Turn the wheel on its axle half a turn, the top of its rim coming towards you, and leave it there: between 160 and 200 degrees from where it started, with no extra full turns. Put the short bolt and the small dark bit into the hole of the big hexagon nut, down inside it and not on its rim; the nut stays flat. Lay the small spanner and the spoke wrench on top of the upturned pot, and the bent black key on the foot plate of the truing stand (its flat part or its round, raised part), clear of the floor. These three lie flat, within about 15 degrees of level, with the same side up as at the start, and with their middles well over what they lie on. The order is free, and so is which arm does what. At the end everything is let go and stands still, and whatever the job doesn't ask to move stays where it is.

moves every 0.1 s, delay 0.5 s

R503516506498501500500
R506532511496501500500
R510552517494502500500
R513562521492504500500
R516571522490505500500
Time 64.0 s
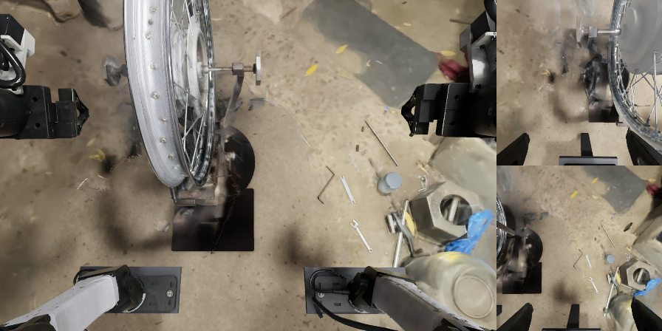C571 R573601309499586550600501500092 L427603307499588547600500501092

R518574522489505500500
R519574521489506500500
R519574522490506499500
R518574522490507499500
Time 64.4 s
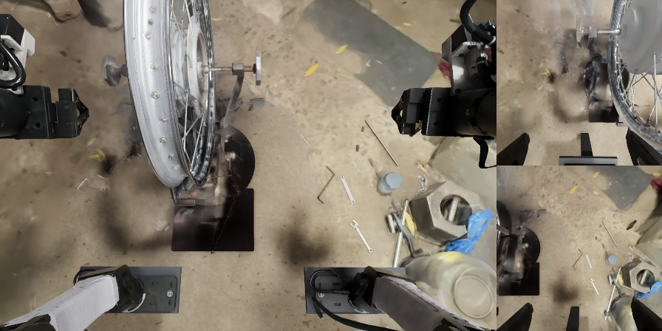C571 R574613313498588547600502500092 L427603307499588547600500501092

R519575520489507500500
R519575520489508500500
R520575520490508500500
R519575520490507500460
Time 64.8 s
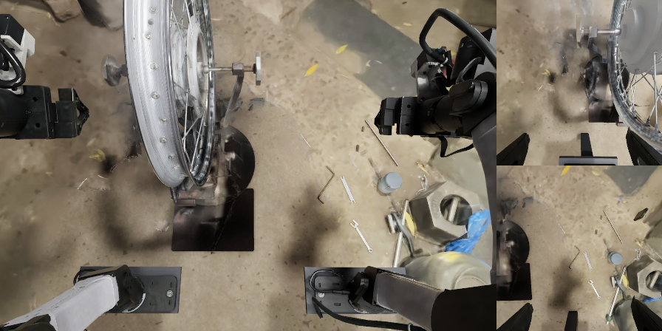C571 R578638322499593537600502498092 L427603307499588547600500501092

R520574521490507500460
R521571526491507500460
R523565534494508499476
R523564535495508499488
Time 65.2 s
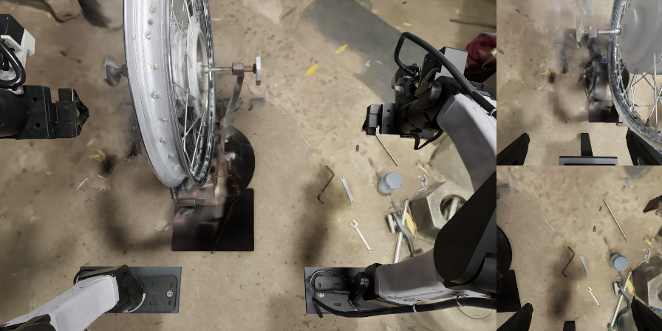C571 R583667332500597525600502494092 L427603307499588547600500501092

R523566534494508499500
R522563531495507499500
R521558528495507499500
R517541521496506499500
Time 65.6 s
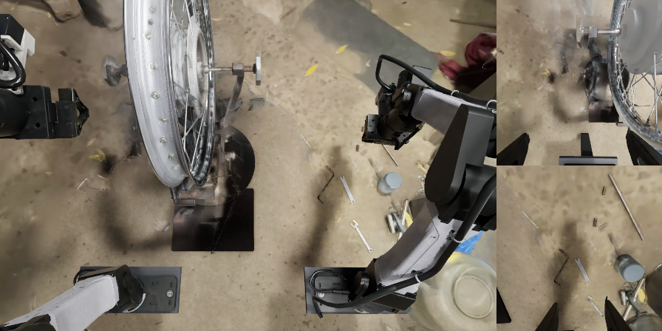C571 R587695337498599510599503490031 L427603307499588547600500501092

R515528517498505498500
R512512513500505498500
R511503510502504498500
R509500506501504498500
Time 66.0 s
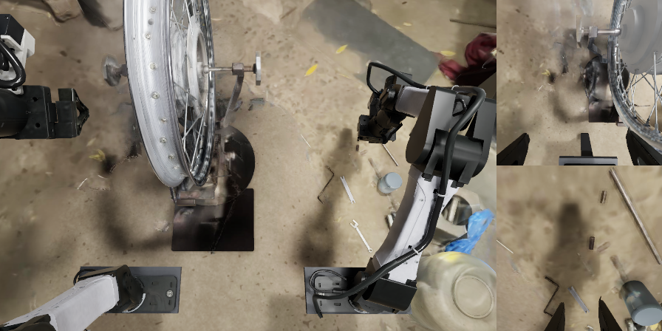C571 R591718346498600502599503486030 L427603307499588547600500501092

R508500504501504498500
R508500504501504498500
R508500504501503498500
R507500503501503499500
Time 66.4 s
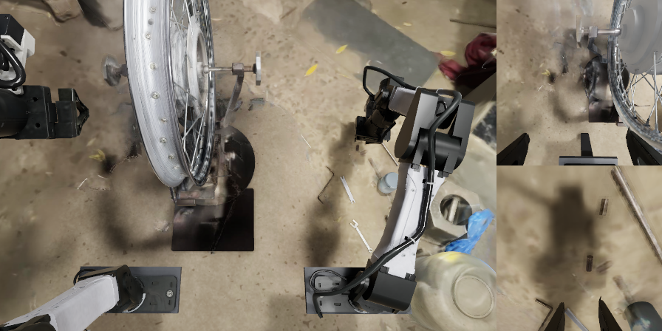C571 R593725349498600499599502484030 L427603307499588547600500501092

R505501502
R502502500
hold
hold
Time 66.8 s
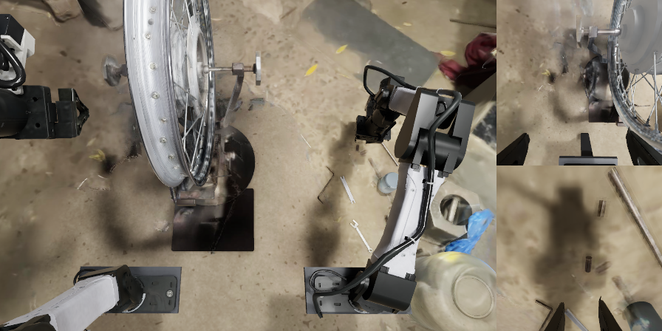C571 R594725350498600500598502482030 L427603307499588547600500501092

hold
hold
R500512500500501500500
R501523499500503500500
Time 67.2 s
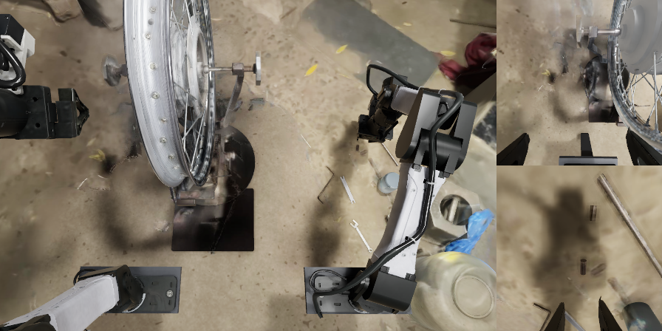C571 R595725350499600500598501480030 L427603307499588547600500501092

R501535498499504500500
R502540497499504500500
R502532499500503500500
R503523501
R503512504
R503505506503501499500
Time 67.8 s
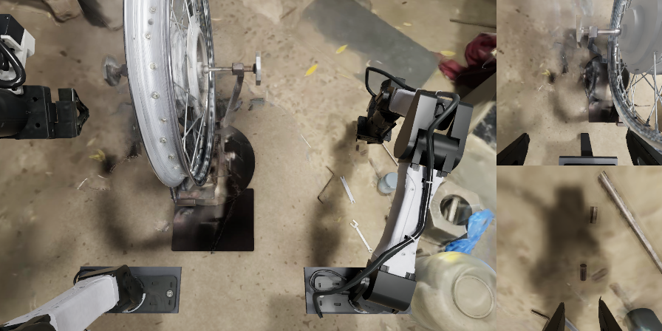C571 R595730350499600500598501479030 L427603307499588547600500501092

R502502504
R502501503
hold
hold
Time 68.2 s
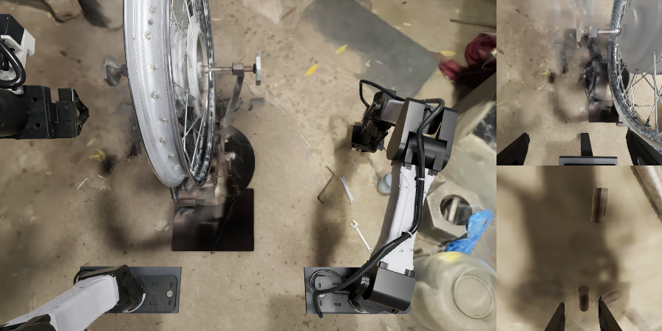C571 R595741348498600497597501476030 L427603307499588547600500501092

R501501500500500500470
R501501500500500500470
R501501500500500500491
R501500500500500500492
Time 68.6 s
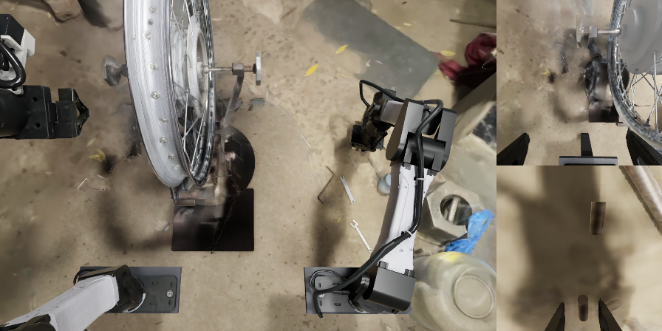C571 R595742350499600499597501476030 L427603307499588547600500501092

R500500500500500500492
R500490501
R501480502
R502464500
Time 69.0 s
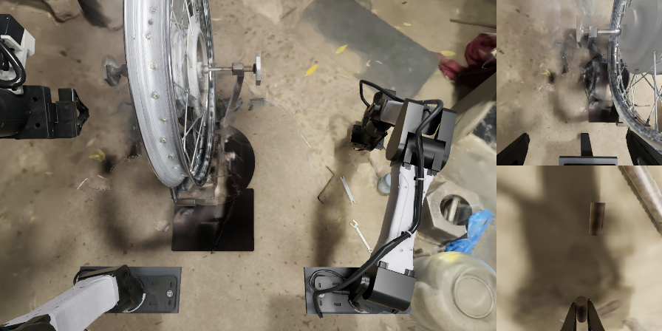C571 R595742350499600499597501476009 L427603307499588547600500501092

R504448500
R513436491504500499492
R522430484507500498492
R533436465507500498492
R539445451506499498492
R544454442504498498492
R546458441504496498492
R551462445505495498492
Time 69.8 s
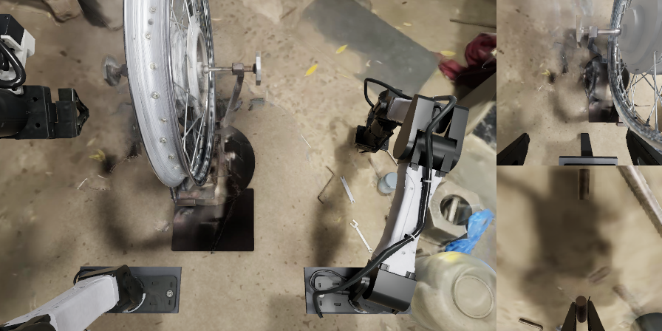C571 R597733344498600496597501474009 L427603307499588547600500501092

R553463447505494498492
R558467451506493498492
R559470454506492498492
R553479462506492498492
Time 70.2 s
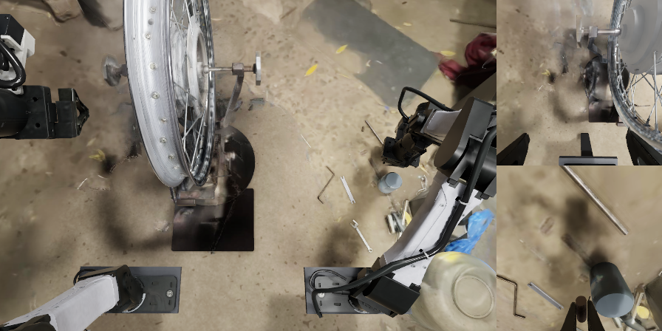C571 R611719326499600500595501468009 L427603307499588547600500501092

R549486472506491498492
R536494490506491498492
R522507497505491499492
R503515501503492502492
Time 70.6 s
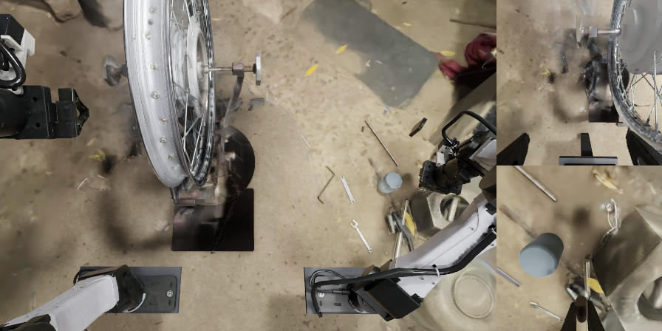C571 R631712306501600503594500465009 L427603307499588547600500501092

R495514503502494503492
R497504506503495502492
R500497508504496500492
R501495508504497500492
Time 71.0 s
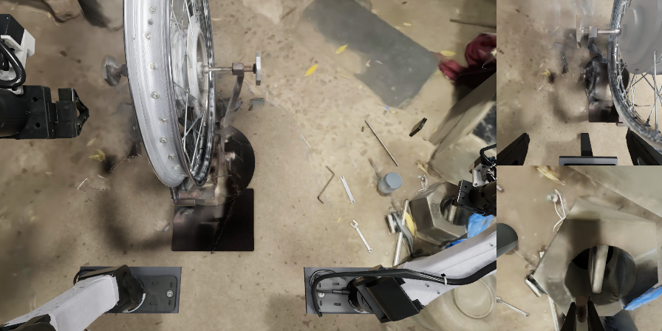C571 R650710295505600506594497466009 L427603307499588547600500501092

R499496507503497500492
R499496506503497501492
R499496506503497501492
R499496506503498500492
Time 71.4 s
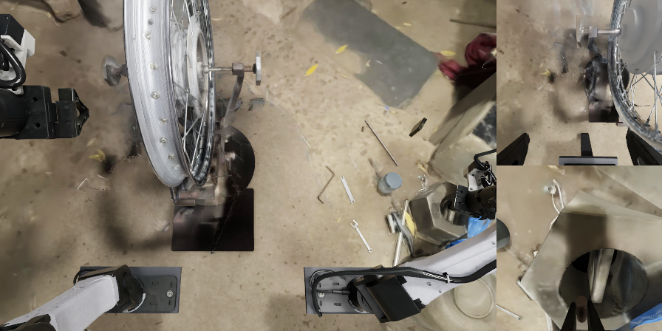C571 R648715294502600506595499469009 L427603307499588547600500501092

R499496504
R499497503
R499497502
R500497501
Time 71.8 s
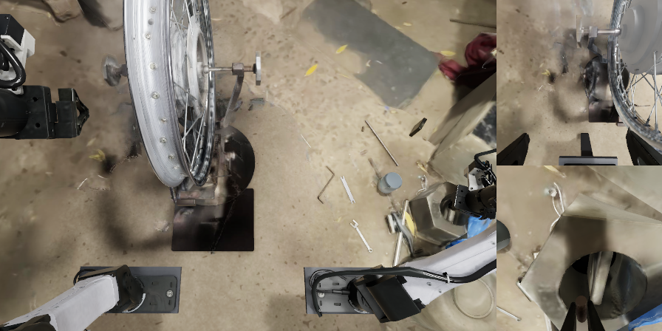C571 R649715294502600507595500470009 L427603307499588547600500501092

R500497501
R500497500
R500497500
R499497500
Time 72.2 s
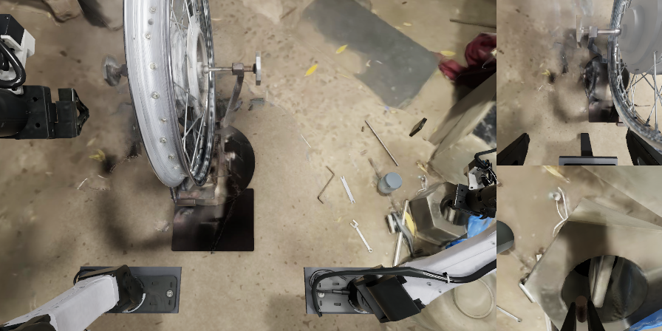C571 R648715295502600509596501471009 L427603307499588547600500501092

R499497500
R499498500
R500497500
R501497500
R501498500
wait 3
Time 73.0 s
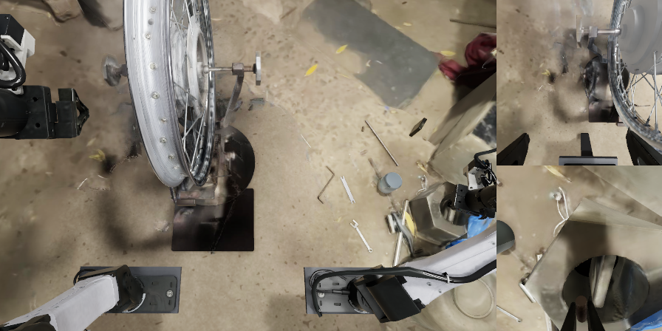C571 R648715295502600509596501471009 L427603307499588547600500501092

R501503501
R502505502
R503510503
R504515503500500501492
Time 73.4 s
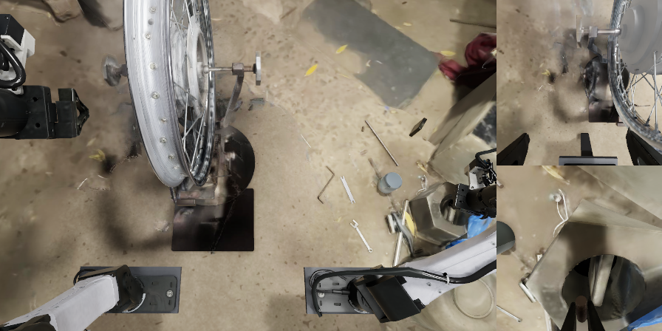C571 R648714295502600509596500471009 L427603307499588547600500501092

R503522502
R502529502
R498535500498500503492
R497536498498500503492
R498532499498500503492
R498530499
R499527499
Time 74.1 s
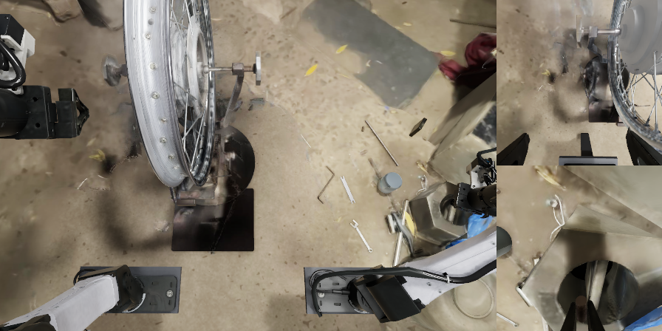C571 R650715297505599511596499471009 L427603307499588547600500501092

R498525498
R498521497
R498519497
R498517498
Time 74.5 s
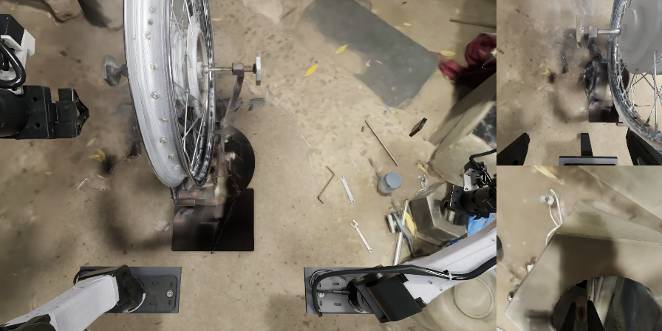C571 R650722296503599510596500471009 L427603307499588547600500501092

R498517498
R498516498
R497516498
R497516499
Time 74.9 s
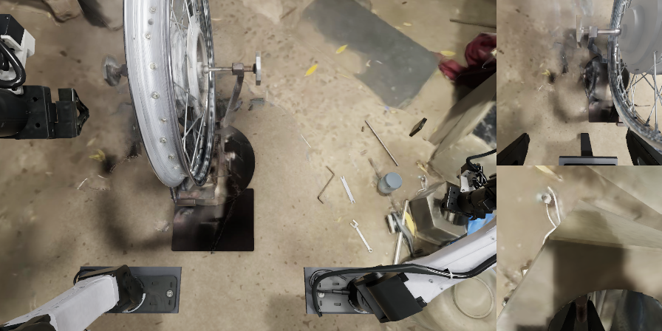C571 R650724296503599510596500471009 L427603307499588547600500501092

R497516498
R497514498
R498508498
R499503500
R498502500
R498502500
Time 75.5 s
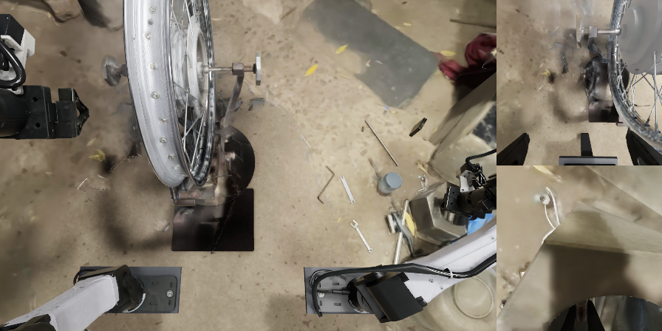C571 R650726296503600509596500471009 L427603307499588547600500501092

R499502499
R499501499
R498501500
R498501500
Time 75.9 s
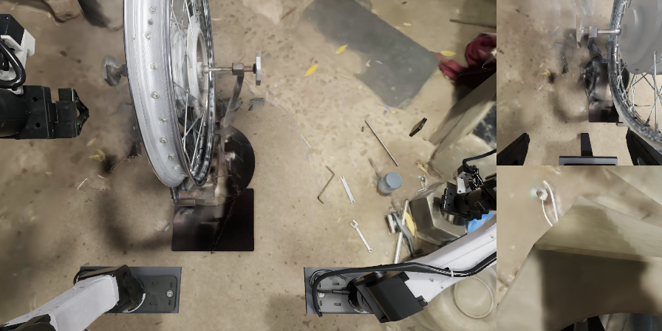C571 R650728296502600508596501471009 L427603307499588547600500501092

R498501500
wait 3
R498501499500500500514
R498501499501500500507
R498501499
R495501500
R496501499
R496501499
R496501499
R496491499
R496481500
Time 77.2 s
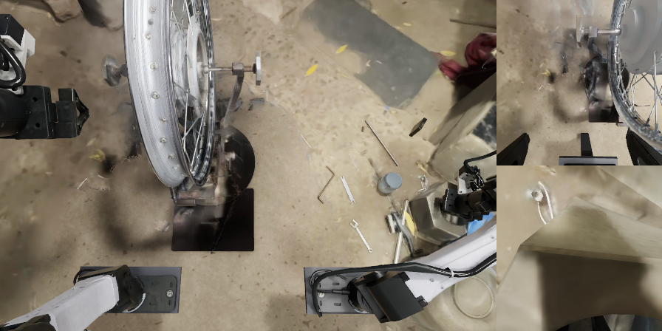C571 R651728296503600509596500470016 L427603307499588547600500501092

R498467501
R499453503
R500445505
R504442509501500496500
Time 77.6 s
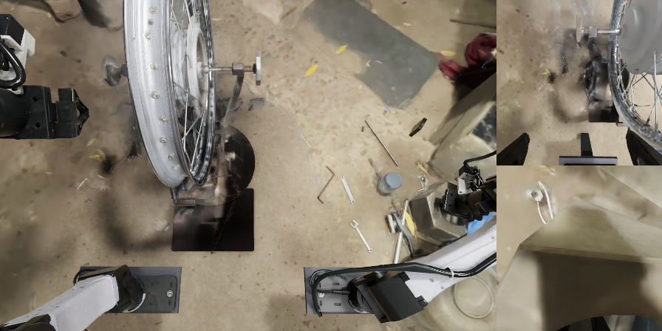C571 R651729296503600509595500470015 L427603307499588547600500501092

R497445519503500495500
R487450528504500494500
R473461540504501494500
R464470549504503494500
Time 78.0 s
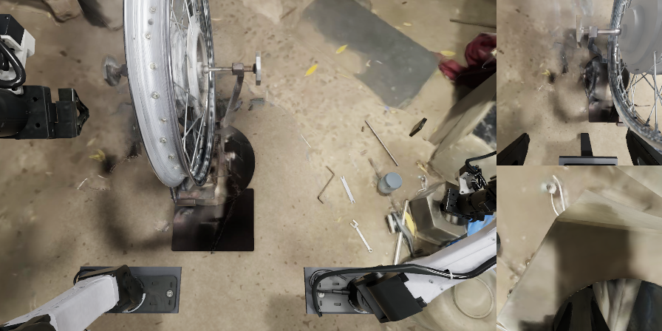C571 R646721294498600508596504471015 L427603307499588547600500501092

R462482557504504495500
R467489564505506494500
R475497568505507494500
R479505572505508494500
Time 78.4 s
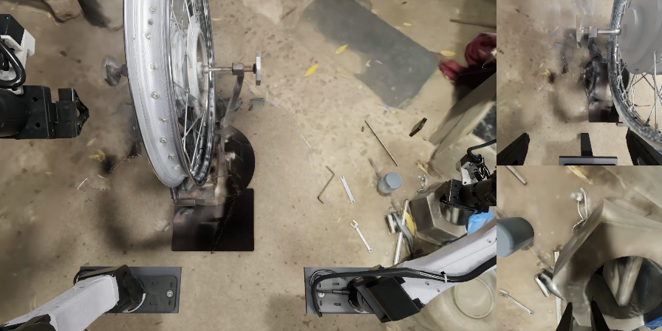C571 R638711301497600508597505476015 L427603307499588547600500501092

R484513575505508495510
R485517574504508495510
R487516575504508495505
R486514575504507495500
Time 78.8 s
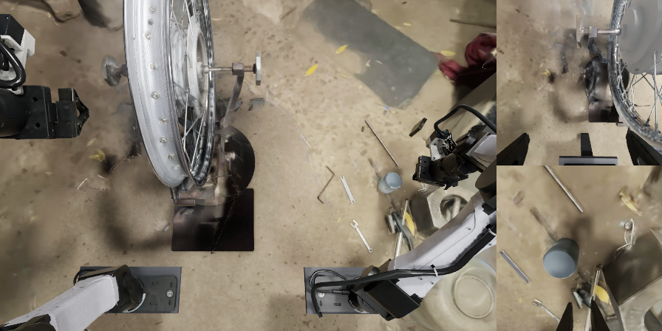C571 R621710319497599510598505481015 L427603307499588547600500501092

R487512570504507494500
R488509564504507494500
R495504549504507494500
R501499537504507494500
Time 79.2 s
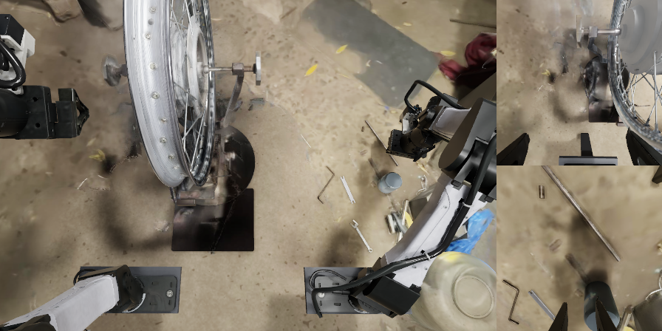C571 R611718340497599513598505481024 L427603307499588547600500501092

R509494523503506494500
R514491516503506494500
R516490511503505494500
R515490510502505495500
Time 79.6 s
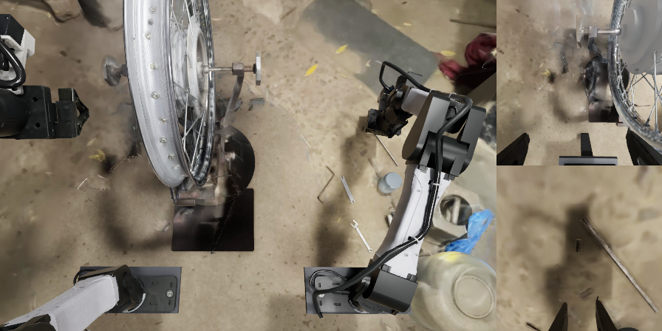C571 R600727362497599514598506481024 L427603307499588547600500501092

R515490510502505495500
R515490510503504495500
R513491508502504495500
R510494505502503497500
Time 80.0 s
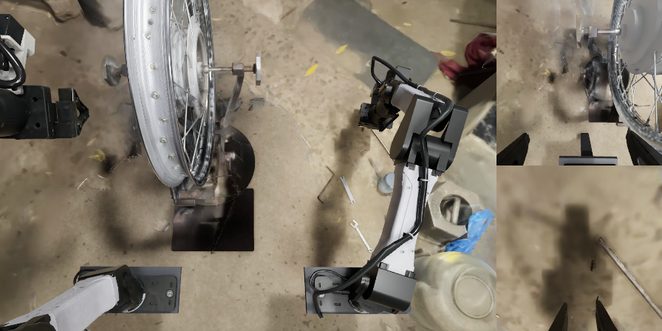C571 R598728365498599515598505480024 L427603307499588547600500501092

R508494505502502498500
R505496502
R503497502
R502497503
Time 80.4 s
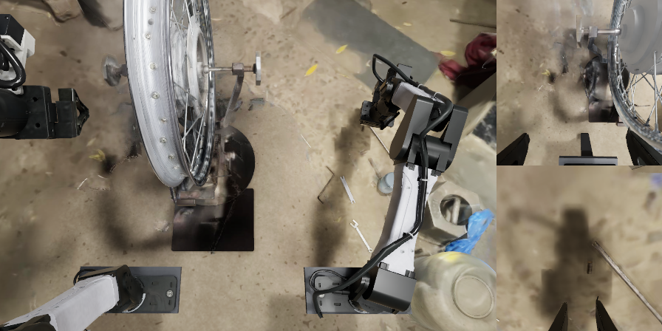C571 R600727366500599515597503478024 L427603307499588547600500501092

R501497503
R500497502
R500498502
R500498501
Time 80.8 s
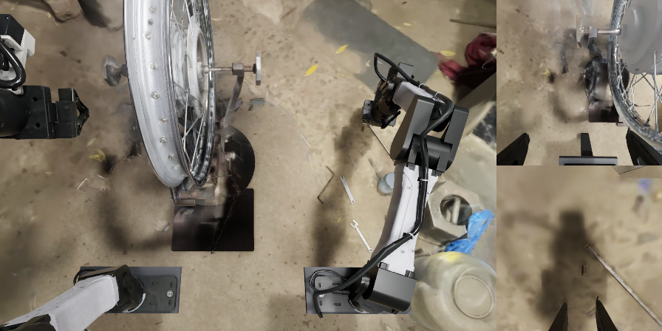C571 R601726367503599516597501476024 L427603307499588547600500501092

R500498501
R499498501
R499498501
R500498501
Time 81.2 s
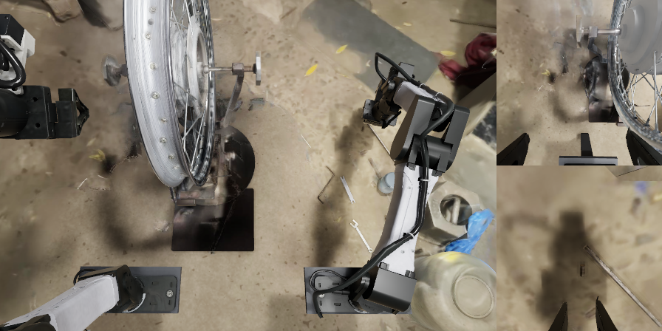C571 R602726367503599516597501476024 L427603307499588547600500501092

R500498501
R500498501
R500498501
R500498501
R501509502500503500500
R502521503500507500500
R502535502500509500500
R499552493497510501500
R497554486494507501500
R497545487495505501500
R497530491497503500500
R498520494498502500500
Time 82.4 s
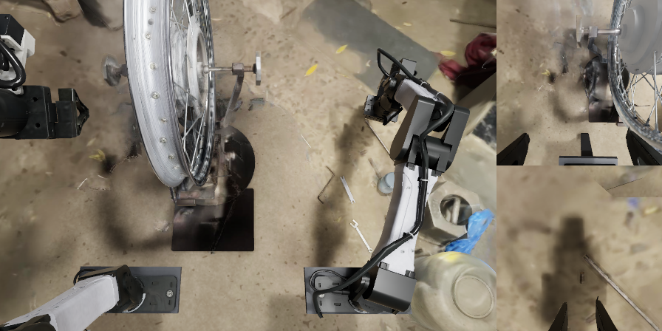C571 R604725372505597522596501472024 L427603307499588547600500501092

R498516494
R497517492497501500500
R497518490496501500500
R497518489496501500500
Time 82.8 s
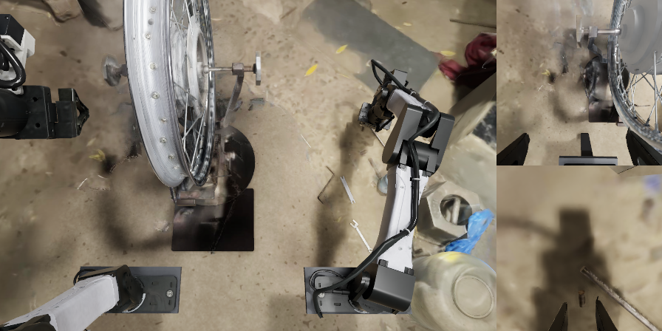C571 R603737370504598519594502467024 L427603307499588547600500501092

R496518488496501500500
R496516488496501500500
R497511492497501500500
R497507495
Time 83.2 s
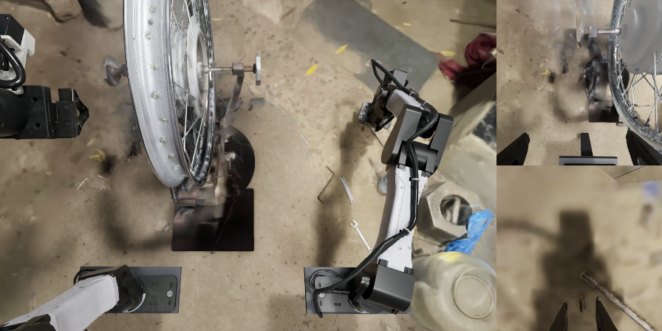C571 R604737372505598520594502467024 L427603307499588547600500501092

R497503497
R498501499
hold
hold
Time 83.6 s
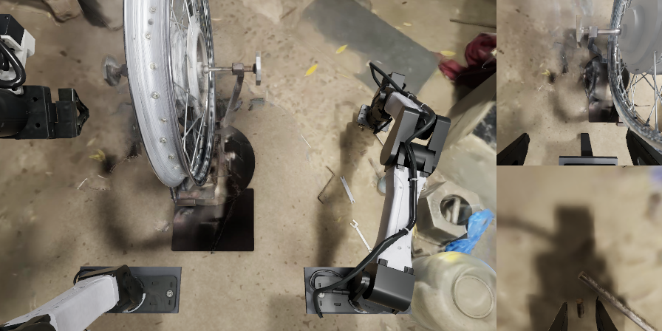C571 R604740369505598518594501466024 L427603307499588547600500501092

R499500499500499500475
R499500499500499500475
R499500499500499500493
R500500499500500500493
R500500499500500500493
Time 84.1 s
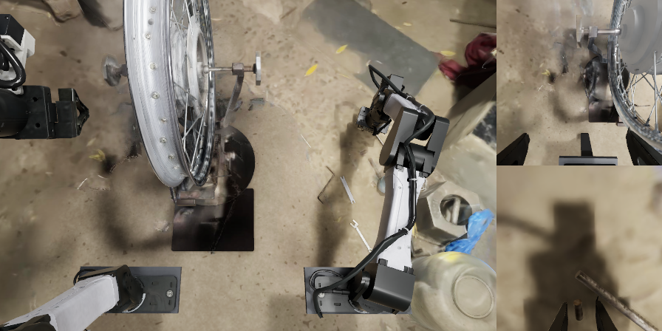C571 R604741369505598517594501465024 L427603307499588547600500501092

R499490499
R499480499
R500465496
R503450498
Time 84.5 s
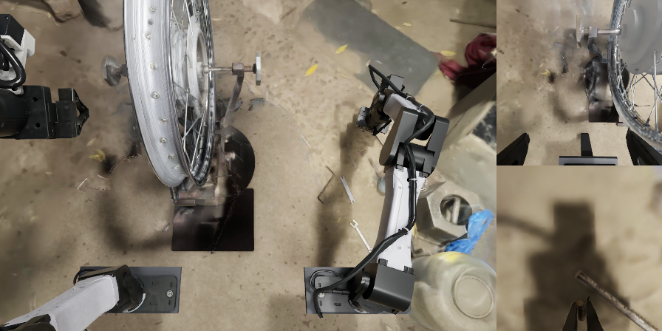C571 R604741369505598517594501465007 L427603307499588547600500501092

R509438492503500499493
R516430488506500498493
R526434472507500497493
R534443456505500497493
R537451442503500498493
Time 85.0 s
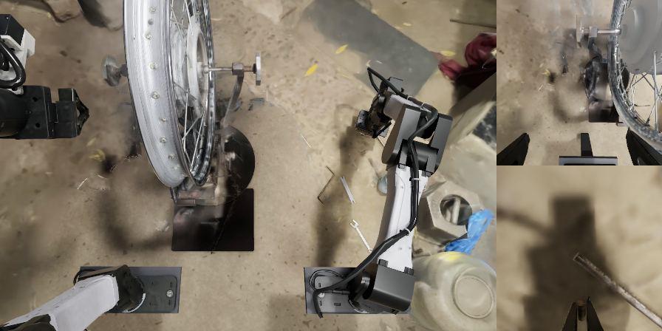C571 R602741363504599512594500465007 L427603307499588547600500501092

R537455440503499498493
R540455443503497497493
R543454447504496497493
R549456450505496496493
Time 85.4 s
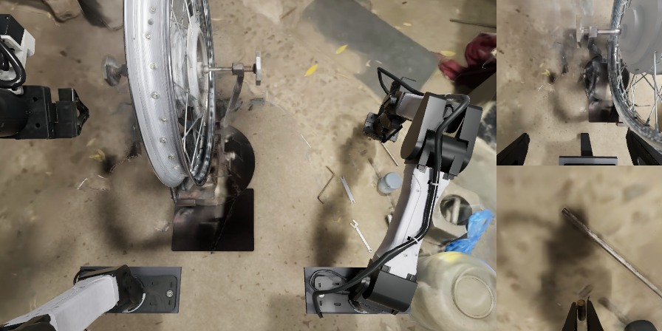C571 R604726352504599512593500464007 L427603307499588547600500501092

R553459451505496496493
R558468455504495496493
R562475458504494497493
R558487465503494497493
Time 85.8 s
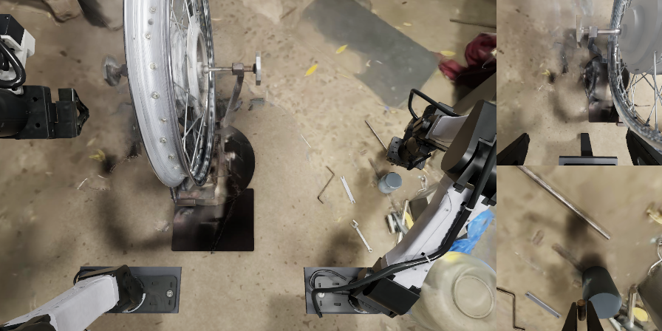C571 R614717327505600508592499460007 L427603307499588547600500501092

R557494475504493497493
R546502492504493496493
R530513498503493499493
R514515503503494500493
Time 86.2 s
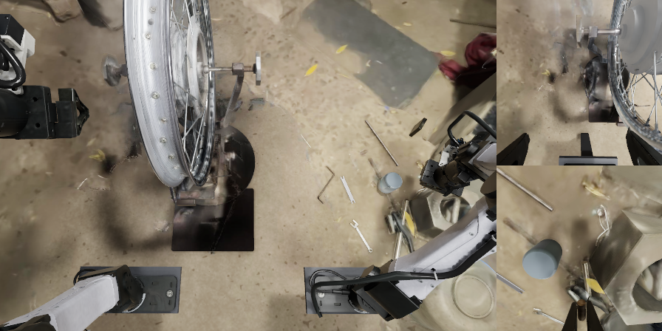C571 R633709304507599507590497457007 L427603307499588547600500501092

R511509507504496499493
R512500509504497498493
R511497508504498499493
R510496508504499499493
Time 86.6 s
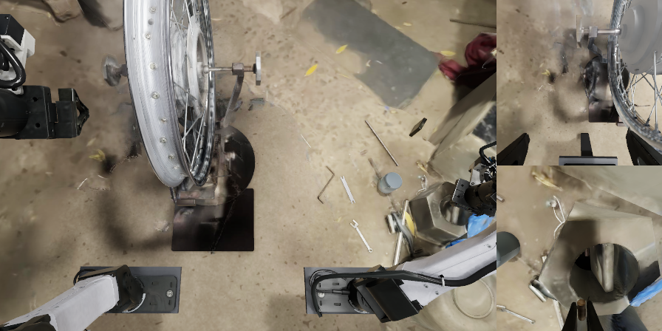C571 R646710295509599507591495459007 L427603307499588547600500501092

R511496508504499499493
R511495508504499499493
R511495508504499499493
R508496506503499499493
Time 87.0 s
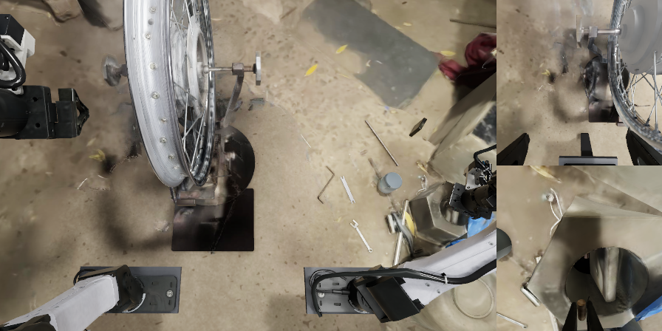C571 R647714295508599507592495462007 L427603307499588547600500501092

R504498503
hold
hold
hold
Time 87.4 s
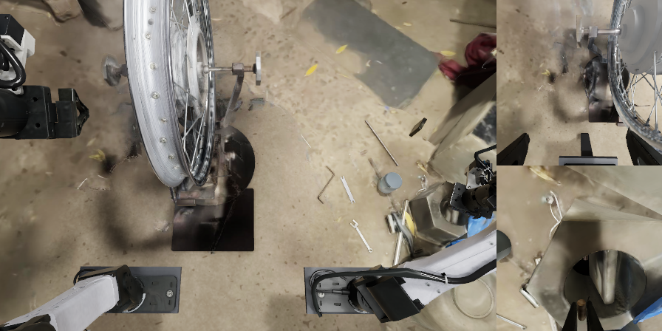C571 R649713296509599509593495462007 L427603307499588547600500501092

hold
hold
R501503501
R501507501
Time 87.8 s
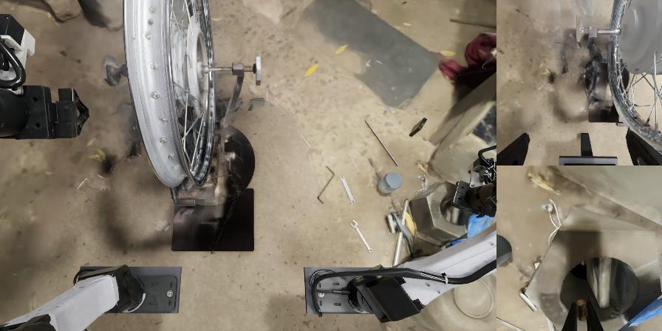C571 R650713297509599511593495463007 L427603307499588547600500501092

R501512501
R502516502
R503518502
R502520502
R501520501
R500520501
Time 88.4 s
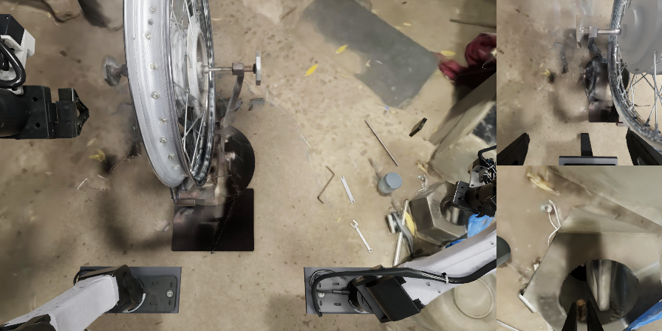C571 R650715297508599510593496463007 L427603307499588547600500501092

R501517501
R501515501
R502511500
R501508499
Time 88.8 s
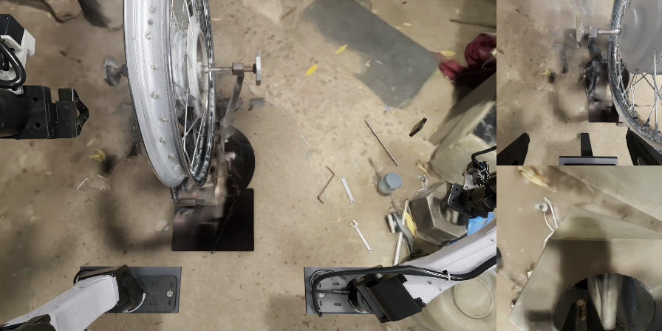C571 R650722297508599510593496463007 L427603307499588547600500501092

R500506498
R500504498
R499502499
R499502499
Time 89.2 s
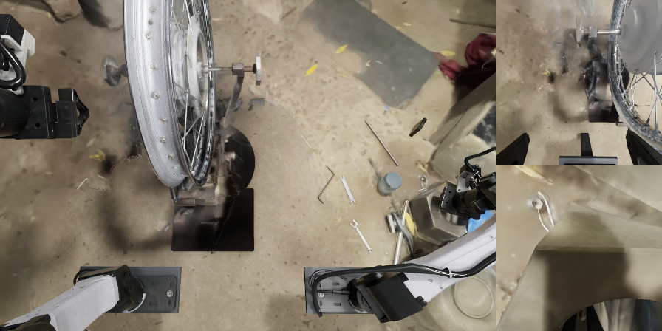C571 R650727297508599510593496463007 L427603307499588547600500501092

R499502500
R499502499
R499502500
R498501499
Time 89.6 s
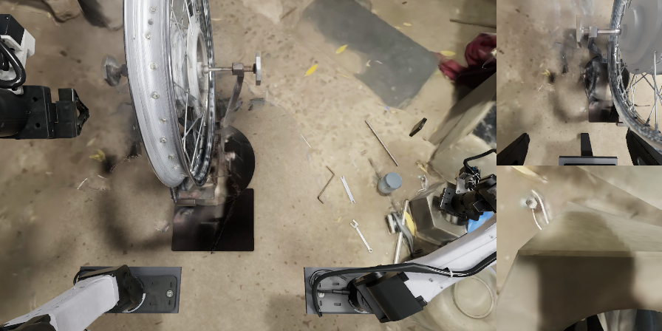C571 R650728296509599510593496463007 L427603307499588547600500501092

R498501499
R498501499
R498501499
R498501499
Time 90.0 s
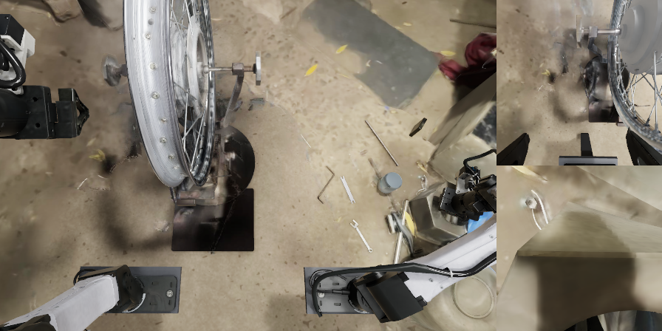C571 R651729296509599511593495463007 L427603307499588547600500501092

R498501499
R498501499
R498501499
R497501499500500501514
R497501499500500501507
R497501499
R494501500
R495501500
R496501499
R497501500
R497492500
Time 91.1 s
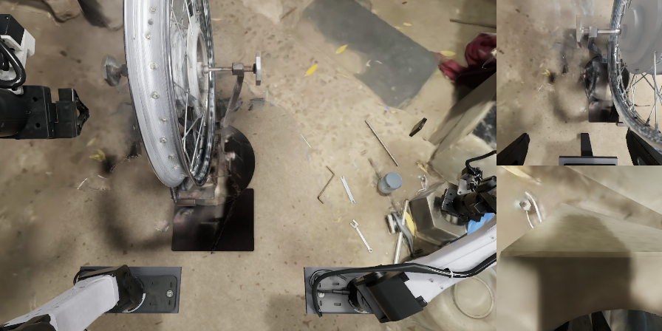C571 R652729296510599511592495462015 L427603307499588547600500501092

R498483501
R498469501
R498456502
R501447506
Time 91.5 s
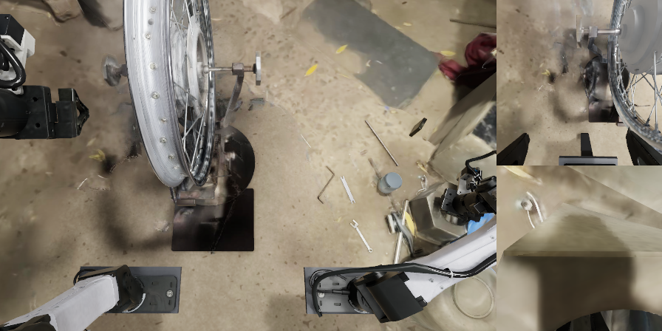C571 R652729296510599511592495462014 L427603307499588547600500501092

R506443510502499496500
R500444516503496494500
R492446520504493494500
R471459523502487495500
R456471526501482496500
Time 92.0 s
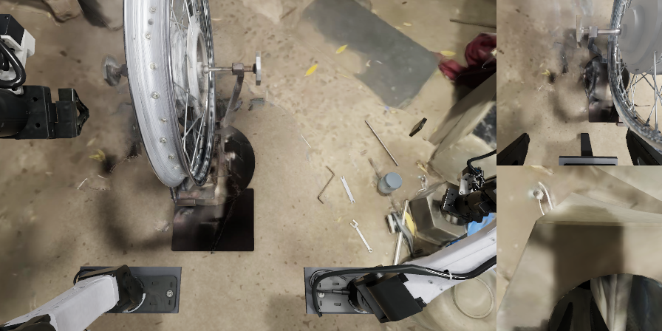C571 R647722294504600508593499463014 L427603307499588547600500501092

R444486527500479497500
R442495527500477497500
R443502528501478496518
R444506528501478496518
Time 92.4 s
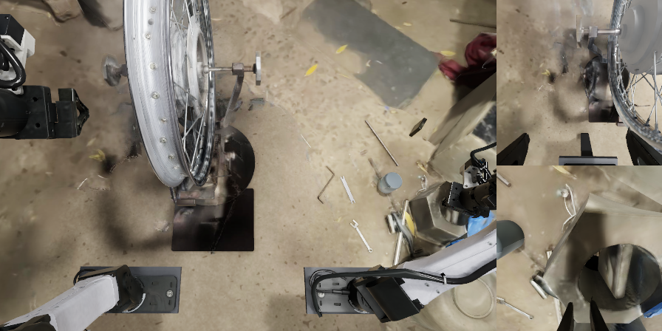C571 R640710296503600507595500469014 L427603307499588547600500501092

R445511528501479495509
R445517527500479496500
R449524521498482496500
R453529515497486497500
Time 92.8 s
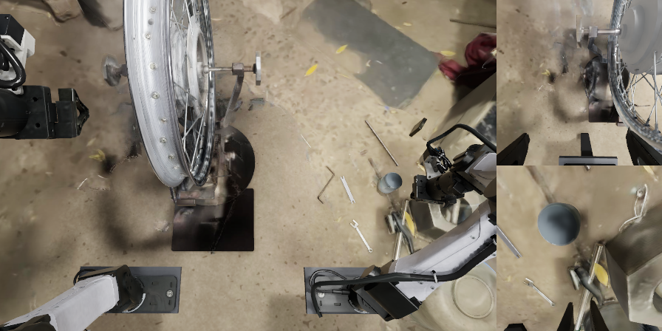C571 R615713302497600503600504495023 L427603307499588547600500501092

R470521511498492497500
R483513511500496496500
R498504514503499496500
R506500514503502495500
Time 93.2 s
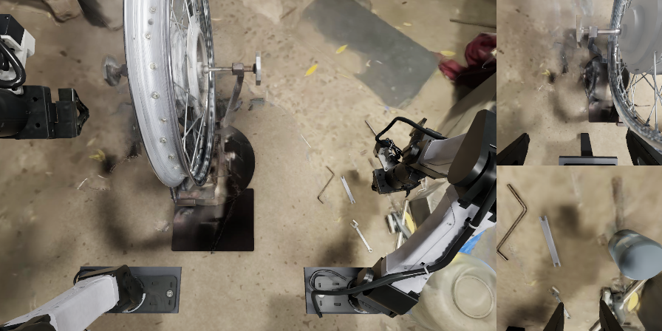C571 R595718310496600502598503520031 L427603307499588547600500501092

R508498513503502496500
R508497514503502496500
R508497515504502496500
R508497515504502496500
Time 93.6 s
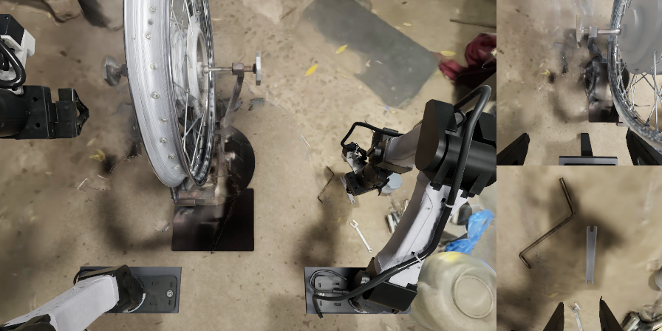C571 R582726310495600497594506534031 L427603307499588547600500501092

R507497513503502496500
R505497509502501497500
R503498506
R502499503
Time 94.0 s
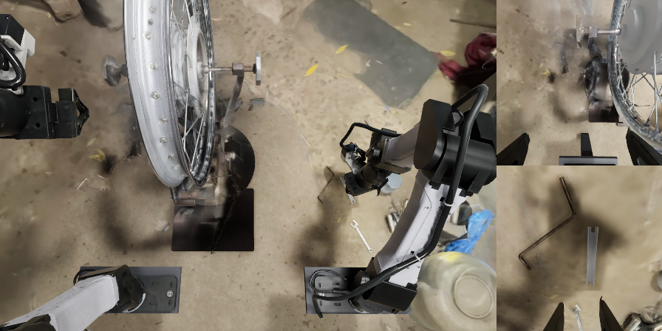C571 R582726310496600496594505533031 L427603307499588547600500501092

R501499503
hold
hold
hold
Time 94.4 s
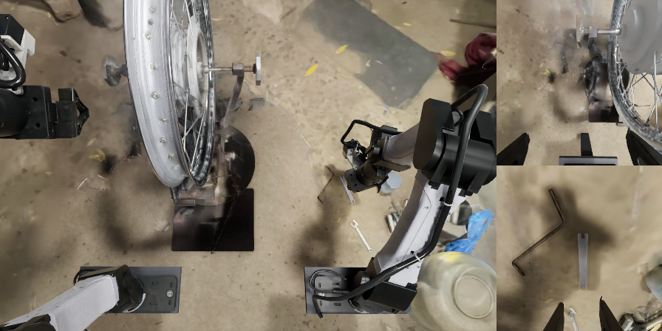C571 R583726312499600498595502532031 L427603307499588547600500501092

R500511502
R500522504
R498534500
R497539495
R497533493
R498525493
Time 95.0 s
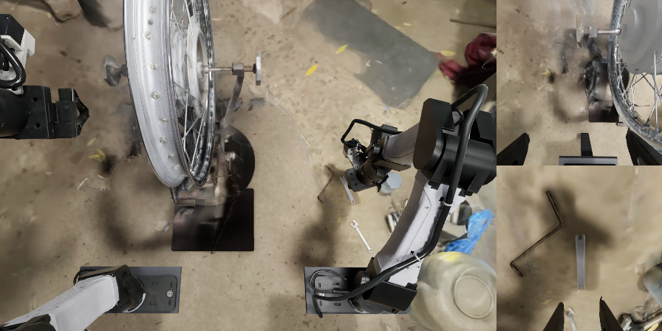C571 R584726314500600500595500532031 L427603307499588547600500501092

R498515494
R499510495
R499506496
R499504496
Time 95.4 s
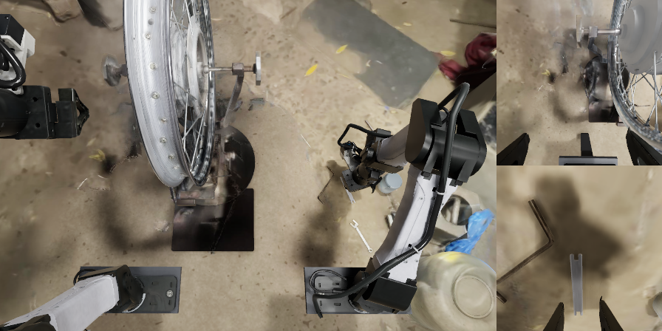C571 R584738315500600500595500532031 L427603307499588547600500501092

R499503496
R499503495
R499503495
R499503496
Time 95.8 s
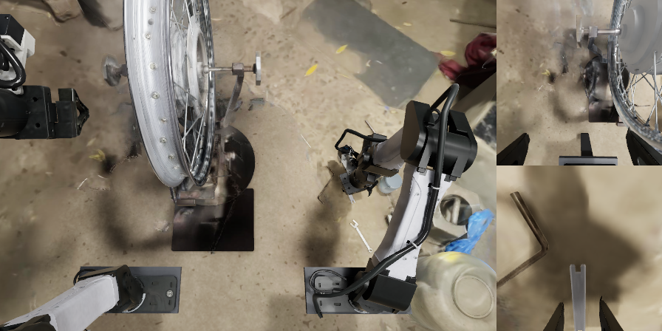C571 R584741314500600500595500532031 L427603307499588547600500501092

R499502497
R499501498
R499501498
R499501498
R499501498
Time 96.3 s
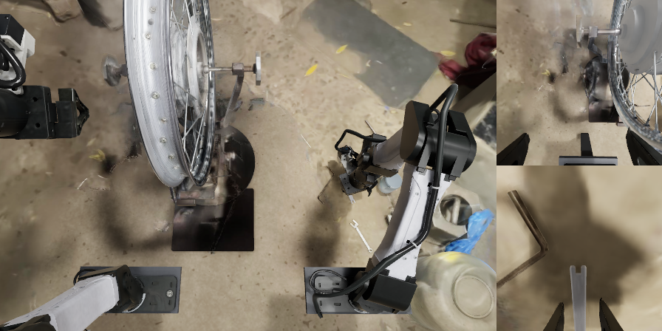C571 R584742314500600500595501532031 L427603307499588547600500501092

R499501498
R499501498
R499501498
R499501498
R499501498
R499501498
R499500498
R499500498
R499500498500500501468
R499500498500500501468
R499500498500500501489
R500500497500500500489
R500500497500500500489
R500490497
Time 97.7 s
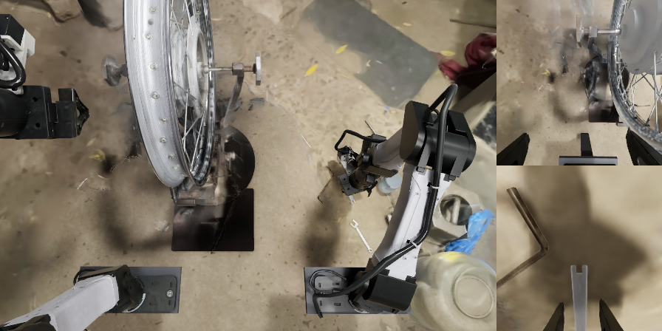C571 R584742314500600500595501532021 L427603307499588547600500501092

R500479498
R502463499500501500490
R506447506503502500490
R517438504506507498490
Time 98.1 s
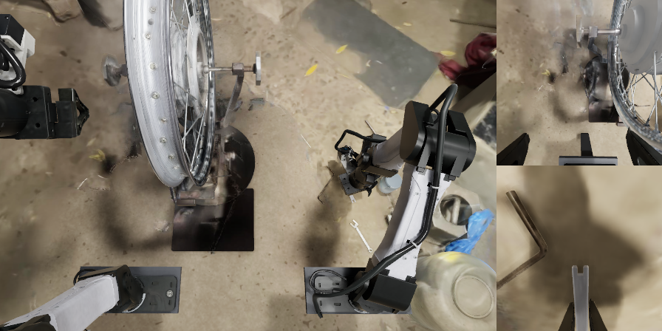C571 R584742314500600500595500532012 L427603307499588547600500501092

R526438492506513498490
R538442470504521499490
R544445458503525499490
R548446453503528499490
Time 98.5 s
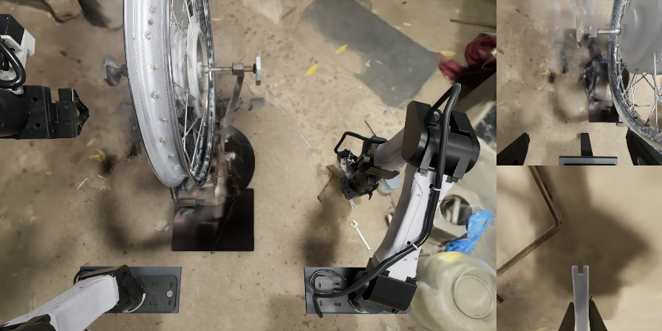C571 R582735310498600495595503532012 L427603307499588547600500501092

R549446454503528498490
R549446454503527498490
R550447453503526497490
R550449450503526496490
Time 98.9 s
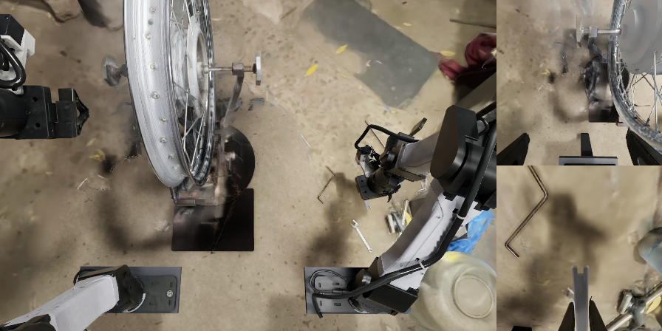C571 R592718300498600497599502513012 L427603307499588547600500501092

R550450449503525496490
R553455447503525495490
R558460447503525493490
R557470441503526493490
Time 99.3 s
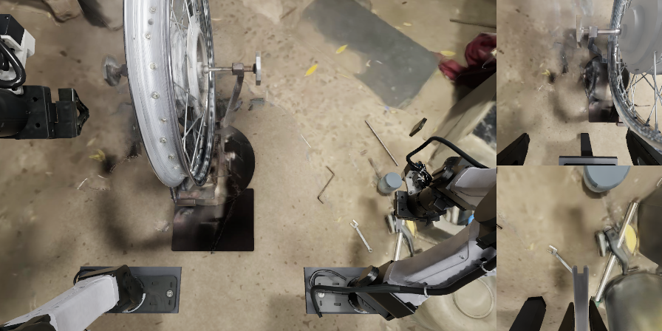C571 R606703285497600497599502483012 L427603307499588547600500501092

R554478435502527494490
R547489436501526495490
R539500440500523497490
R525511456500516499490
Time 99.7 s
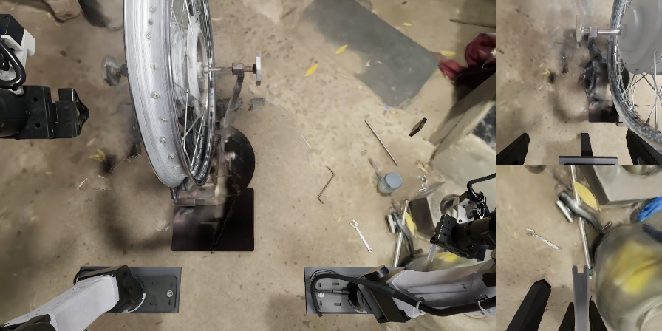C571 R622689262495600498585503447012 L427603307499588547600500501092

R518516469500511499490
R514517484500505498490
R511515492500502498490
R509509496
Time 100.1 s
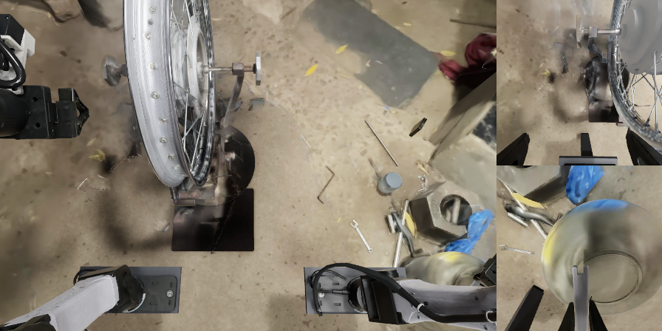C571 R637686241499600500563501422012 L427603307499588547600500501092

R507505497
R506501497
R505499497
R505498497
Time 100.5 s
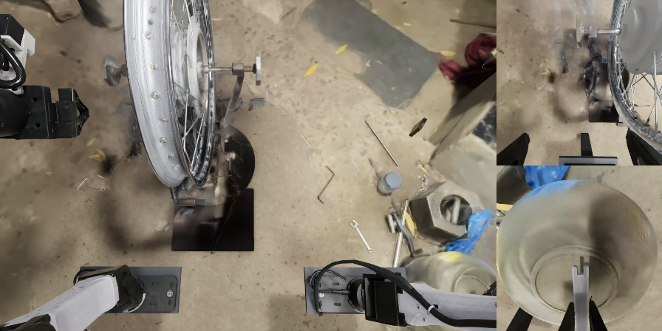C571 R639694234498600500555502417012 L427603307499588547600500501092

R505497497
R505497497
R505497497
R505497497
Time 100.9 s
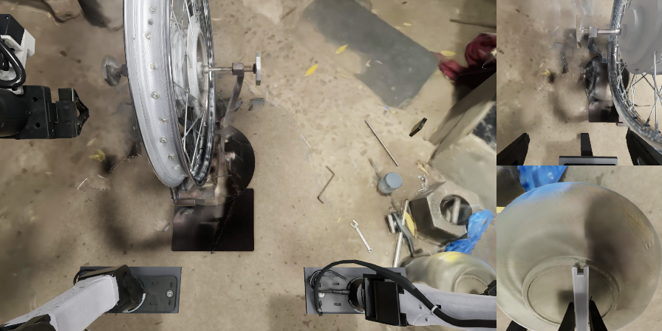C571 R640695234498600500555502417012 L427603307499588547600500501092

R505497498
R505498499
R504498500
R502498500
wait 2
R501501500
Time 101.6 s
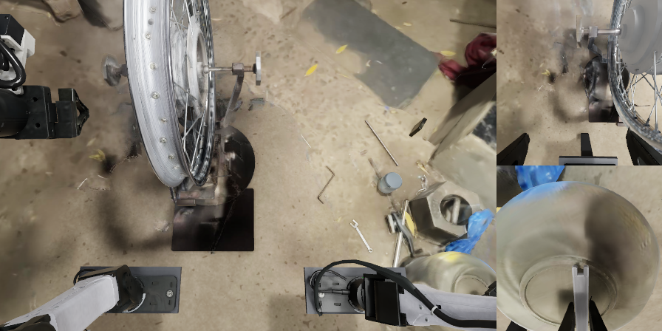C571 R640695233498600500555501416012 L427603307499588547600500501092

R501504500
R500504500500500500518
R498504500500500501518
R497504500500500501513
R497504500
R496504500
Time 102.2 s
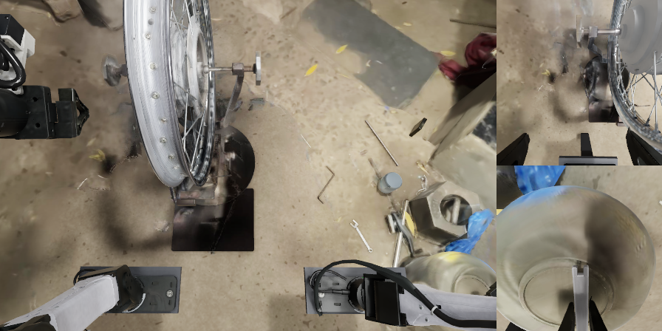C571 R642695233500600500555500416012 L427603307499588547600500501092

R495504500
R496493500
R496482500
R495471503500504500500
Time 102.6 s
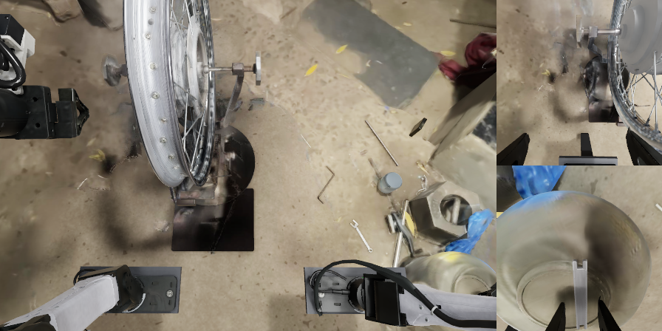C571 R642695233501600500555500416028 L427603307499588547600500501092

R499461506499507497500
R494461514499517494500
R486469521499526495500
R468483529499536498500
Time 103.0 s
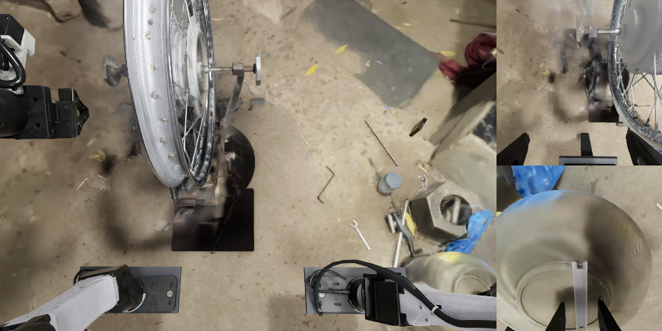C571 R640695233497600500555502416028 L427603307499588547600500501092

R454494533500543502500
R449498533501548502500
R450498533501551502500
R452504534501552501500
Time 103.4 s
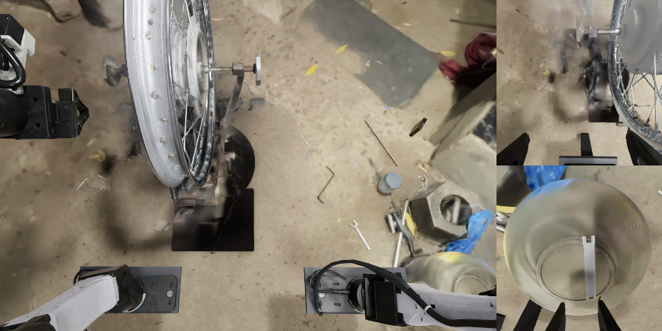C571 R638686235499600500545501411028 L427603307499588547600500501092

R454510536502553500500
R453519537503554501500
R453525537503555502500
R454530539503555504500
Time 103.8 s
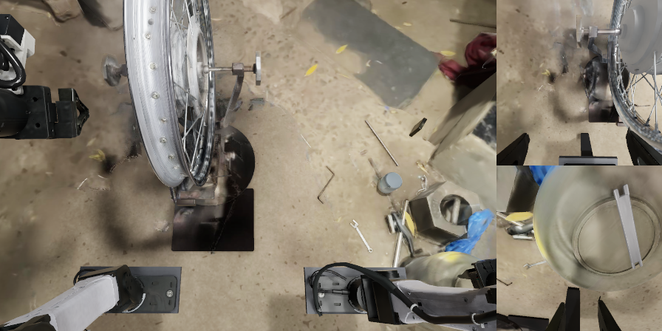C571 R624686244495600500514501401028 L427603307499588547600500501092

R454534539503555505500
R457545534502551507500
R459554527501547508500
R465560516499539508500
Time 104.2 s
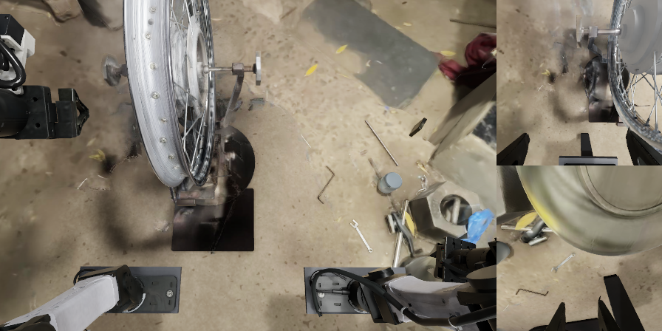C571 R610691256496600502470501405028 L427603307499588547600500501092

R470561508498532508500
R477548500497523507500
R483533498497516505500
R493515502499510502500
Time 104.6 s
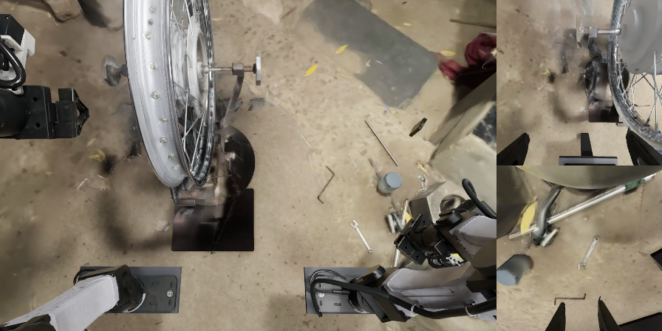C571 R600704271500600510432507427028 L427603307499588547600500501092

R497505503500506501500
R497500501500504501500
R497499501
R497499501
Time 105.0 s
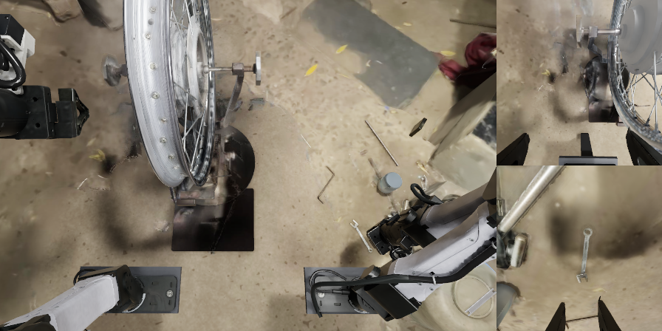C571 R592723275496600509415502447028 L427603307499588547600500501092

R498499501
R498499501
R498499501
hold
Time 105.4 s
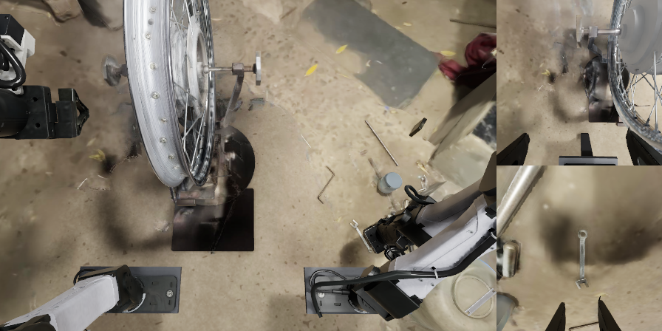C571 R591726275496600509412501453028 L427603307499588547600500501092

hold
hold
hold
R500511502
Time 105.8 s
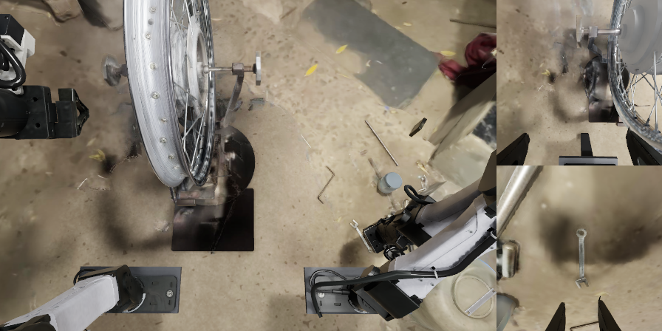C571 R591726275496600509411500454028 L427603307499588547600500501092

R500523504
R498534503
R496538500
R496532498
R496525496
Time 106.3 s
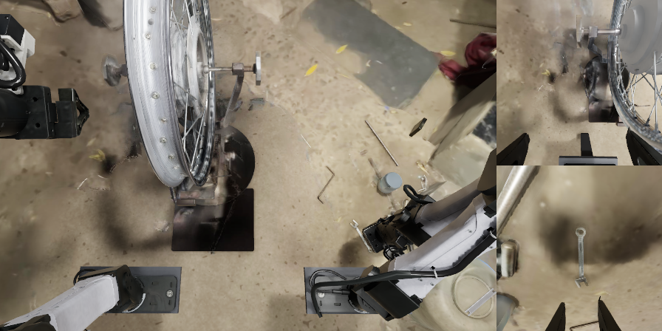C571 R591726276496599510411501454028 L427603307499588547600500501092

R498515497
R497511496
R498506498
R499505498
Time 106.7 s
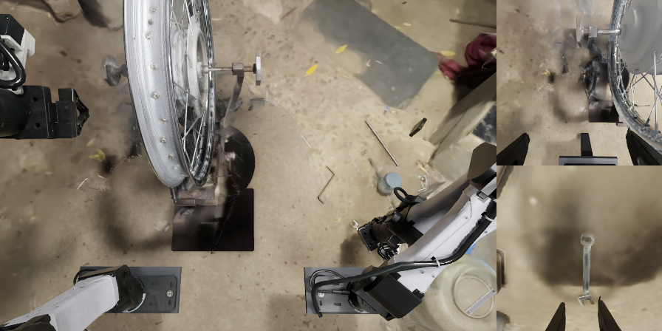C571 R591738278497599510411502454028 L427603307499588547600500501092

R499503498
R499503498
R499503498
R499503498
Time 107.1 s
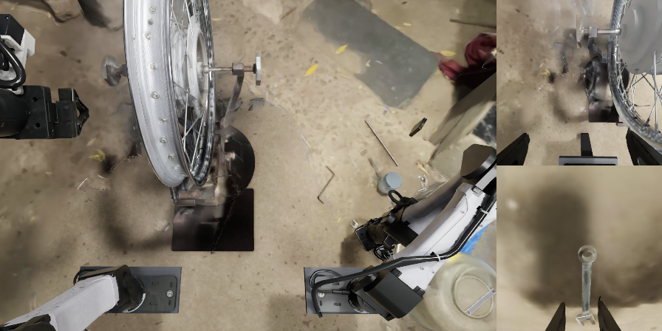C571 R591741277496599510411501454028 L427603307499588547600500501092

R499503498
R500502499
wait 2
R500500499
hold
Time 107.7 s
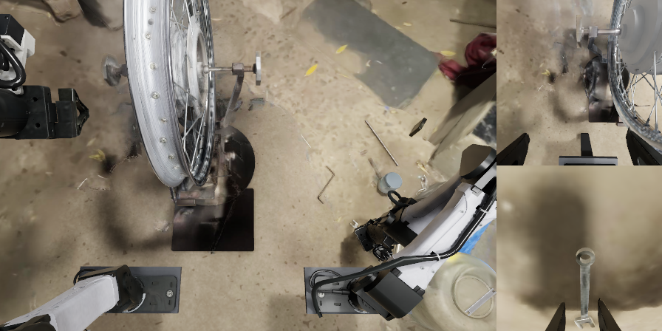C571 R590742277496599509411501454028 L427603307499588547600500501092

R500500499499500499471
R500500499499500499471
R502500500499500499492
R503500501499500499494
R502500500499500499494
R501499499499500499494
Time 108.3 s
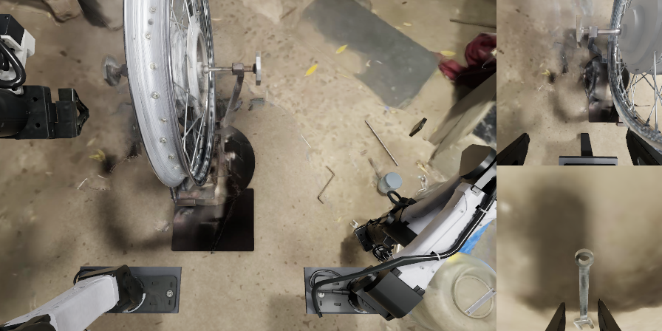C571 R590742277496599509411500454019 L427603307499588547600500501092

R502489500
R503480500
R507464504
R509450504501499497494
R509439500501497497494
R509433497502494497494
R513429491502489496494
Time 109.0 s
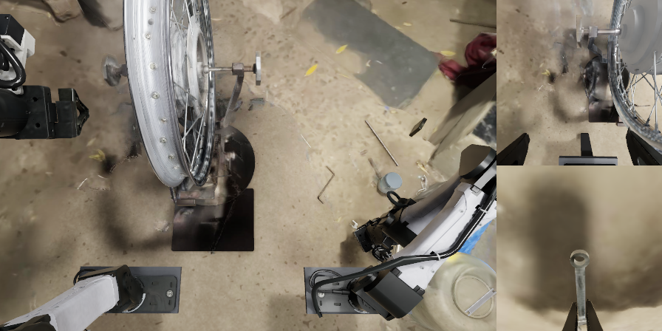C571 R590741276495599509411499454007 L427603307499588547600500501092

R518428487503484495494
R524436481504475495494
R528444476504468495494
R534454474503459496494
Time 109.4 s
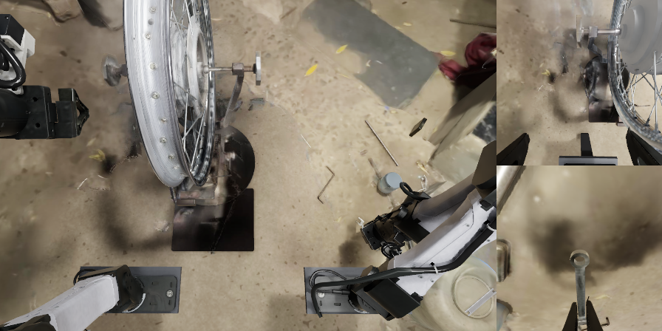C571 R590723276493600506412497452007 L427603307499588547600500501092

R541458476504453495494
R546462476505449494494
R546464473504447494494
R547470473503446494494
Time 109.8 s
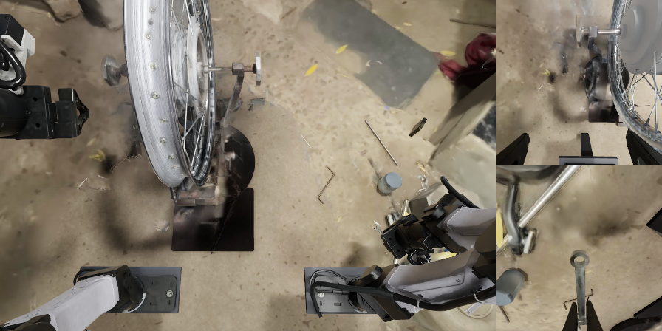C571 R594702268490599505420495441007 L427603307499588547600500501092

R547475473502446494494
R545484473500447496494
R541491471499447498494
R540494470499448498494
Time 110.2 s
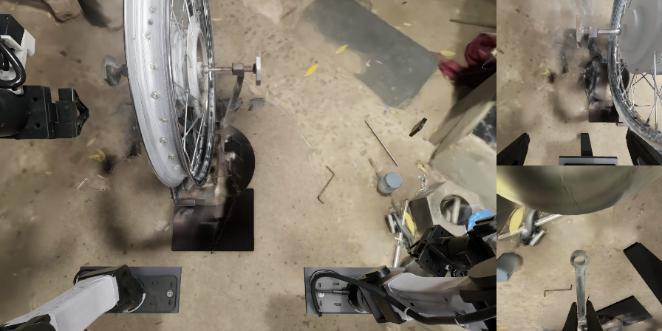C571 R605690259487599504449497414007 L427603307499588547600500501092

R540495470499449499494
R535499472499453499494
R531504475498458499494
R520512481499468500494
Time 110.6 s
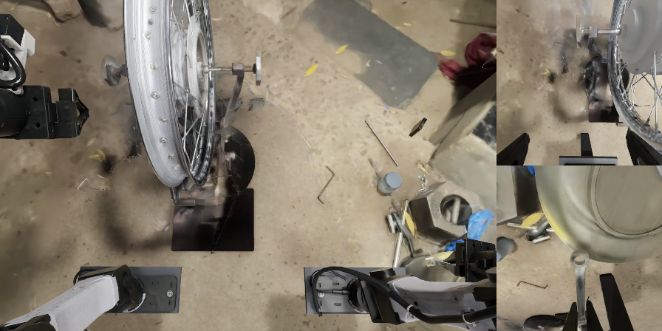C571 R619685253490599503488501401007 L427603307499588547600500501092

R515517486499476500494
R509517491499485500494
R505514494499491499494
R504508496500495499494
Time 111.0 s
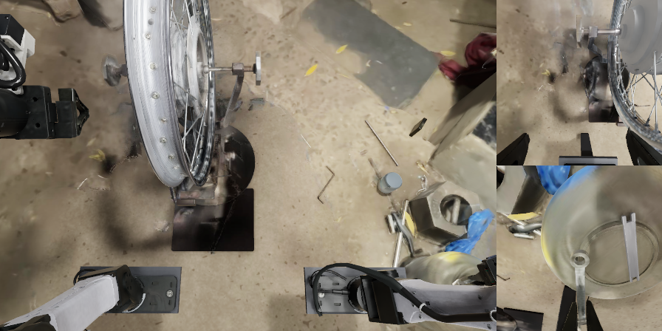C571 R632686243490599498537501407007 L427603307499588547600500501092

R500504496
R498502496
R498500496
R498499496
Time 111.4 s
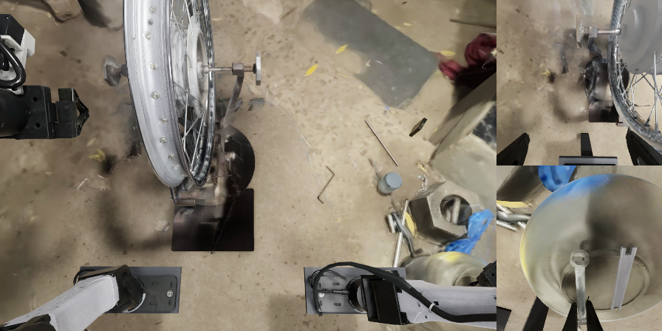C571 R636693241491599496553501415007 L427603307499588547600500501092

R498499496
R498499496
R498499497
R498499499
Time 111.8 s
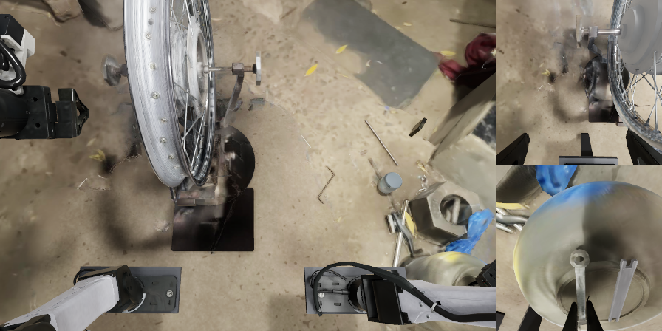C571 R637695241491600495554501416007 L427603307499588547600500501092

R498499500
R498499500
R498499500
hold
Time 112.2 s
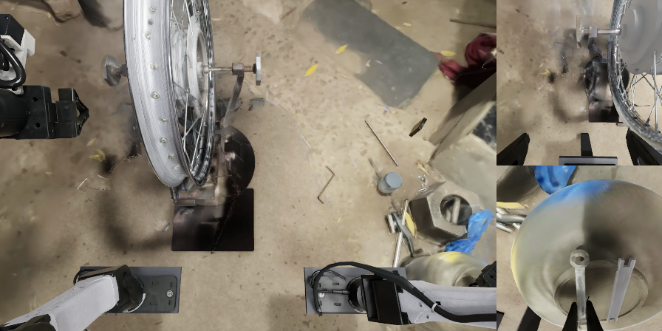C571 R637695240491600496555501416007 L427603307499588547600500501092

R500498500
R501498500
R501498500
R501498500
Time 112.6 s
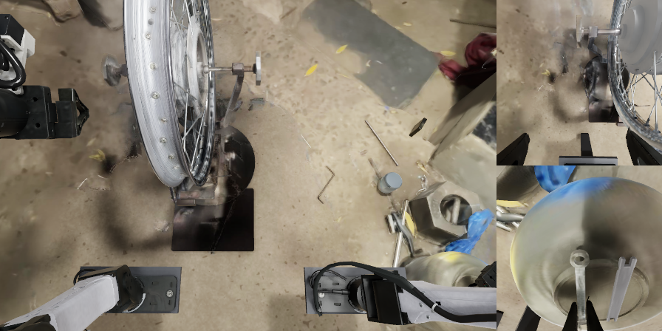C571 R636695240491599496555501417007 L427603307499588547600500501092

R501498500
R501500500
R501503500
R501503500500500499518
R501502500500500499518
R500501500500500500513
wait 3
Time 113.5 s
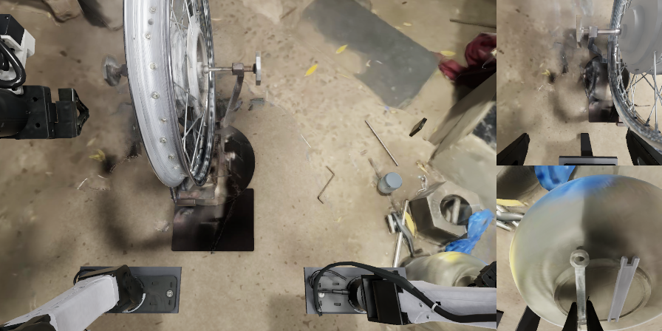C571 R636695240491600496555501417011 L427603307499588547600500501092

R501491500
R500481500
R499470506500500498500
R501463513501499495500
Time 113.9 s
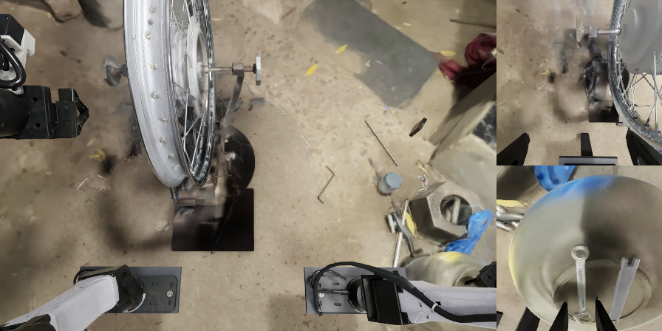C571 R636695240491599496555501417023 L427603307499588547600500501092

R494469532503497492500
R483479549505496491500
R467495564507495492500
R461506571509496493500
R456517573510497494500
R453524571510499495500
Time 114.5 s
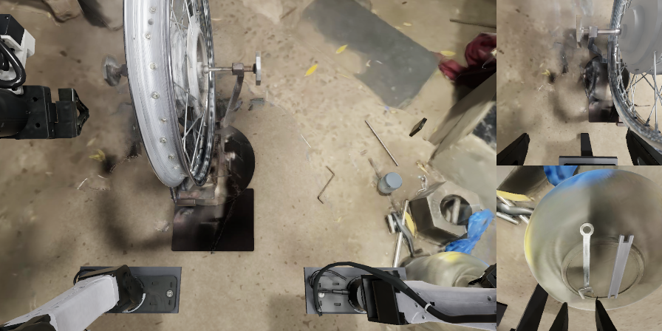C571 R634685242494600495557500418023 L427603307499588547600500501092

R450531565510500496500
R448536561510501496500
R445540556509501498500
R440546549506502500500
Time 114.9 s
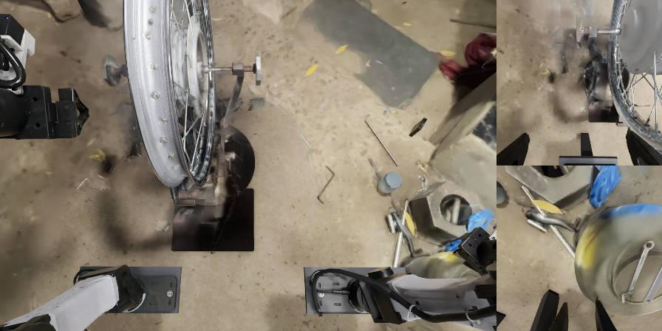C571 R623686264506600501567497426023 L427603307499588547600500501092

R438548541504502500500
R438547537504503498500
R438547530503503497500
R438546527503503496500
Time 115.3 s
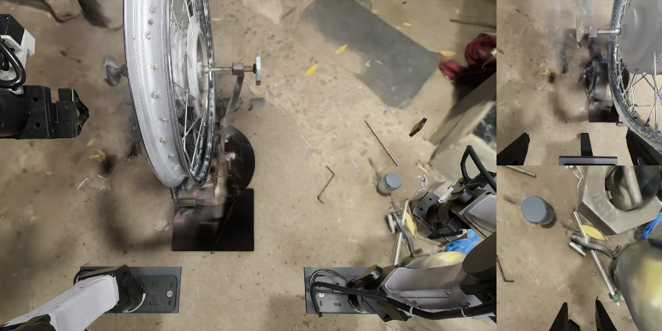C571 R611695286517597515574498432023 L427603307499588547600500501092

R443542522504504496500
R449536526506505495500
R464526521506506495500
R476519514505506496500
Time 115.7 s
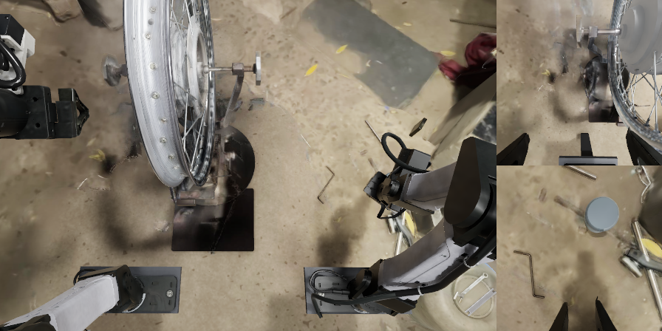C571 R588710306518594528580502441023 L427603307499588547600500501092

R491511507503506497500
R499507504502506498500
R501505503501504499500
R499505502501503499500
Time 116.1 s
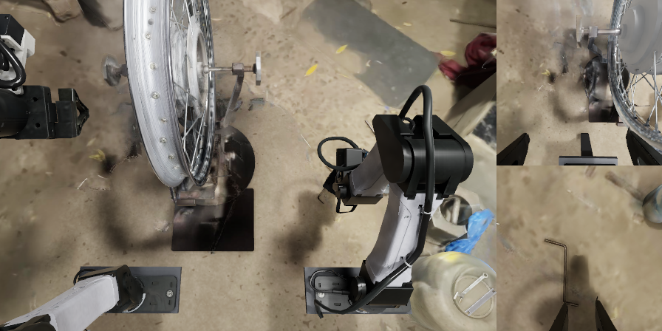C571 R570722312520593531583500445023 L427603307499588547600500501092

R499505502
R499506502
R499505501
R499503501
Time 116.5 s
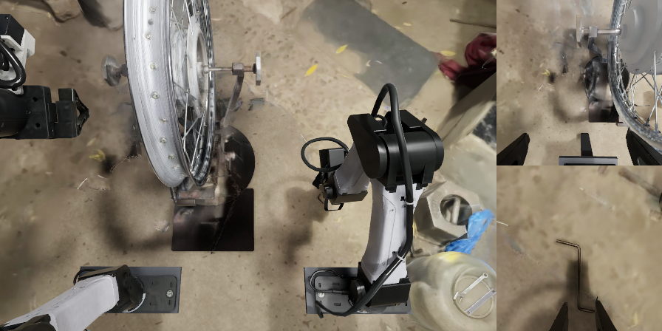C571 R566724315524591533581500442023 L427603307499588547600500501092

hold
hold
hold
hold
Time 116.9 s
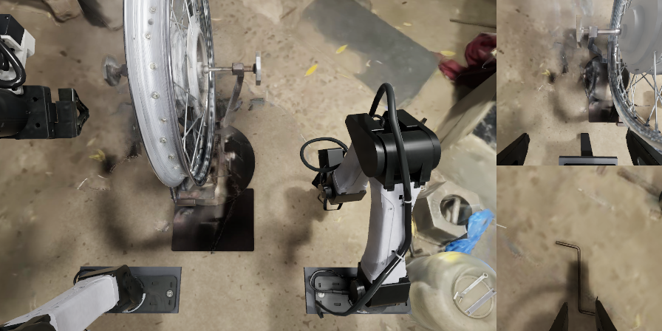C571 R566725315525591533580500440023 L427603307499588547600500501092

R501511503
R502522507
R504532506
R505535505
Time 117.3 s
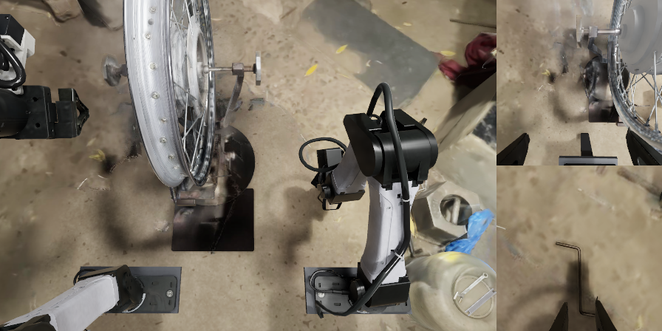C571 R566725315525591534580500440023 L427603307499588547600500501092

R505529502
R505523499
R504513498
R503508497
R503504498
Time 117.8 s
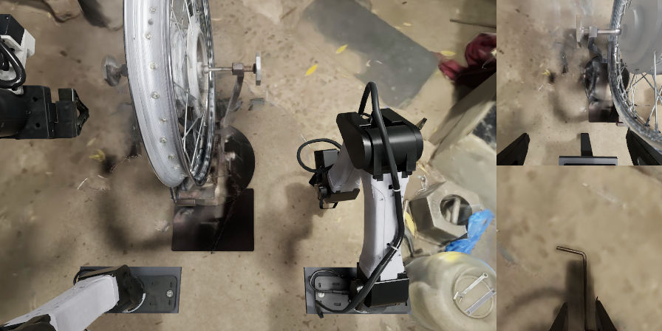C571 R566733318525590535580501440023 L427603307499588547600500501092

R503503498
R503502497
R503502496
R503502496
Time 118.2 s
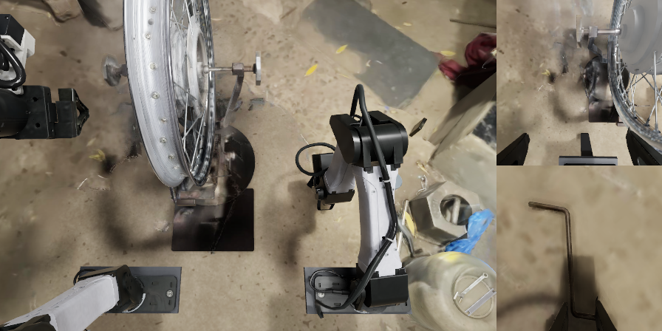C571 R566740318525590534580501440023 L427603307499588547600500501092

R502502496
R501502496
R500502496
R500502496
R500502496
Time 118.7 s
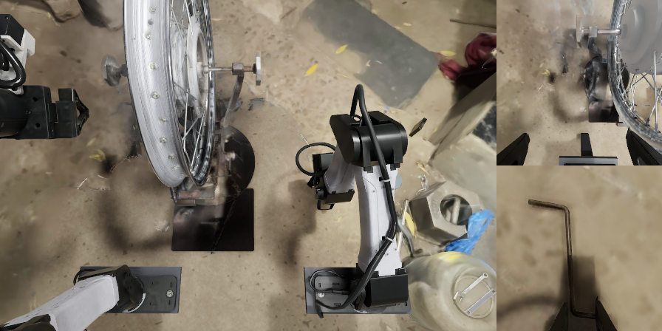C571 R567741319526590535580501440024 L427603307499588547600500501092

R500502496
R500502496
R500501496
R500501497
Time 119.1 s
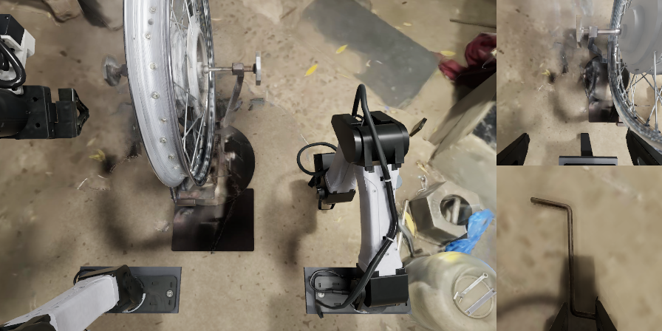C571 R567741319525590535580500441024 L427603307499588547600500501092

R500501498
R501495501
R502489504
R505484512
R508479522501499500500
R511480535503498500500
R512482546506497499500
R510486550508496499500
R507490543508496499500
R503496529506497499500
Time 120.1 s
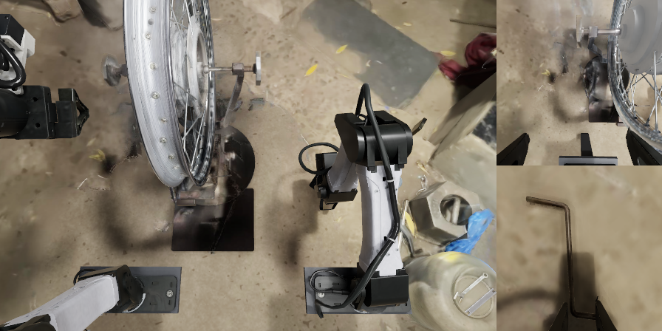C571 R569741316525593528580497440024 L427603307499588547600500501092

R501502519504498499500
R500503512
R500501512503499499500
R500501510
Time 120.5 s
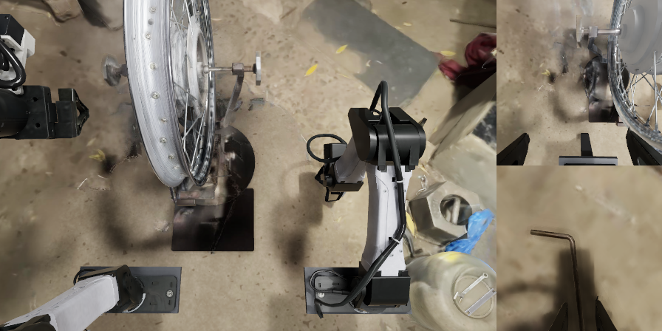C571 R573740325524592531581499441024 L427603307499588547600500501092

R500501509
R500501507
R500501506
R500501506
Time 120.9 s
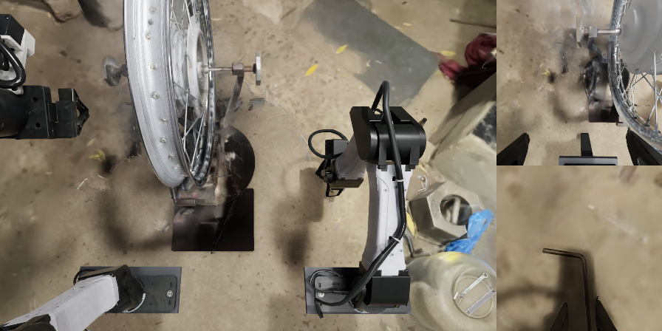C571 R573741327524591533582499442024 L427603307499588547600500501092

R500501506
R500501506
R500501506
R500501506
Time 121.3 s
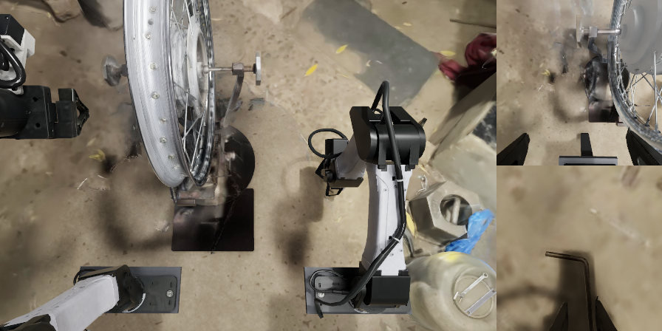C571 R573741328524591533582500442024 L427603307499588547600500501092

R500501506
R500501506
R500501506
R500501506
R500501506501500500476
R500501506501500500476
R501501504501500499494
R501501503500500499495
R501501503500500499495
R501501503500500499495
R500491502
R499481502
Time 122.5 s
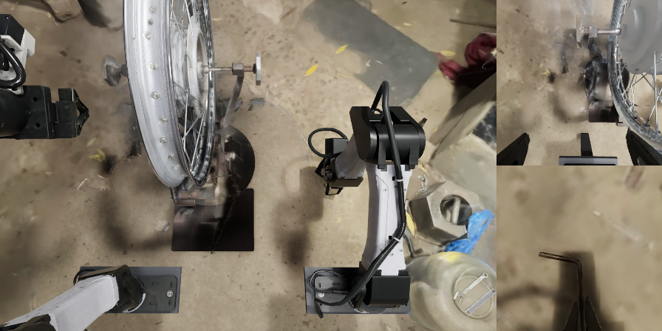C571 R573741329523591534582500443005 L427603307499588547600500501092

R494467500
R490453500503498499495
R477450499506494499495
R465452501509490500495
R449465487508484500495
R441476476507480500495
R435483468505478501495
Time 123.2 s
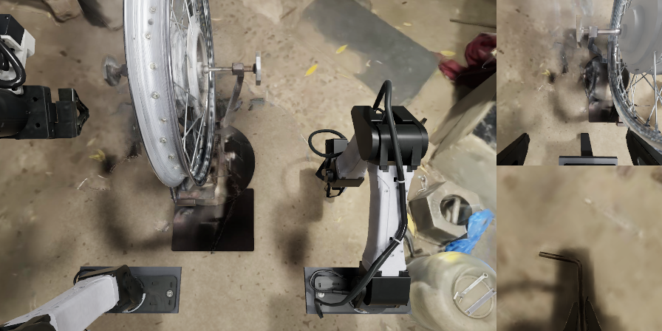C571 R573739324523593528582497443005 L427603307499588547600500501092

R433485466505478501495
R432485467507479502495
R431485468507479502495
R432487466506481502495
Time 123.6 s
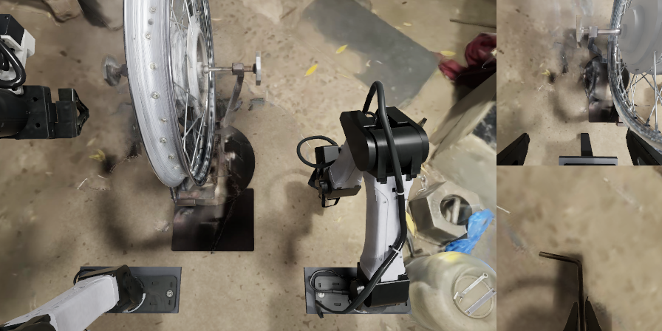C571 R558730314517593533591497459005 L427603307499588547600500501092

R431488466506481503495
R428489468506482504495
R424488471507482505495
R423491480507484506495
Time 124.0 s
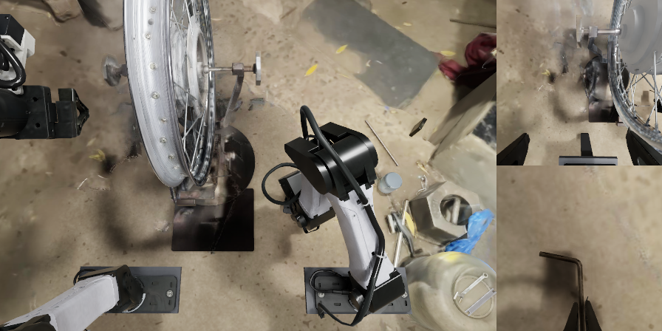C571 R536730298506593535600497491005 L427603307499588547600500501092

R425493485507486507495
R442501493506491506495
R460509496505494504495
R481514499504498502495
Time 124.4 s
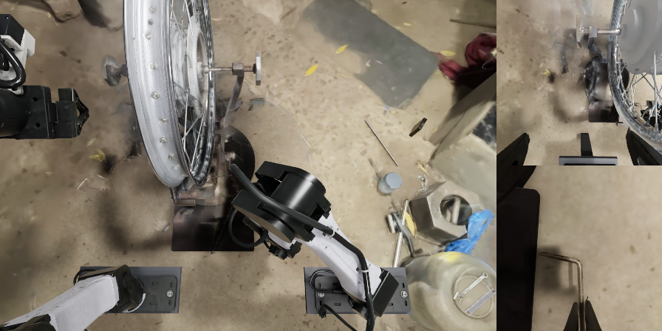C571 R519730283499594534599495516005 L427603307499588547600500501092

R489513503504500502495
R488506505504501503495
R486500506504501504495
R486497506504501504495
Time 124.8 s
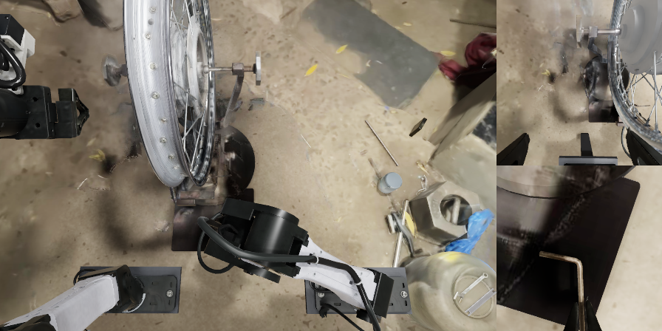C571 R497733276488593535594499535005 L427603307499588547600500501092

R488496505504501503495
R488495504504501503495
R488495505504501503495
R488495505504501503495
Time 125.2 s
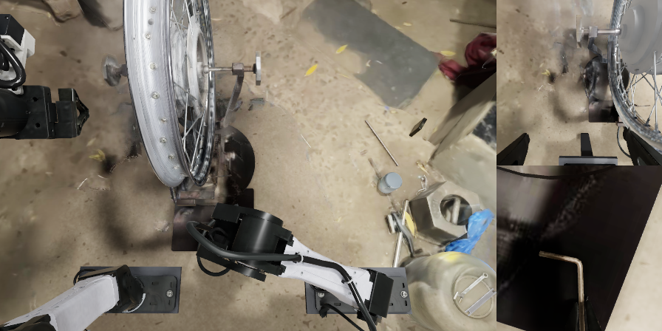C571 R497738276489593535593498536005 L427603307499588547600500501092

R488495505503501503495
R489495504503501503495
R492496503502501502495
R496496501
R497496501
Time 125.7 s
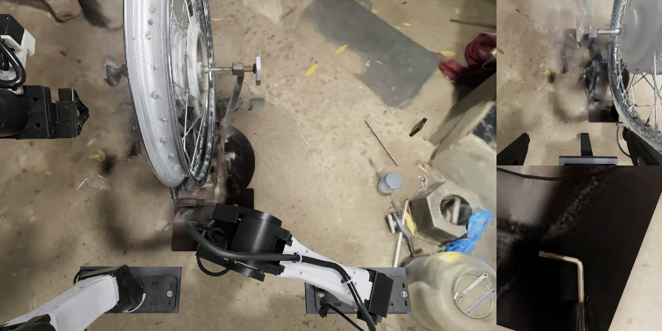C571 R497739276489593536593498536005 L427603307499588547600500501092

R497497501
R498497501
R498497501
R497497501
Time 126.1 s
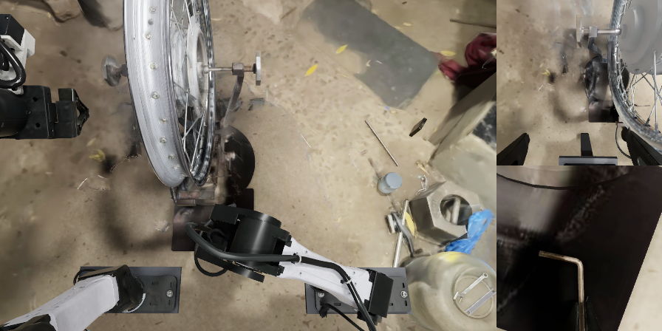C571 R495738277487592537593499535005 L427603307499588547600500501092

R498497501
R498497500
R498497501
R498498500
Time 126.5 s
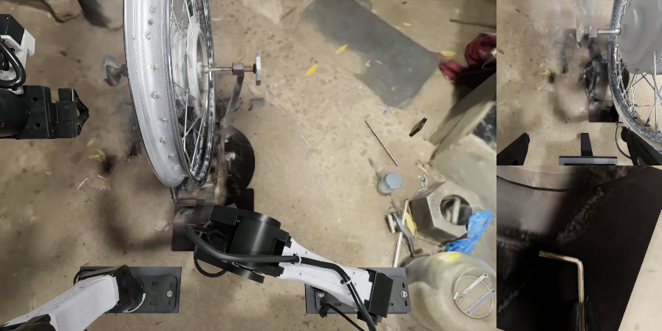C571 R495738277487592538594498535005 L427603307499588547600500501092

R498498501
R498498501
R498498500500500501517
R498498500500500501517
R499499500500500501512
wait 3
R503490499
R505481497
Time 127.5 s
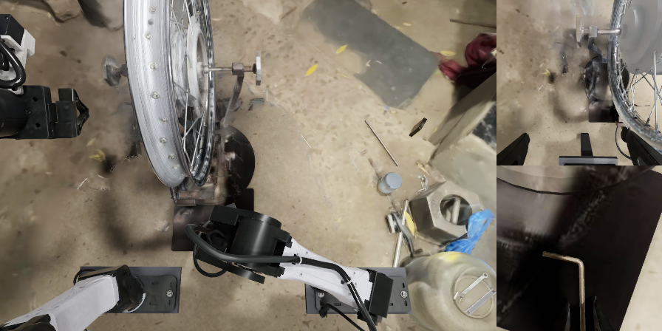C571 R494738277487592538594499535020 L427603307499588547600500501092

R511468503499499504500
R520462508498499506500
R532457520495497512500
R541456529493495516500
R543451532491492518500
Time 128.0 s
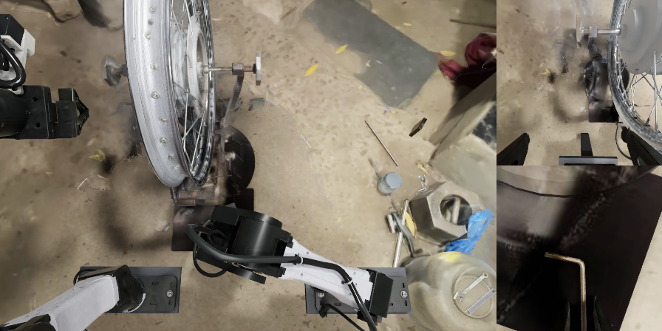C571 R494736277486591538594500535021 L427603307499588547600500501092

R537447528489487519500
R523438525490484523500
R510430525493482527500
R499424523495481529500
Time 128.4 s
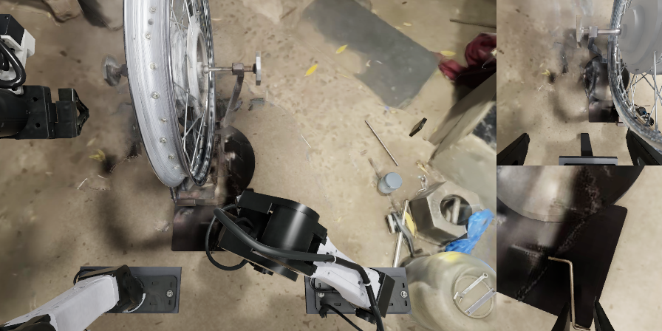C571 R501721283476589539594512531021 L427603307499588547600500501092

R491418529497483531500
R484411535500485531531
R483409535501487531531
R482408534500488530515
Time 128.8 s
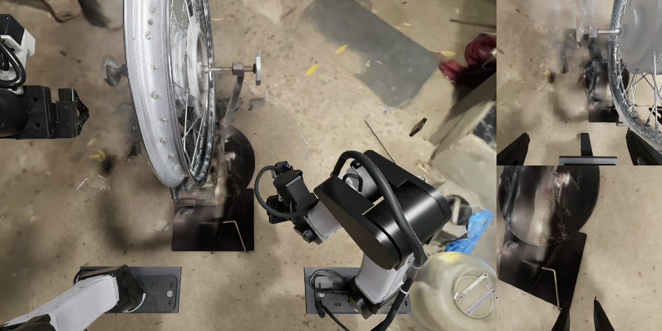C571 R519703295462587531592531525021 L427603307499588547600500501092

R482408533500490530500
R479407533500491530500
R478408532499492529500
R476412531497493528500
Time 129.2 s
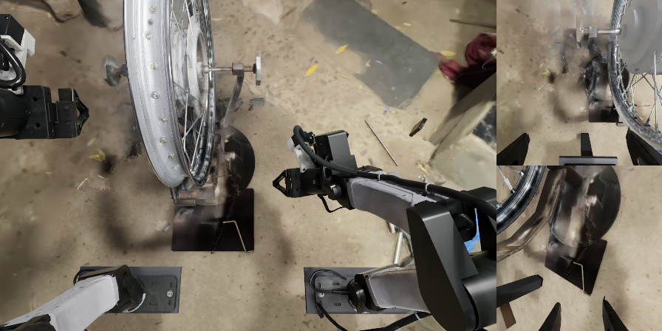C571 R520676305437576518577558527051 L427603307499588547600500501092

R476417531495494528500
R474420530491494528500
R473420530489495528500
R469421529488494527500
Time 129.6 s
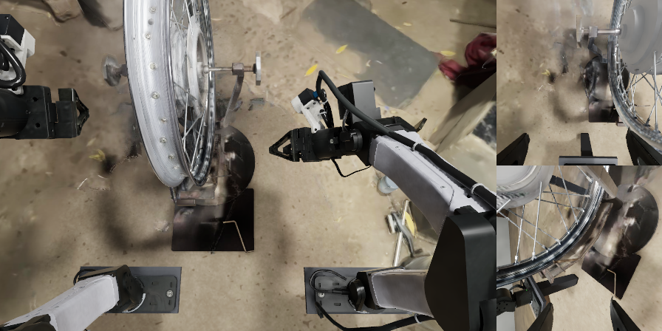C571 R515647316420558512559576529051 L427603307499588547600500501092

R466422528486494527500
R462426526483492527500
R462433524476491526500
R461448521469490521500
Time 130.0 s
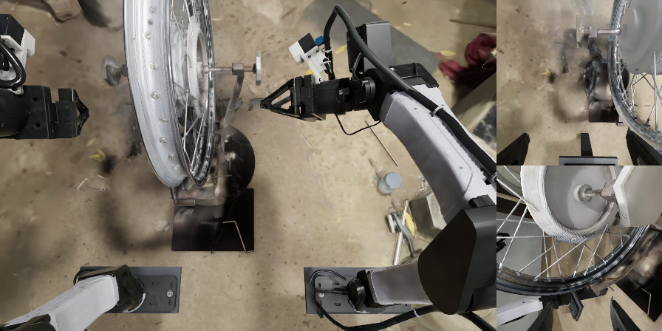C571 R509623326409540509541586531051 L427603307499588547600500501092

R459464520463490516500
R457482518465491510500
R457495516470494505500
R462501514479497502500
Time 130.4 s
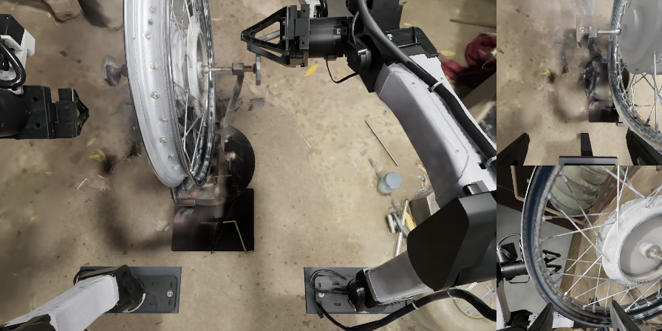C571 R497590340400507507509589544051 L427603307499588547600500501092

R466502512488500501500
R472504511493501500500
R475507512496502500500
R482509513
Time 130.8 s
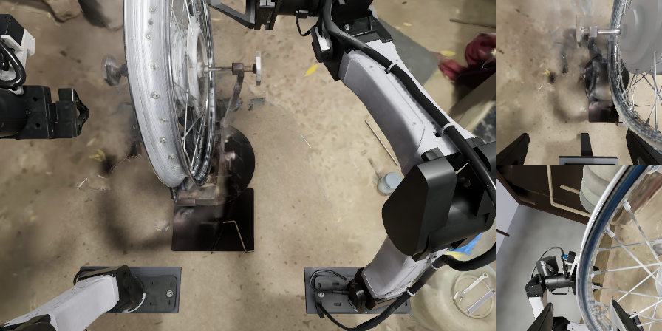C571 R483577343400492496491597523051 L427603307499588547600500501092

R486511513
R491511513
R493511512
R494511511
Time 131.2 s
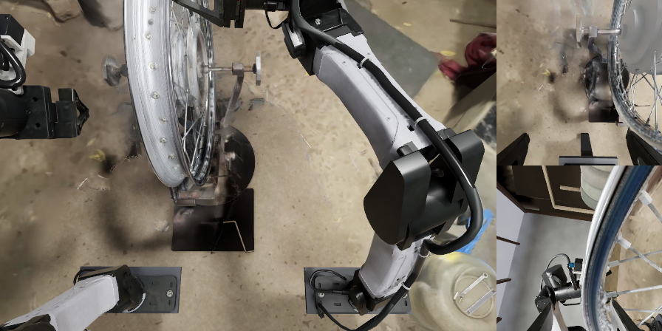C571 R473575342401490496490598514051 L427603307499588547600500501092

R494512510
R495512510
R496511508
R498506505
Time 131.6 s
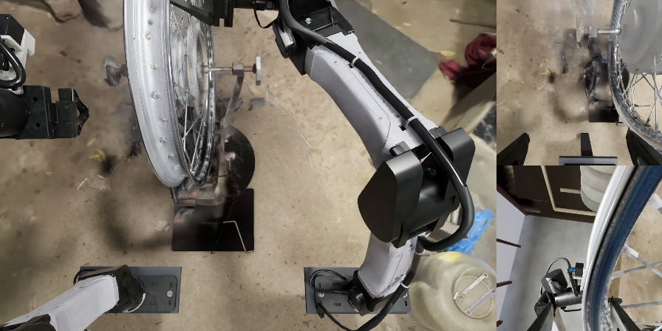C571 R471575343401490497490599514051 L427603307499588547600500501092

hold
R500498499
hold
hold
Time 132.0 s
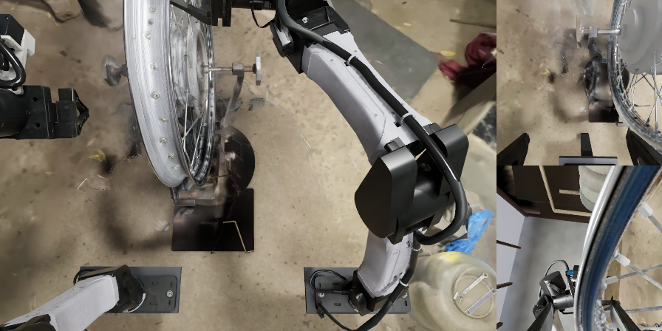C571 R470577345400491498491599512052 L427603307499588547600500501092

hold
R500500500500500500466
R500500499500500500466
R500500499500500500484
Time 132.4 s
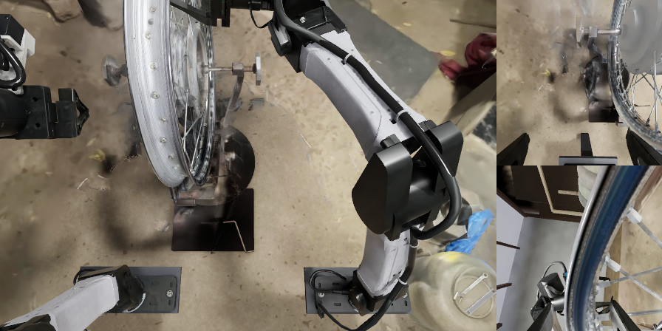C571 R470578346400491498491599513052 L427603307499588547600500501092

R500500500499500499492
R500500500499500499492
R500500499500499500492
R500502491504499500490
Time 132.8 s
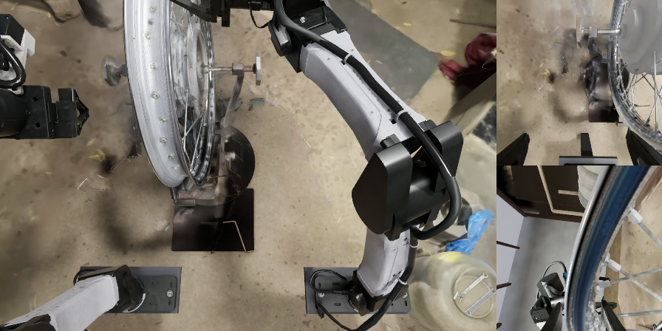C571 R470577346400491498490599513026 L427603307499588547600500501092

R500505482508499500490
R500510469514499500490
R500514460518499499490
R501520452523500499490
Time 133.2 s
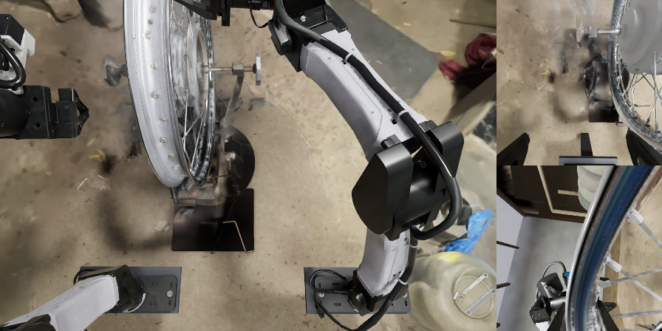C571 R470577346400491498491599514026 L427603307499588547600500501092

R501526446527500499490
R501534443531499499490
R501540444532499499490
R501546447533499499490
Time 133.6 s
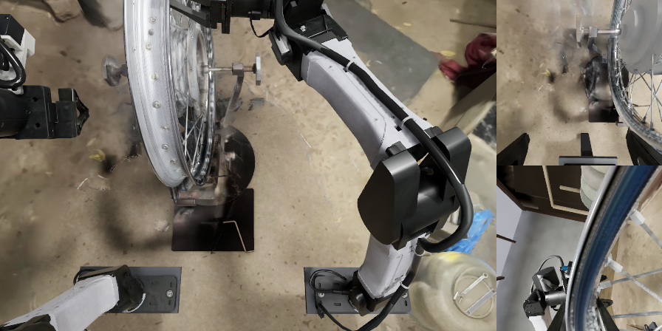C571 R470578340400491497490597524026 L427603307499588547600500501092

R501551449533499499490
R501557454534499498490
R501562458534499498490
R501567464535499498490
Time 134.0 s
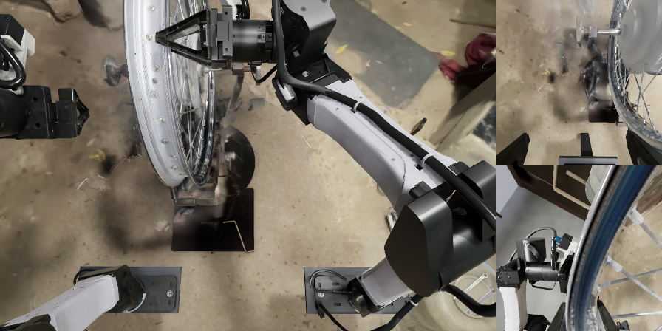C571 R470585323401492495490585551026 L427603307499588547600500501092

R501571468535499498490
R501575475535499497490
R501578481535500497490
R501576487533500497490
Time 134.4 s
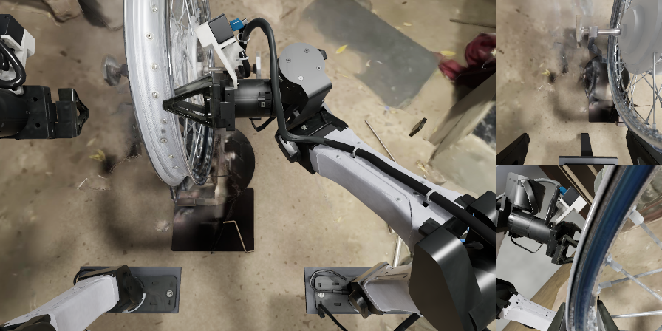C571 R471598307401493492489562578026 L427603307499588547600500501092

R501575492531501497490
R501565497525501497490
R501556501520502496490
R501541502513502497490
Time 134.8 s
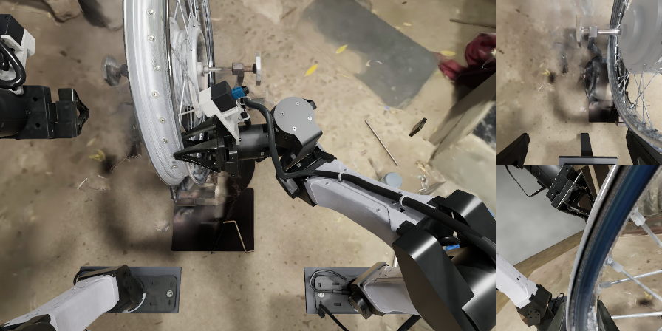C571 R471616297401496488488529595026 L427603307499588547600500501092

R501531503508502497490
R500521502503502497527
R500515502500502497527
R501509501499502498516
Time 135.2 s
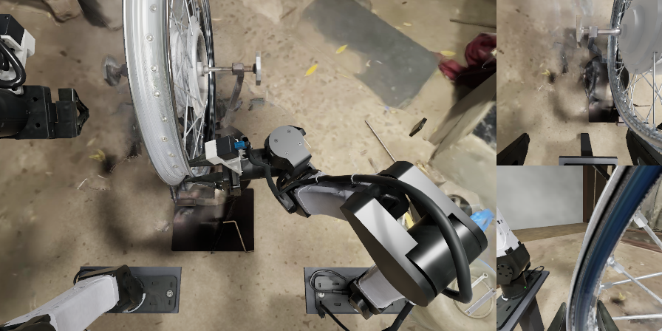C571 R471637293401500486486492599026 L427603307499588547600500501092

R502507500
R502506499
R502506499
R502506499
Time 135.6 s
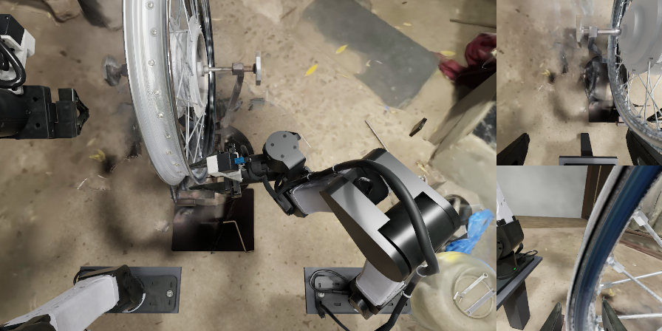C571 R471643294401503487487484598051 L427603307499588547600500501092

R502505498
R502504498
R501502499
hold
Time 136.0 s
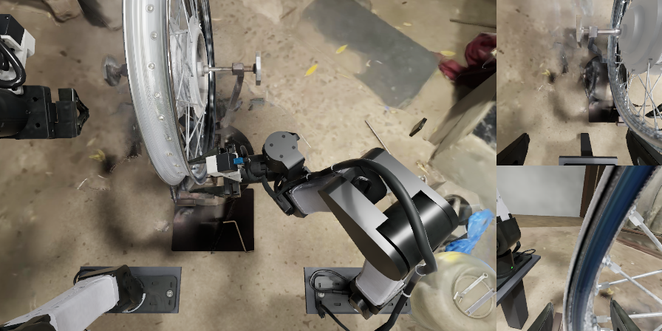C571 R471644294401503488488484598051 L427603307499588547600500501092

hold
hold
R508500501
R516500502
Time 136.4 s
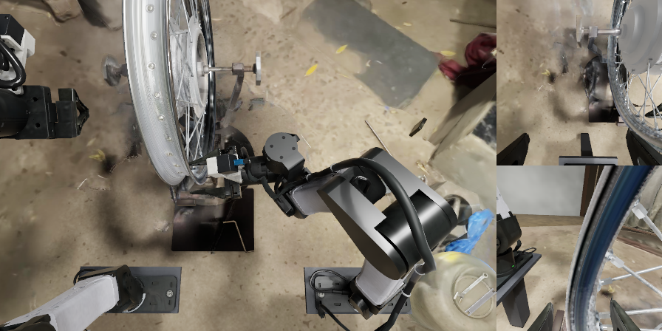C571 R471645294401504488488485598051 L427603307499588547600500501092

R525497504499500500500
R532491507499499501500
R529475512493498502500
R523461516487497503500
R514444525477496504500
R507431534469496504500
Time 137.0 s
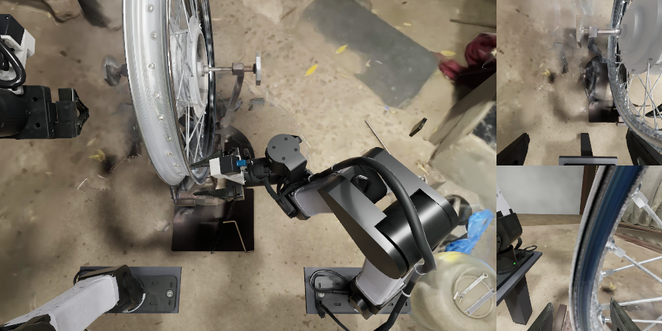C571 R474647294401505490489487599051 L427603307499588547600500501092

R504423539463497504500
R504421539459497503500
R504421539457498502500
R505422539455498502500
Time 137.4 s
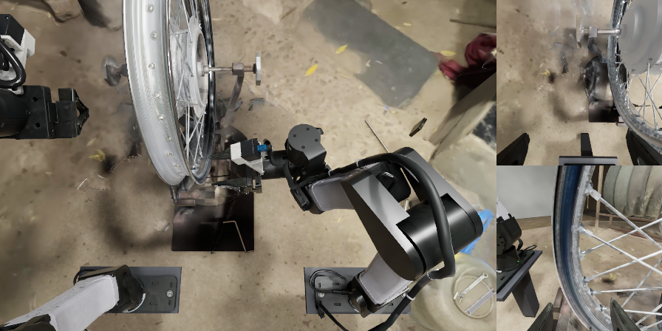C571 R483645299401506492492500600051 L427603307499588547600500501092

R505421538455498502500
R505423539454498502500
R505429540452498501500
R505435542451498500500
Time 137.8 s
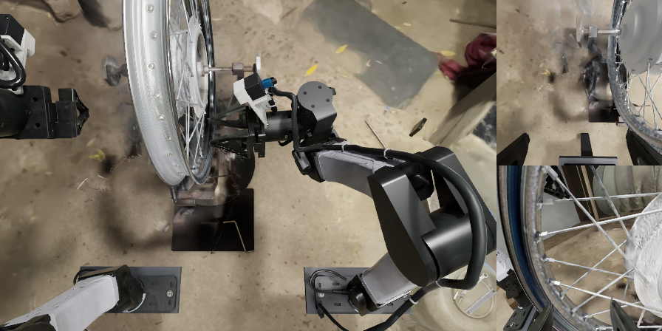C571 R483624316400499492492542591051 L427603307499588547600500501092

R502440540453498500500
R500442537457498500500
R492452527467499501500
R486461519476500501500
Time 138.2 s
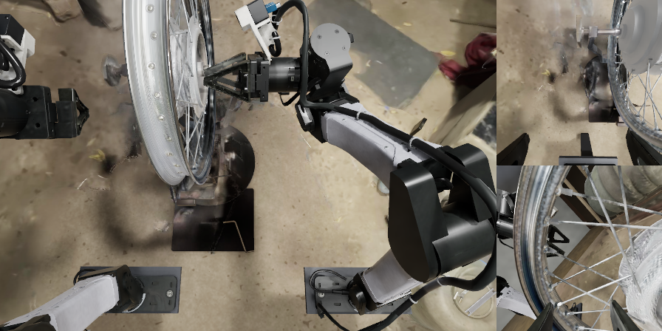C571 R483600330400494494491575565051 L427603307499588547600500501092

R479473510486500501500
R473479504494500502500
R473484500
R478486500
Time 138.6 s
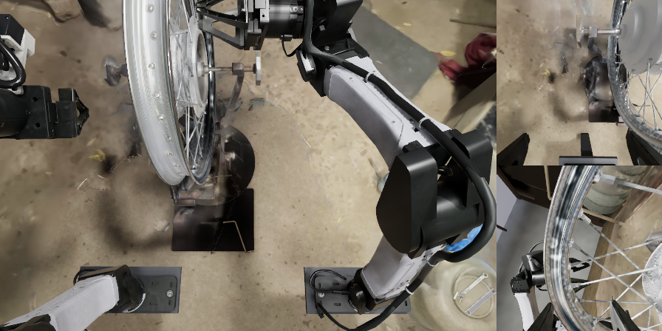C571 R481585343400493496492596525051 L427603307499588547600500501092

R486486502501502502500
R491486502502502502500
R495487502503502502500
R497488501503501502500
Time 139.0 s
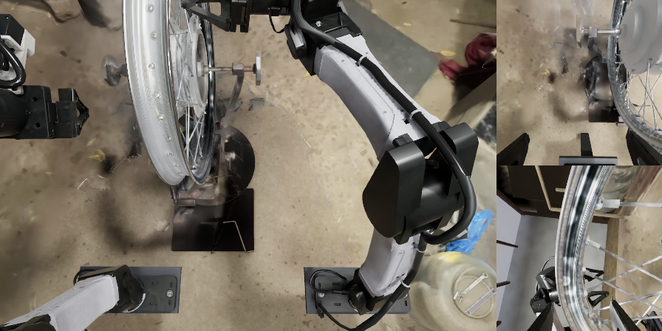C571 R475581345400493496492599512051 L427603307499588547600500501092

R499488500503501501500
R499487500503500501500
R499487499503500502500
R499487499504500502500
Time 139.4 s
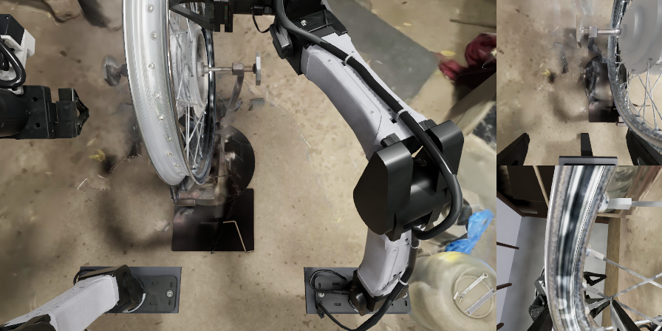C571 R470581345400492497492599510051 L427603307499588547600500501092

R499490499503500501500
R499493499
R500497500
hold
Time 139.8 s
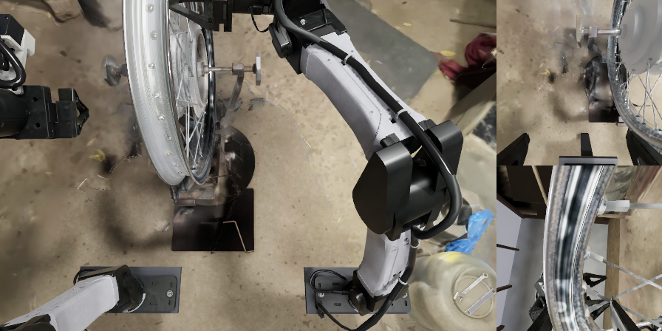C571 R470580346400492497492599510051 L427603307499588547600500501092

hold
hold
hold
R500500500500500500466
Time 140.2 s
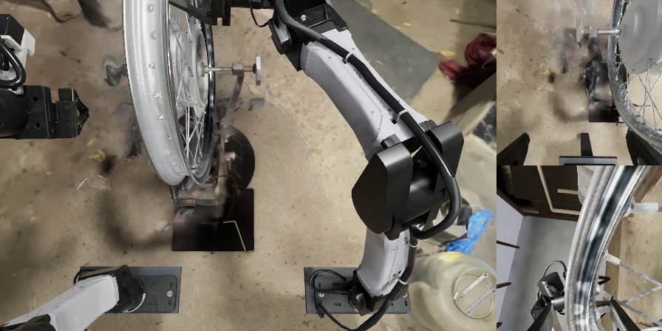C571 R470577346400491497491599513051 L427603307499588547600500501092

R500500500500500500466
R500500500500500500484
R500500500500500501492
R500500500500500501492
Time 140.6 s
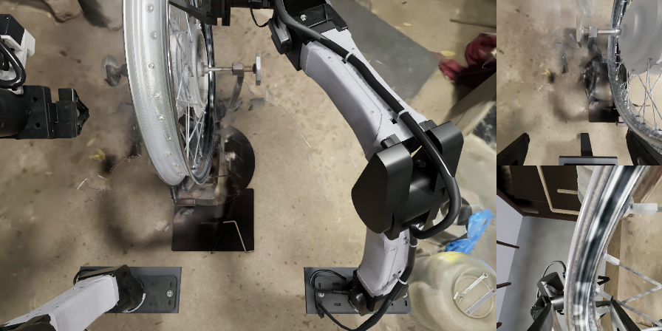C571 R470577346400492497491599513051 L427603307499588547600500501092

R500501500500500500492
R500503492504501500490
R500504483508501500490
R500509470514500500490
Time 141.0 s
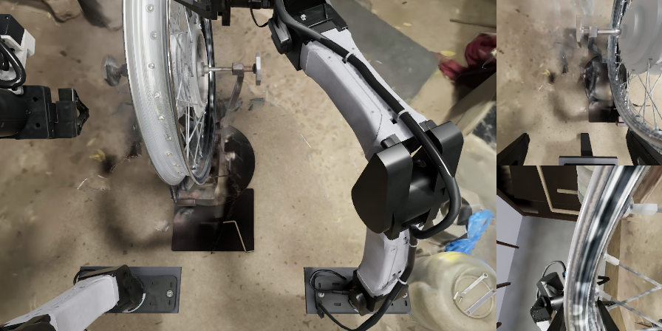C571 R470577346400492497491599513026 L427603307499588547600500501092

R501513461518500500490
R501520452524500500490
R501526446527500499490
R501534443530500499490
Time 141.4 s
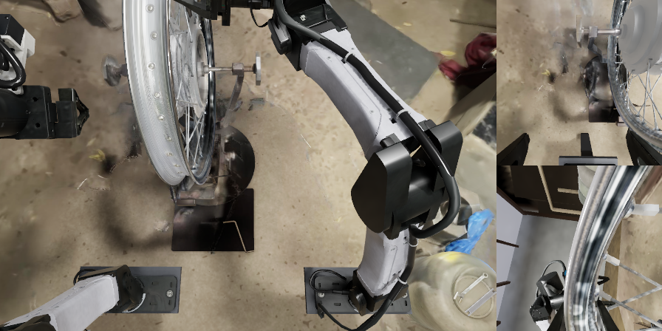C571 R470578344400491497491598516026 L427603307499588547600500501092

R501539443532500499490
R501547445533499499490
R501552448534499498490
R501558453534499498490
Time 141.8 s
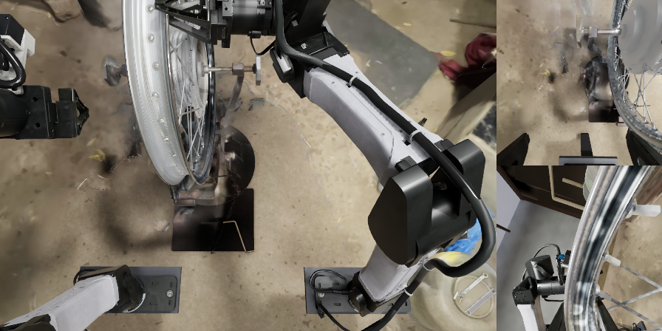C571 R470580333401491495489593536026 L427603307499588547600500501092

R501562456535499498490
R501568462535499498490
R501572467535500498490
R501576474535500498490
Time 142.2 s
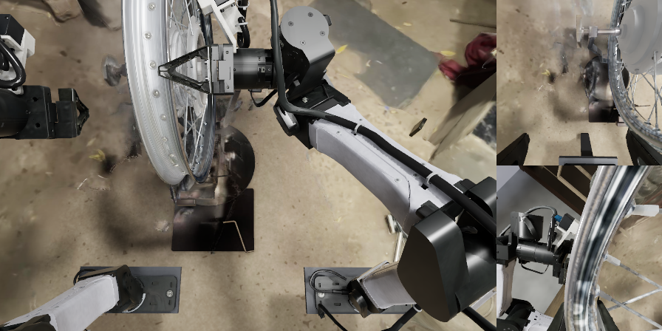C571 R470592313401492492489572568026 L427603307499588547600500501092

R501579480535501497490
R501577487532501496490
R501575492530501496490
R501565497525502496490
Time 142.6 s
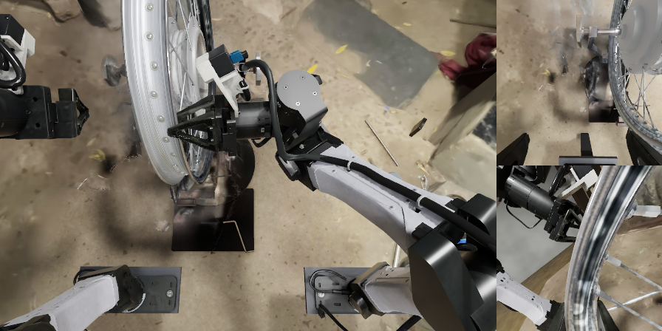C571 R471608300401495489488543590026 L427603307499588547600500501092

R501556500521502497490
R501542502514503497490
R501531503508503497490
R501519502503503497526
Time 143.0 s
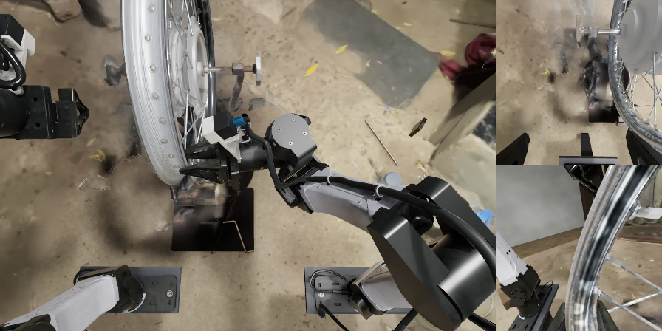C571 R471628293401498486486507599026 L427603307499588547600500501092

R500512502499503498526
R501508500498502498516
R502505498
R502503497
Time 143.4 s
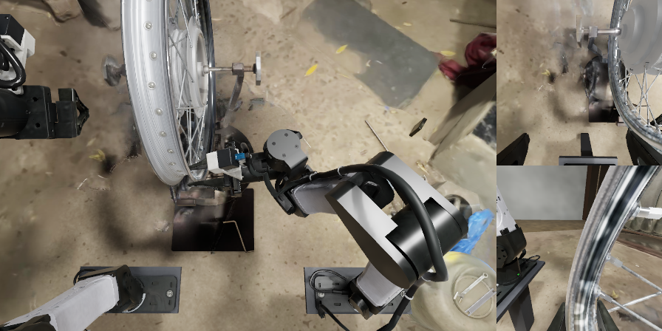C571 R471641293401501486486486598026 L427603307499588547600500501092

R502503496
R502503496
R502503496
R502502496
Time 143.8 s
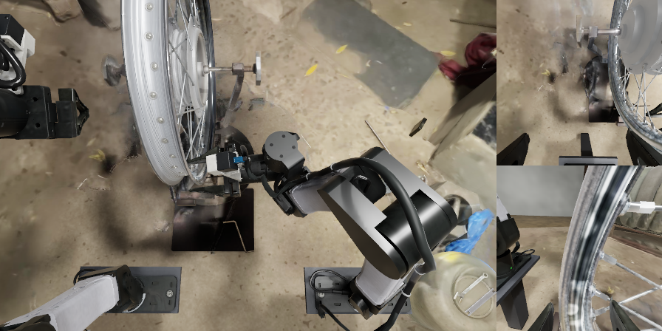C571 R471644295401503489489485598051 L427603307499588547600500501092

R501501497
R501499498
R501498499
R500498499
R500498499
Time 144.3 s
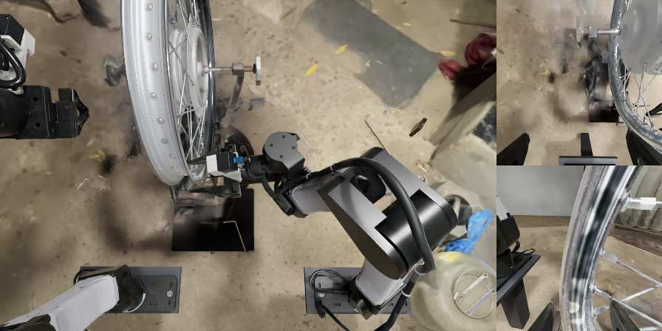C571 R471645294401504489488486598051 L427603307499588547600500501092

R500498500
R500498499
R500498500
R500498500
R500498500
R500498500
R509498501
R517498502
R530496503
R540493505
R546490503
R546489499501497500500
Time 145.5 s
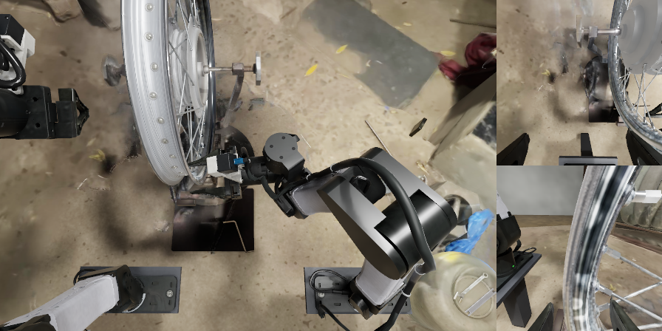C571 R472645293401505489488487598051 L427603307499588547600500501092

R537491497501496500500
R528491495503496501500
R516496495502496501500
R509499496501497500500
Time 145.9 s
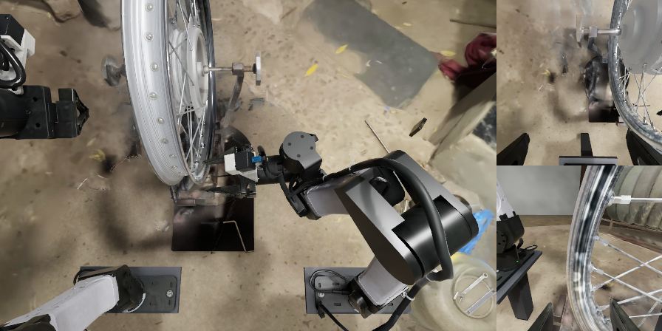C571 R481644295400504491491487599051 L427603307499588547600500501092

R504501497
R504500499
R504500500
R503501501
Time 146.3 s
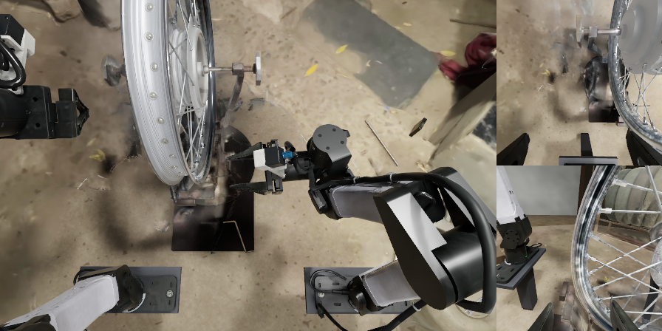C571 R492641295401504491490486599051 L427603307499588547600500501092

R503501501
hold
hold
hold
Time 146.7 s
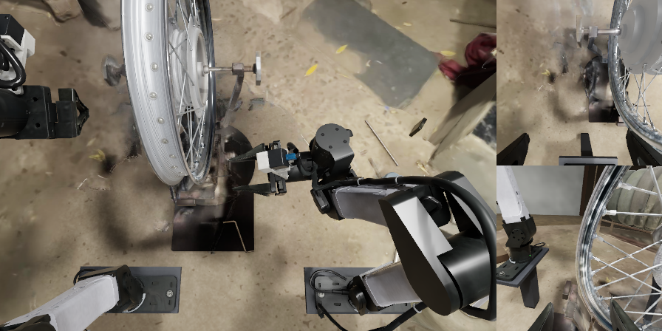C571 R493641294401504489488486598051 L427603307499588547600500501092

hold
hold
hold
hold
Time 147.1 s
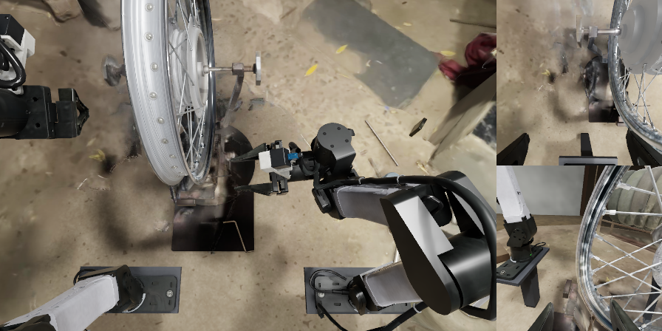C571 R494641295401504488488486598051 L427603307499588547600500501092

hold
hold
hold
hold
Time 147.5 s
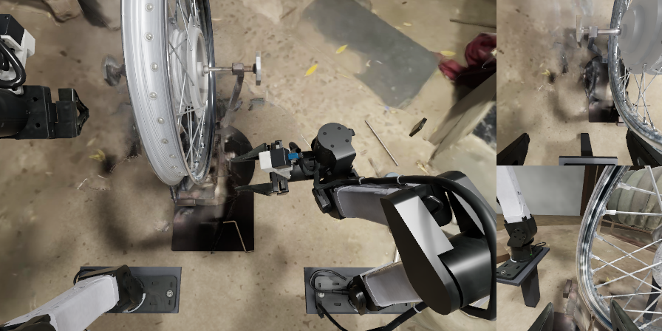C571 R494641295401504488488486598051 L427603307499588547600500501092

hold
hold
hold
hold
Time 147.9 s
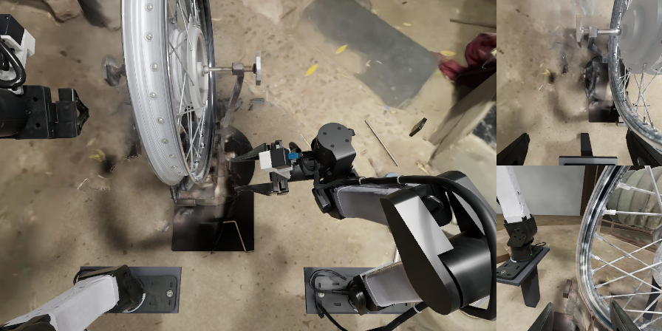C571 R494641295401504488488486598051 L427603307499588547600500501092

done
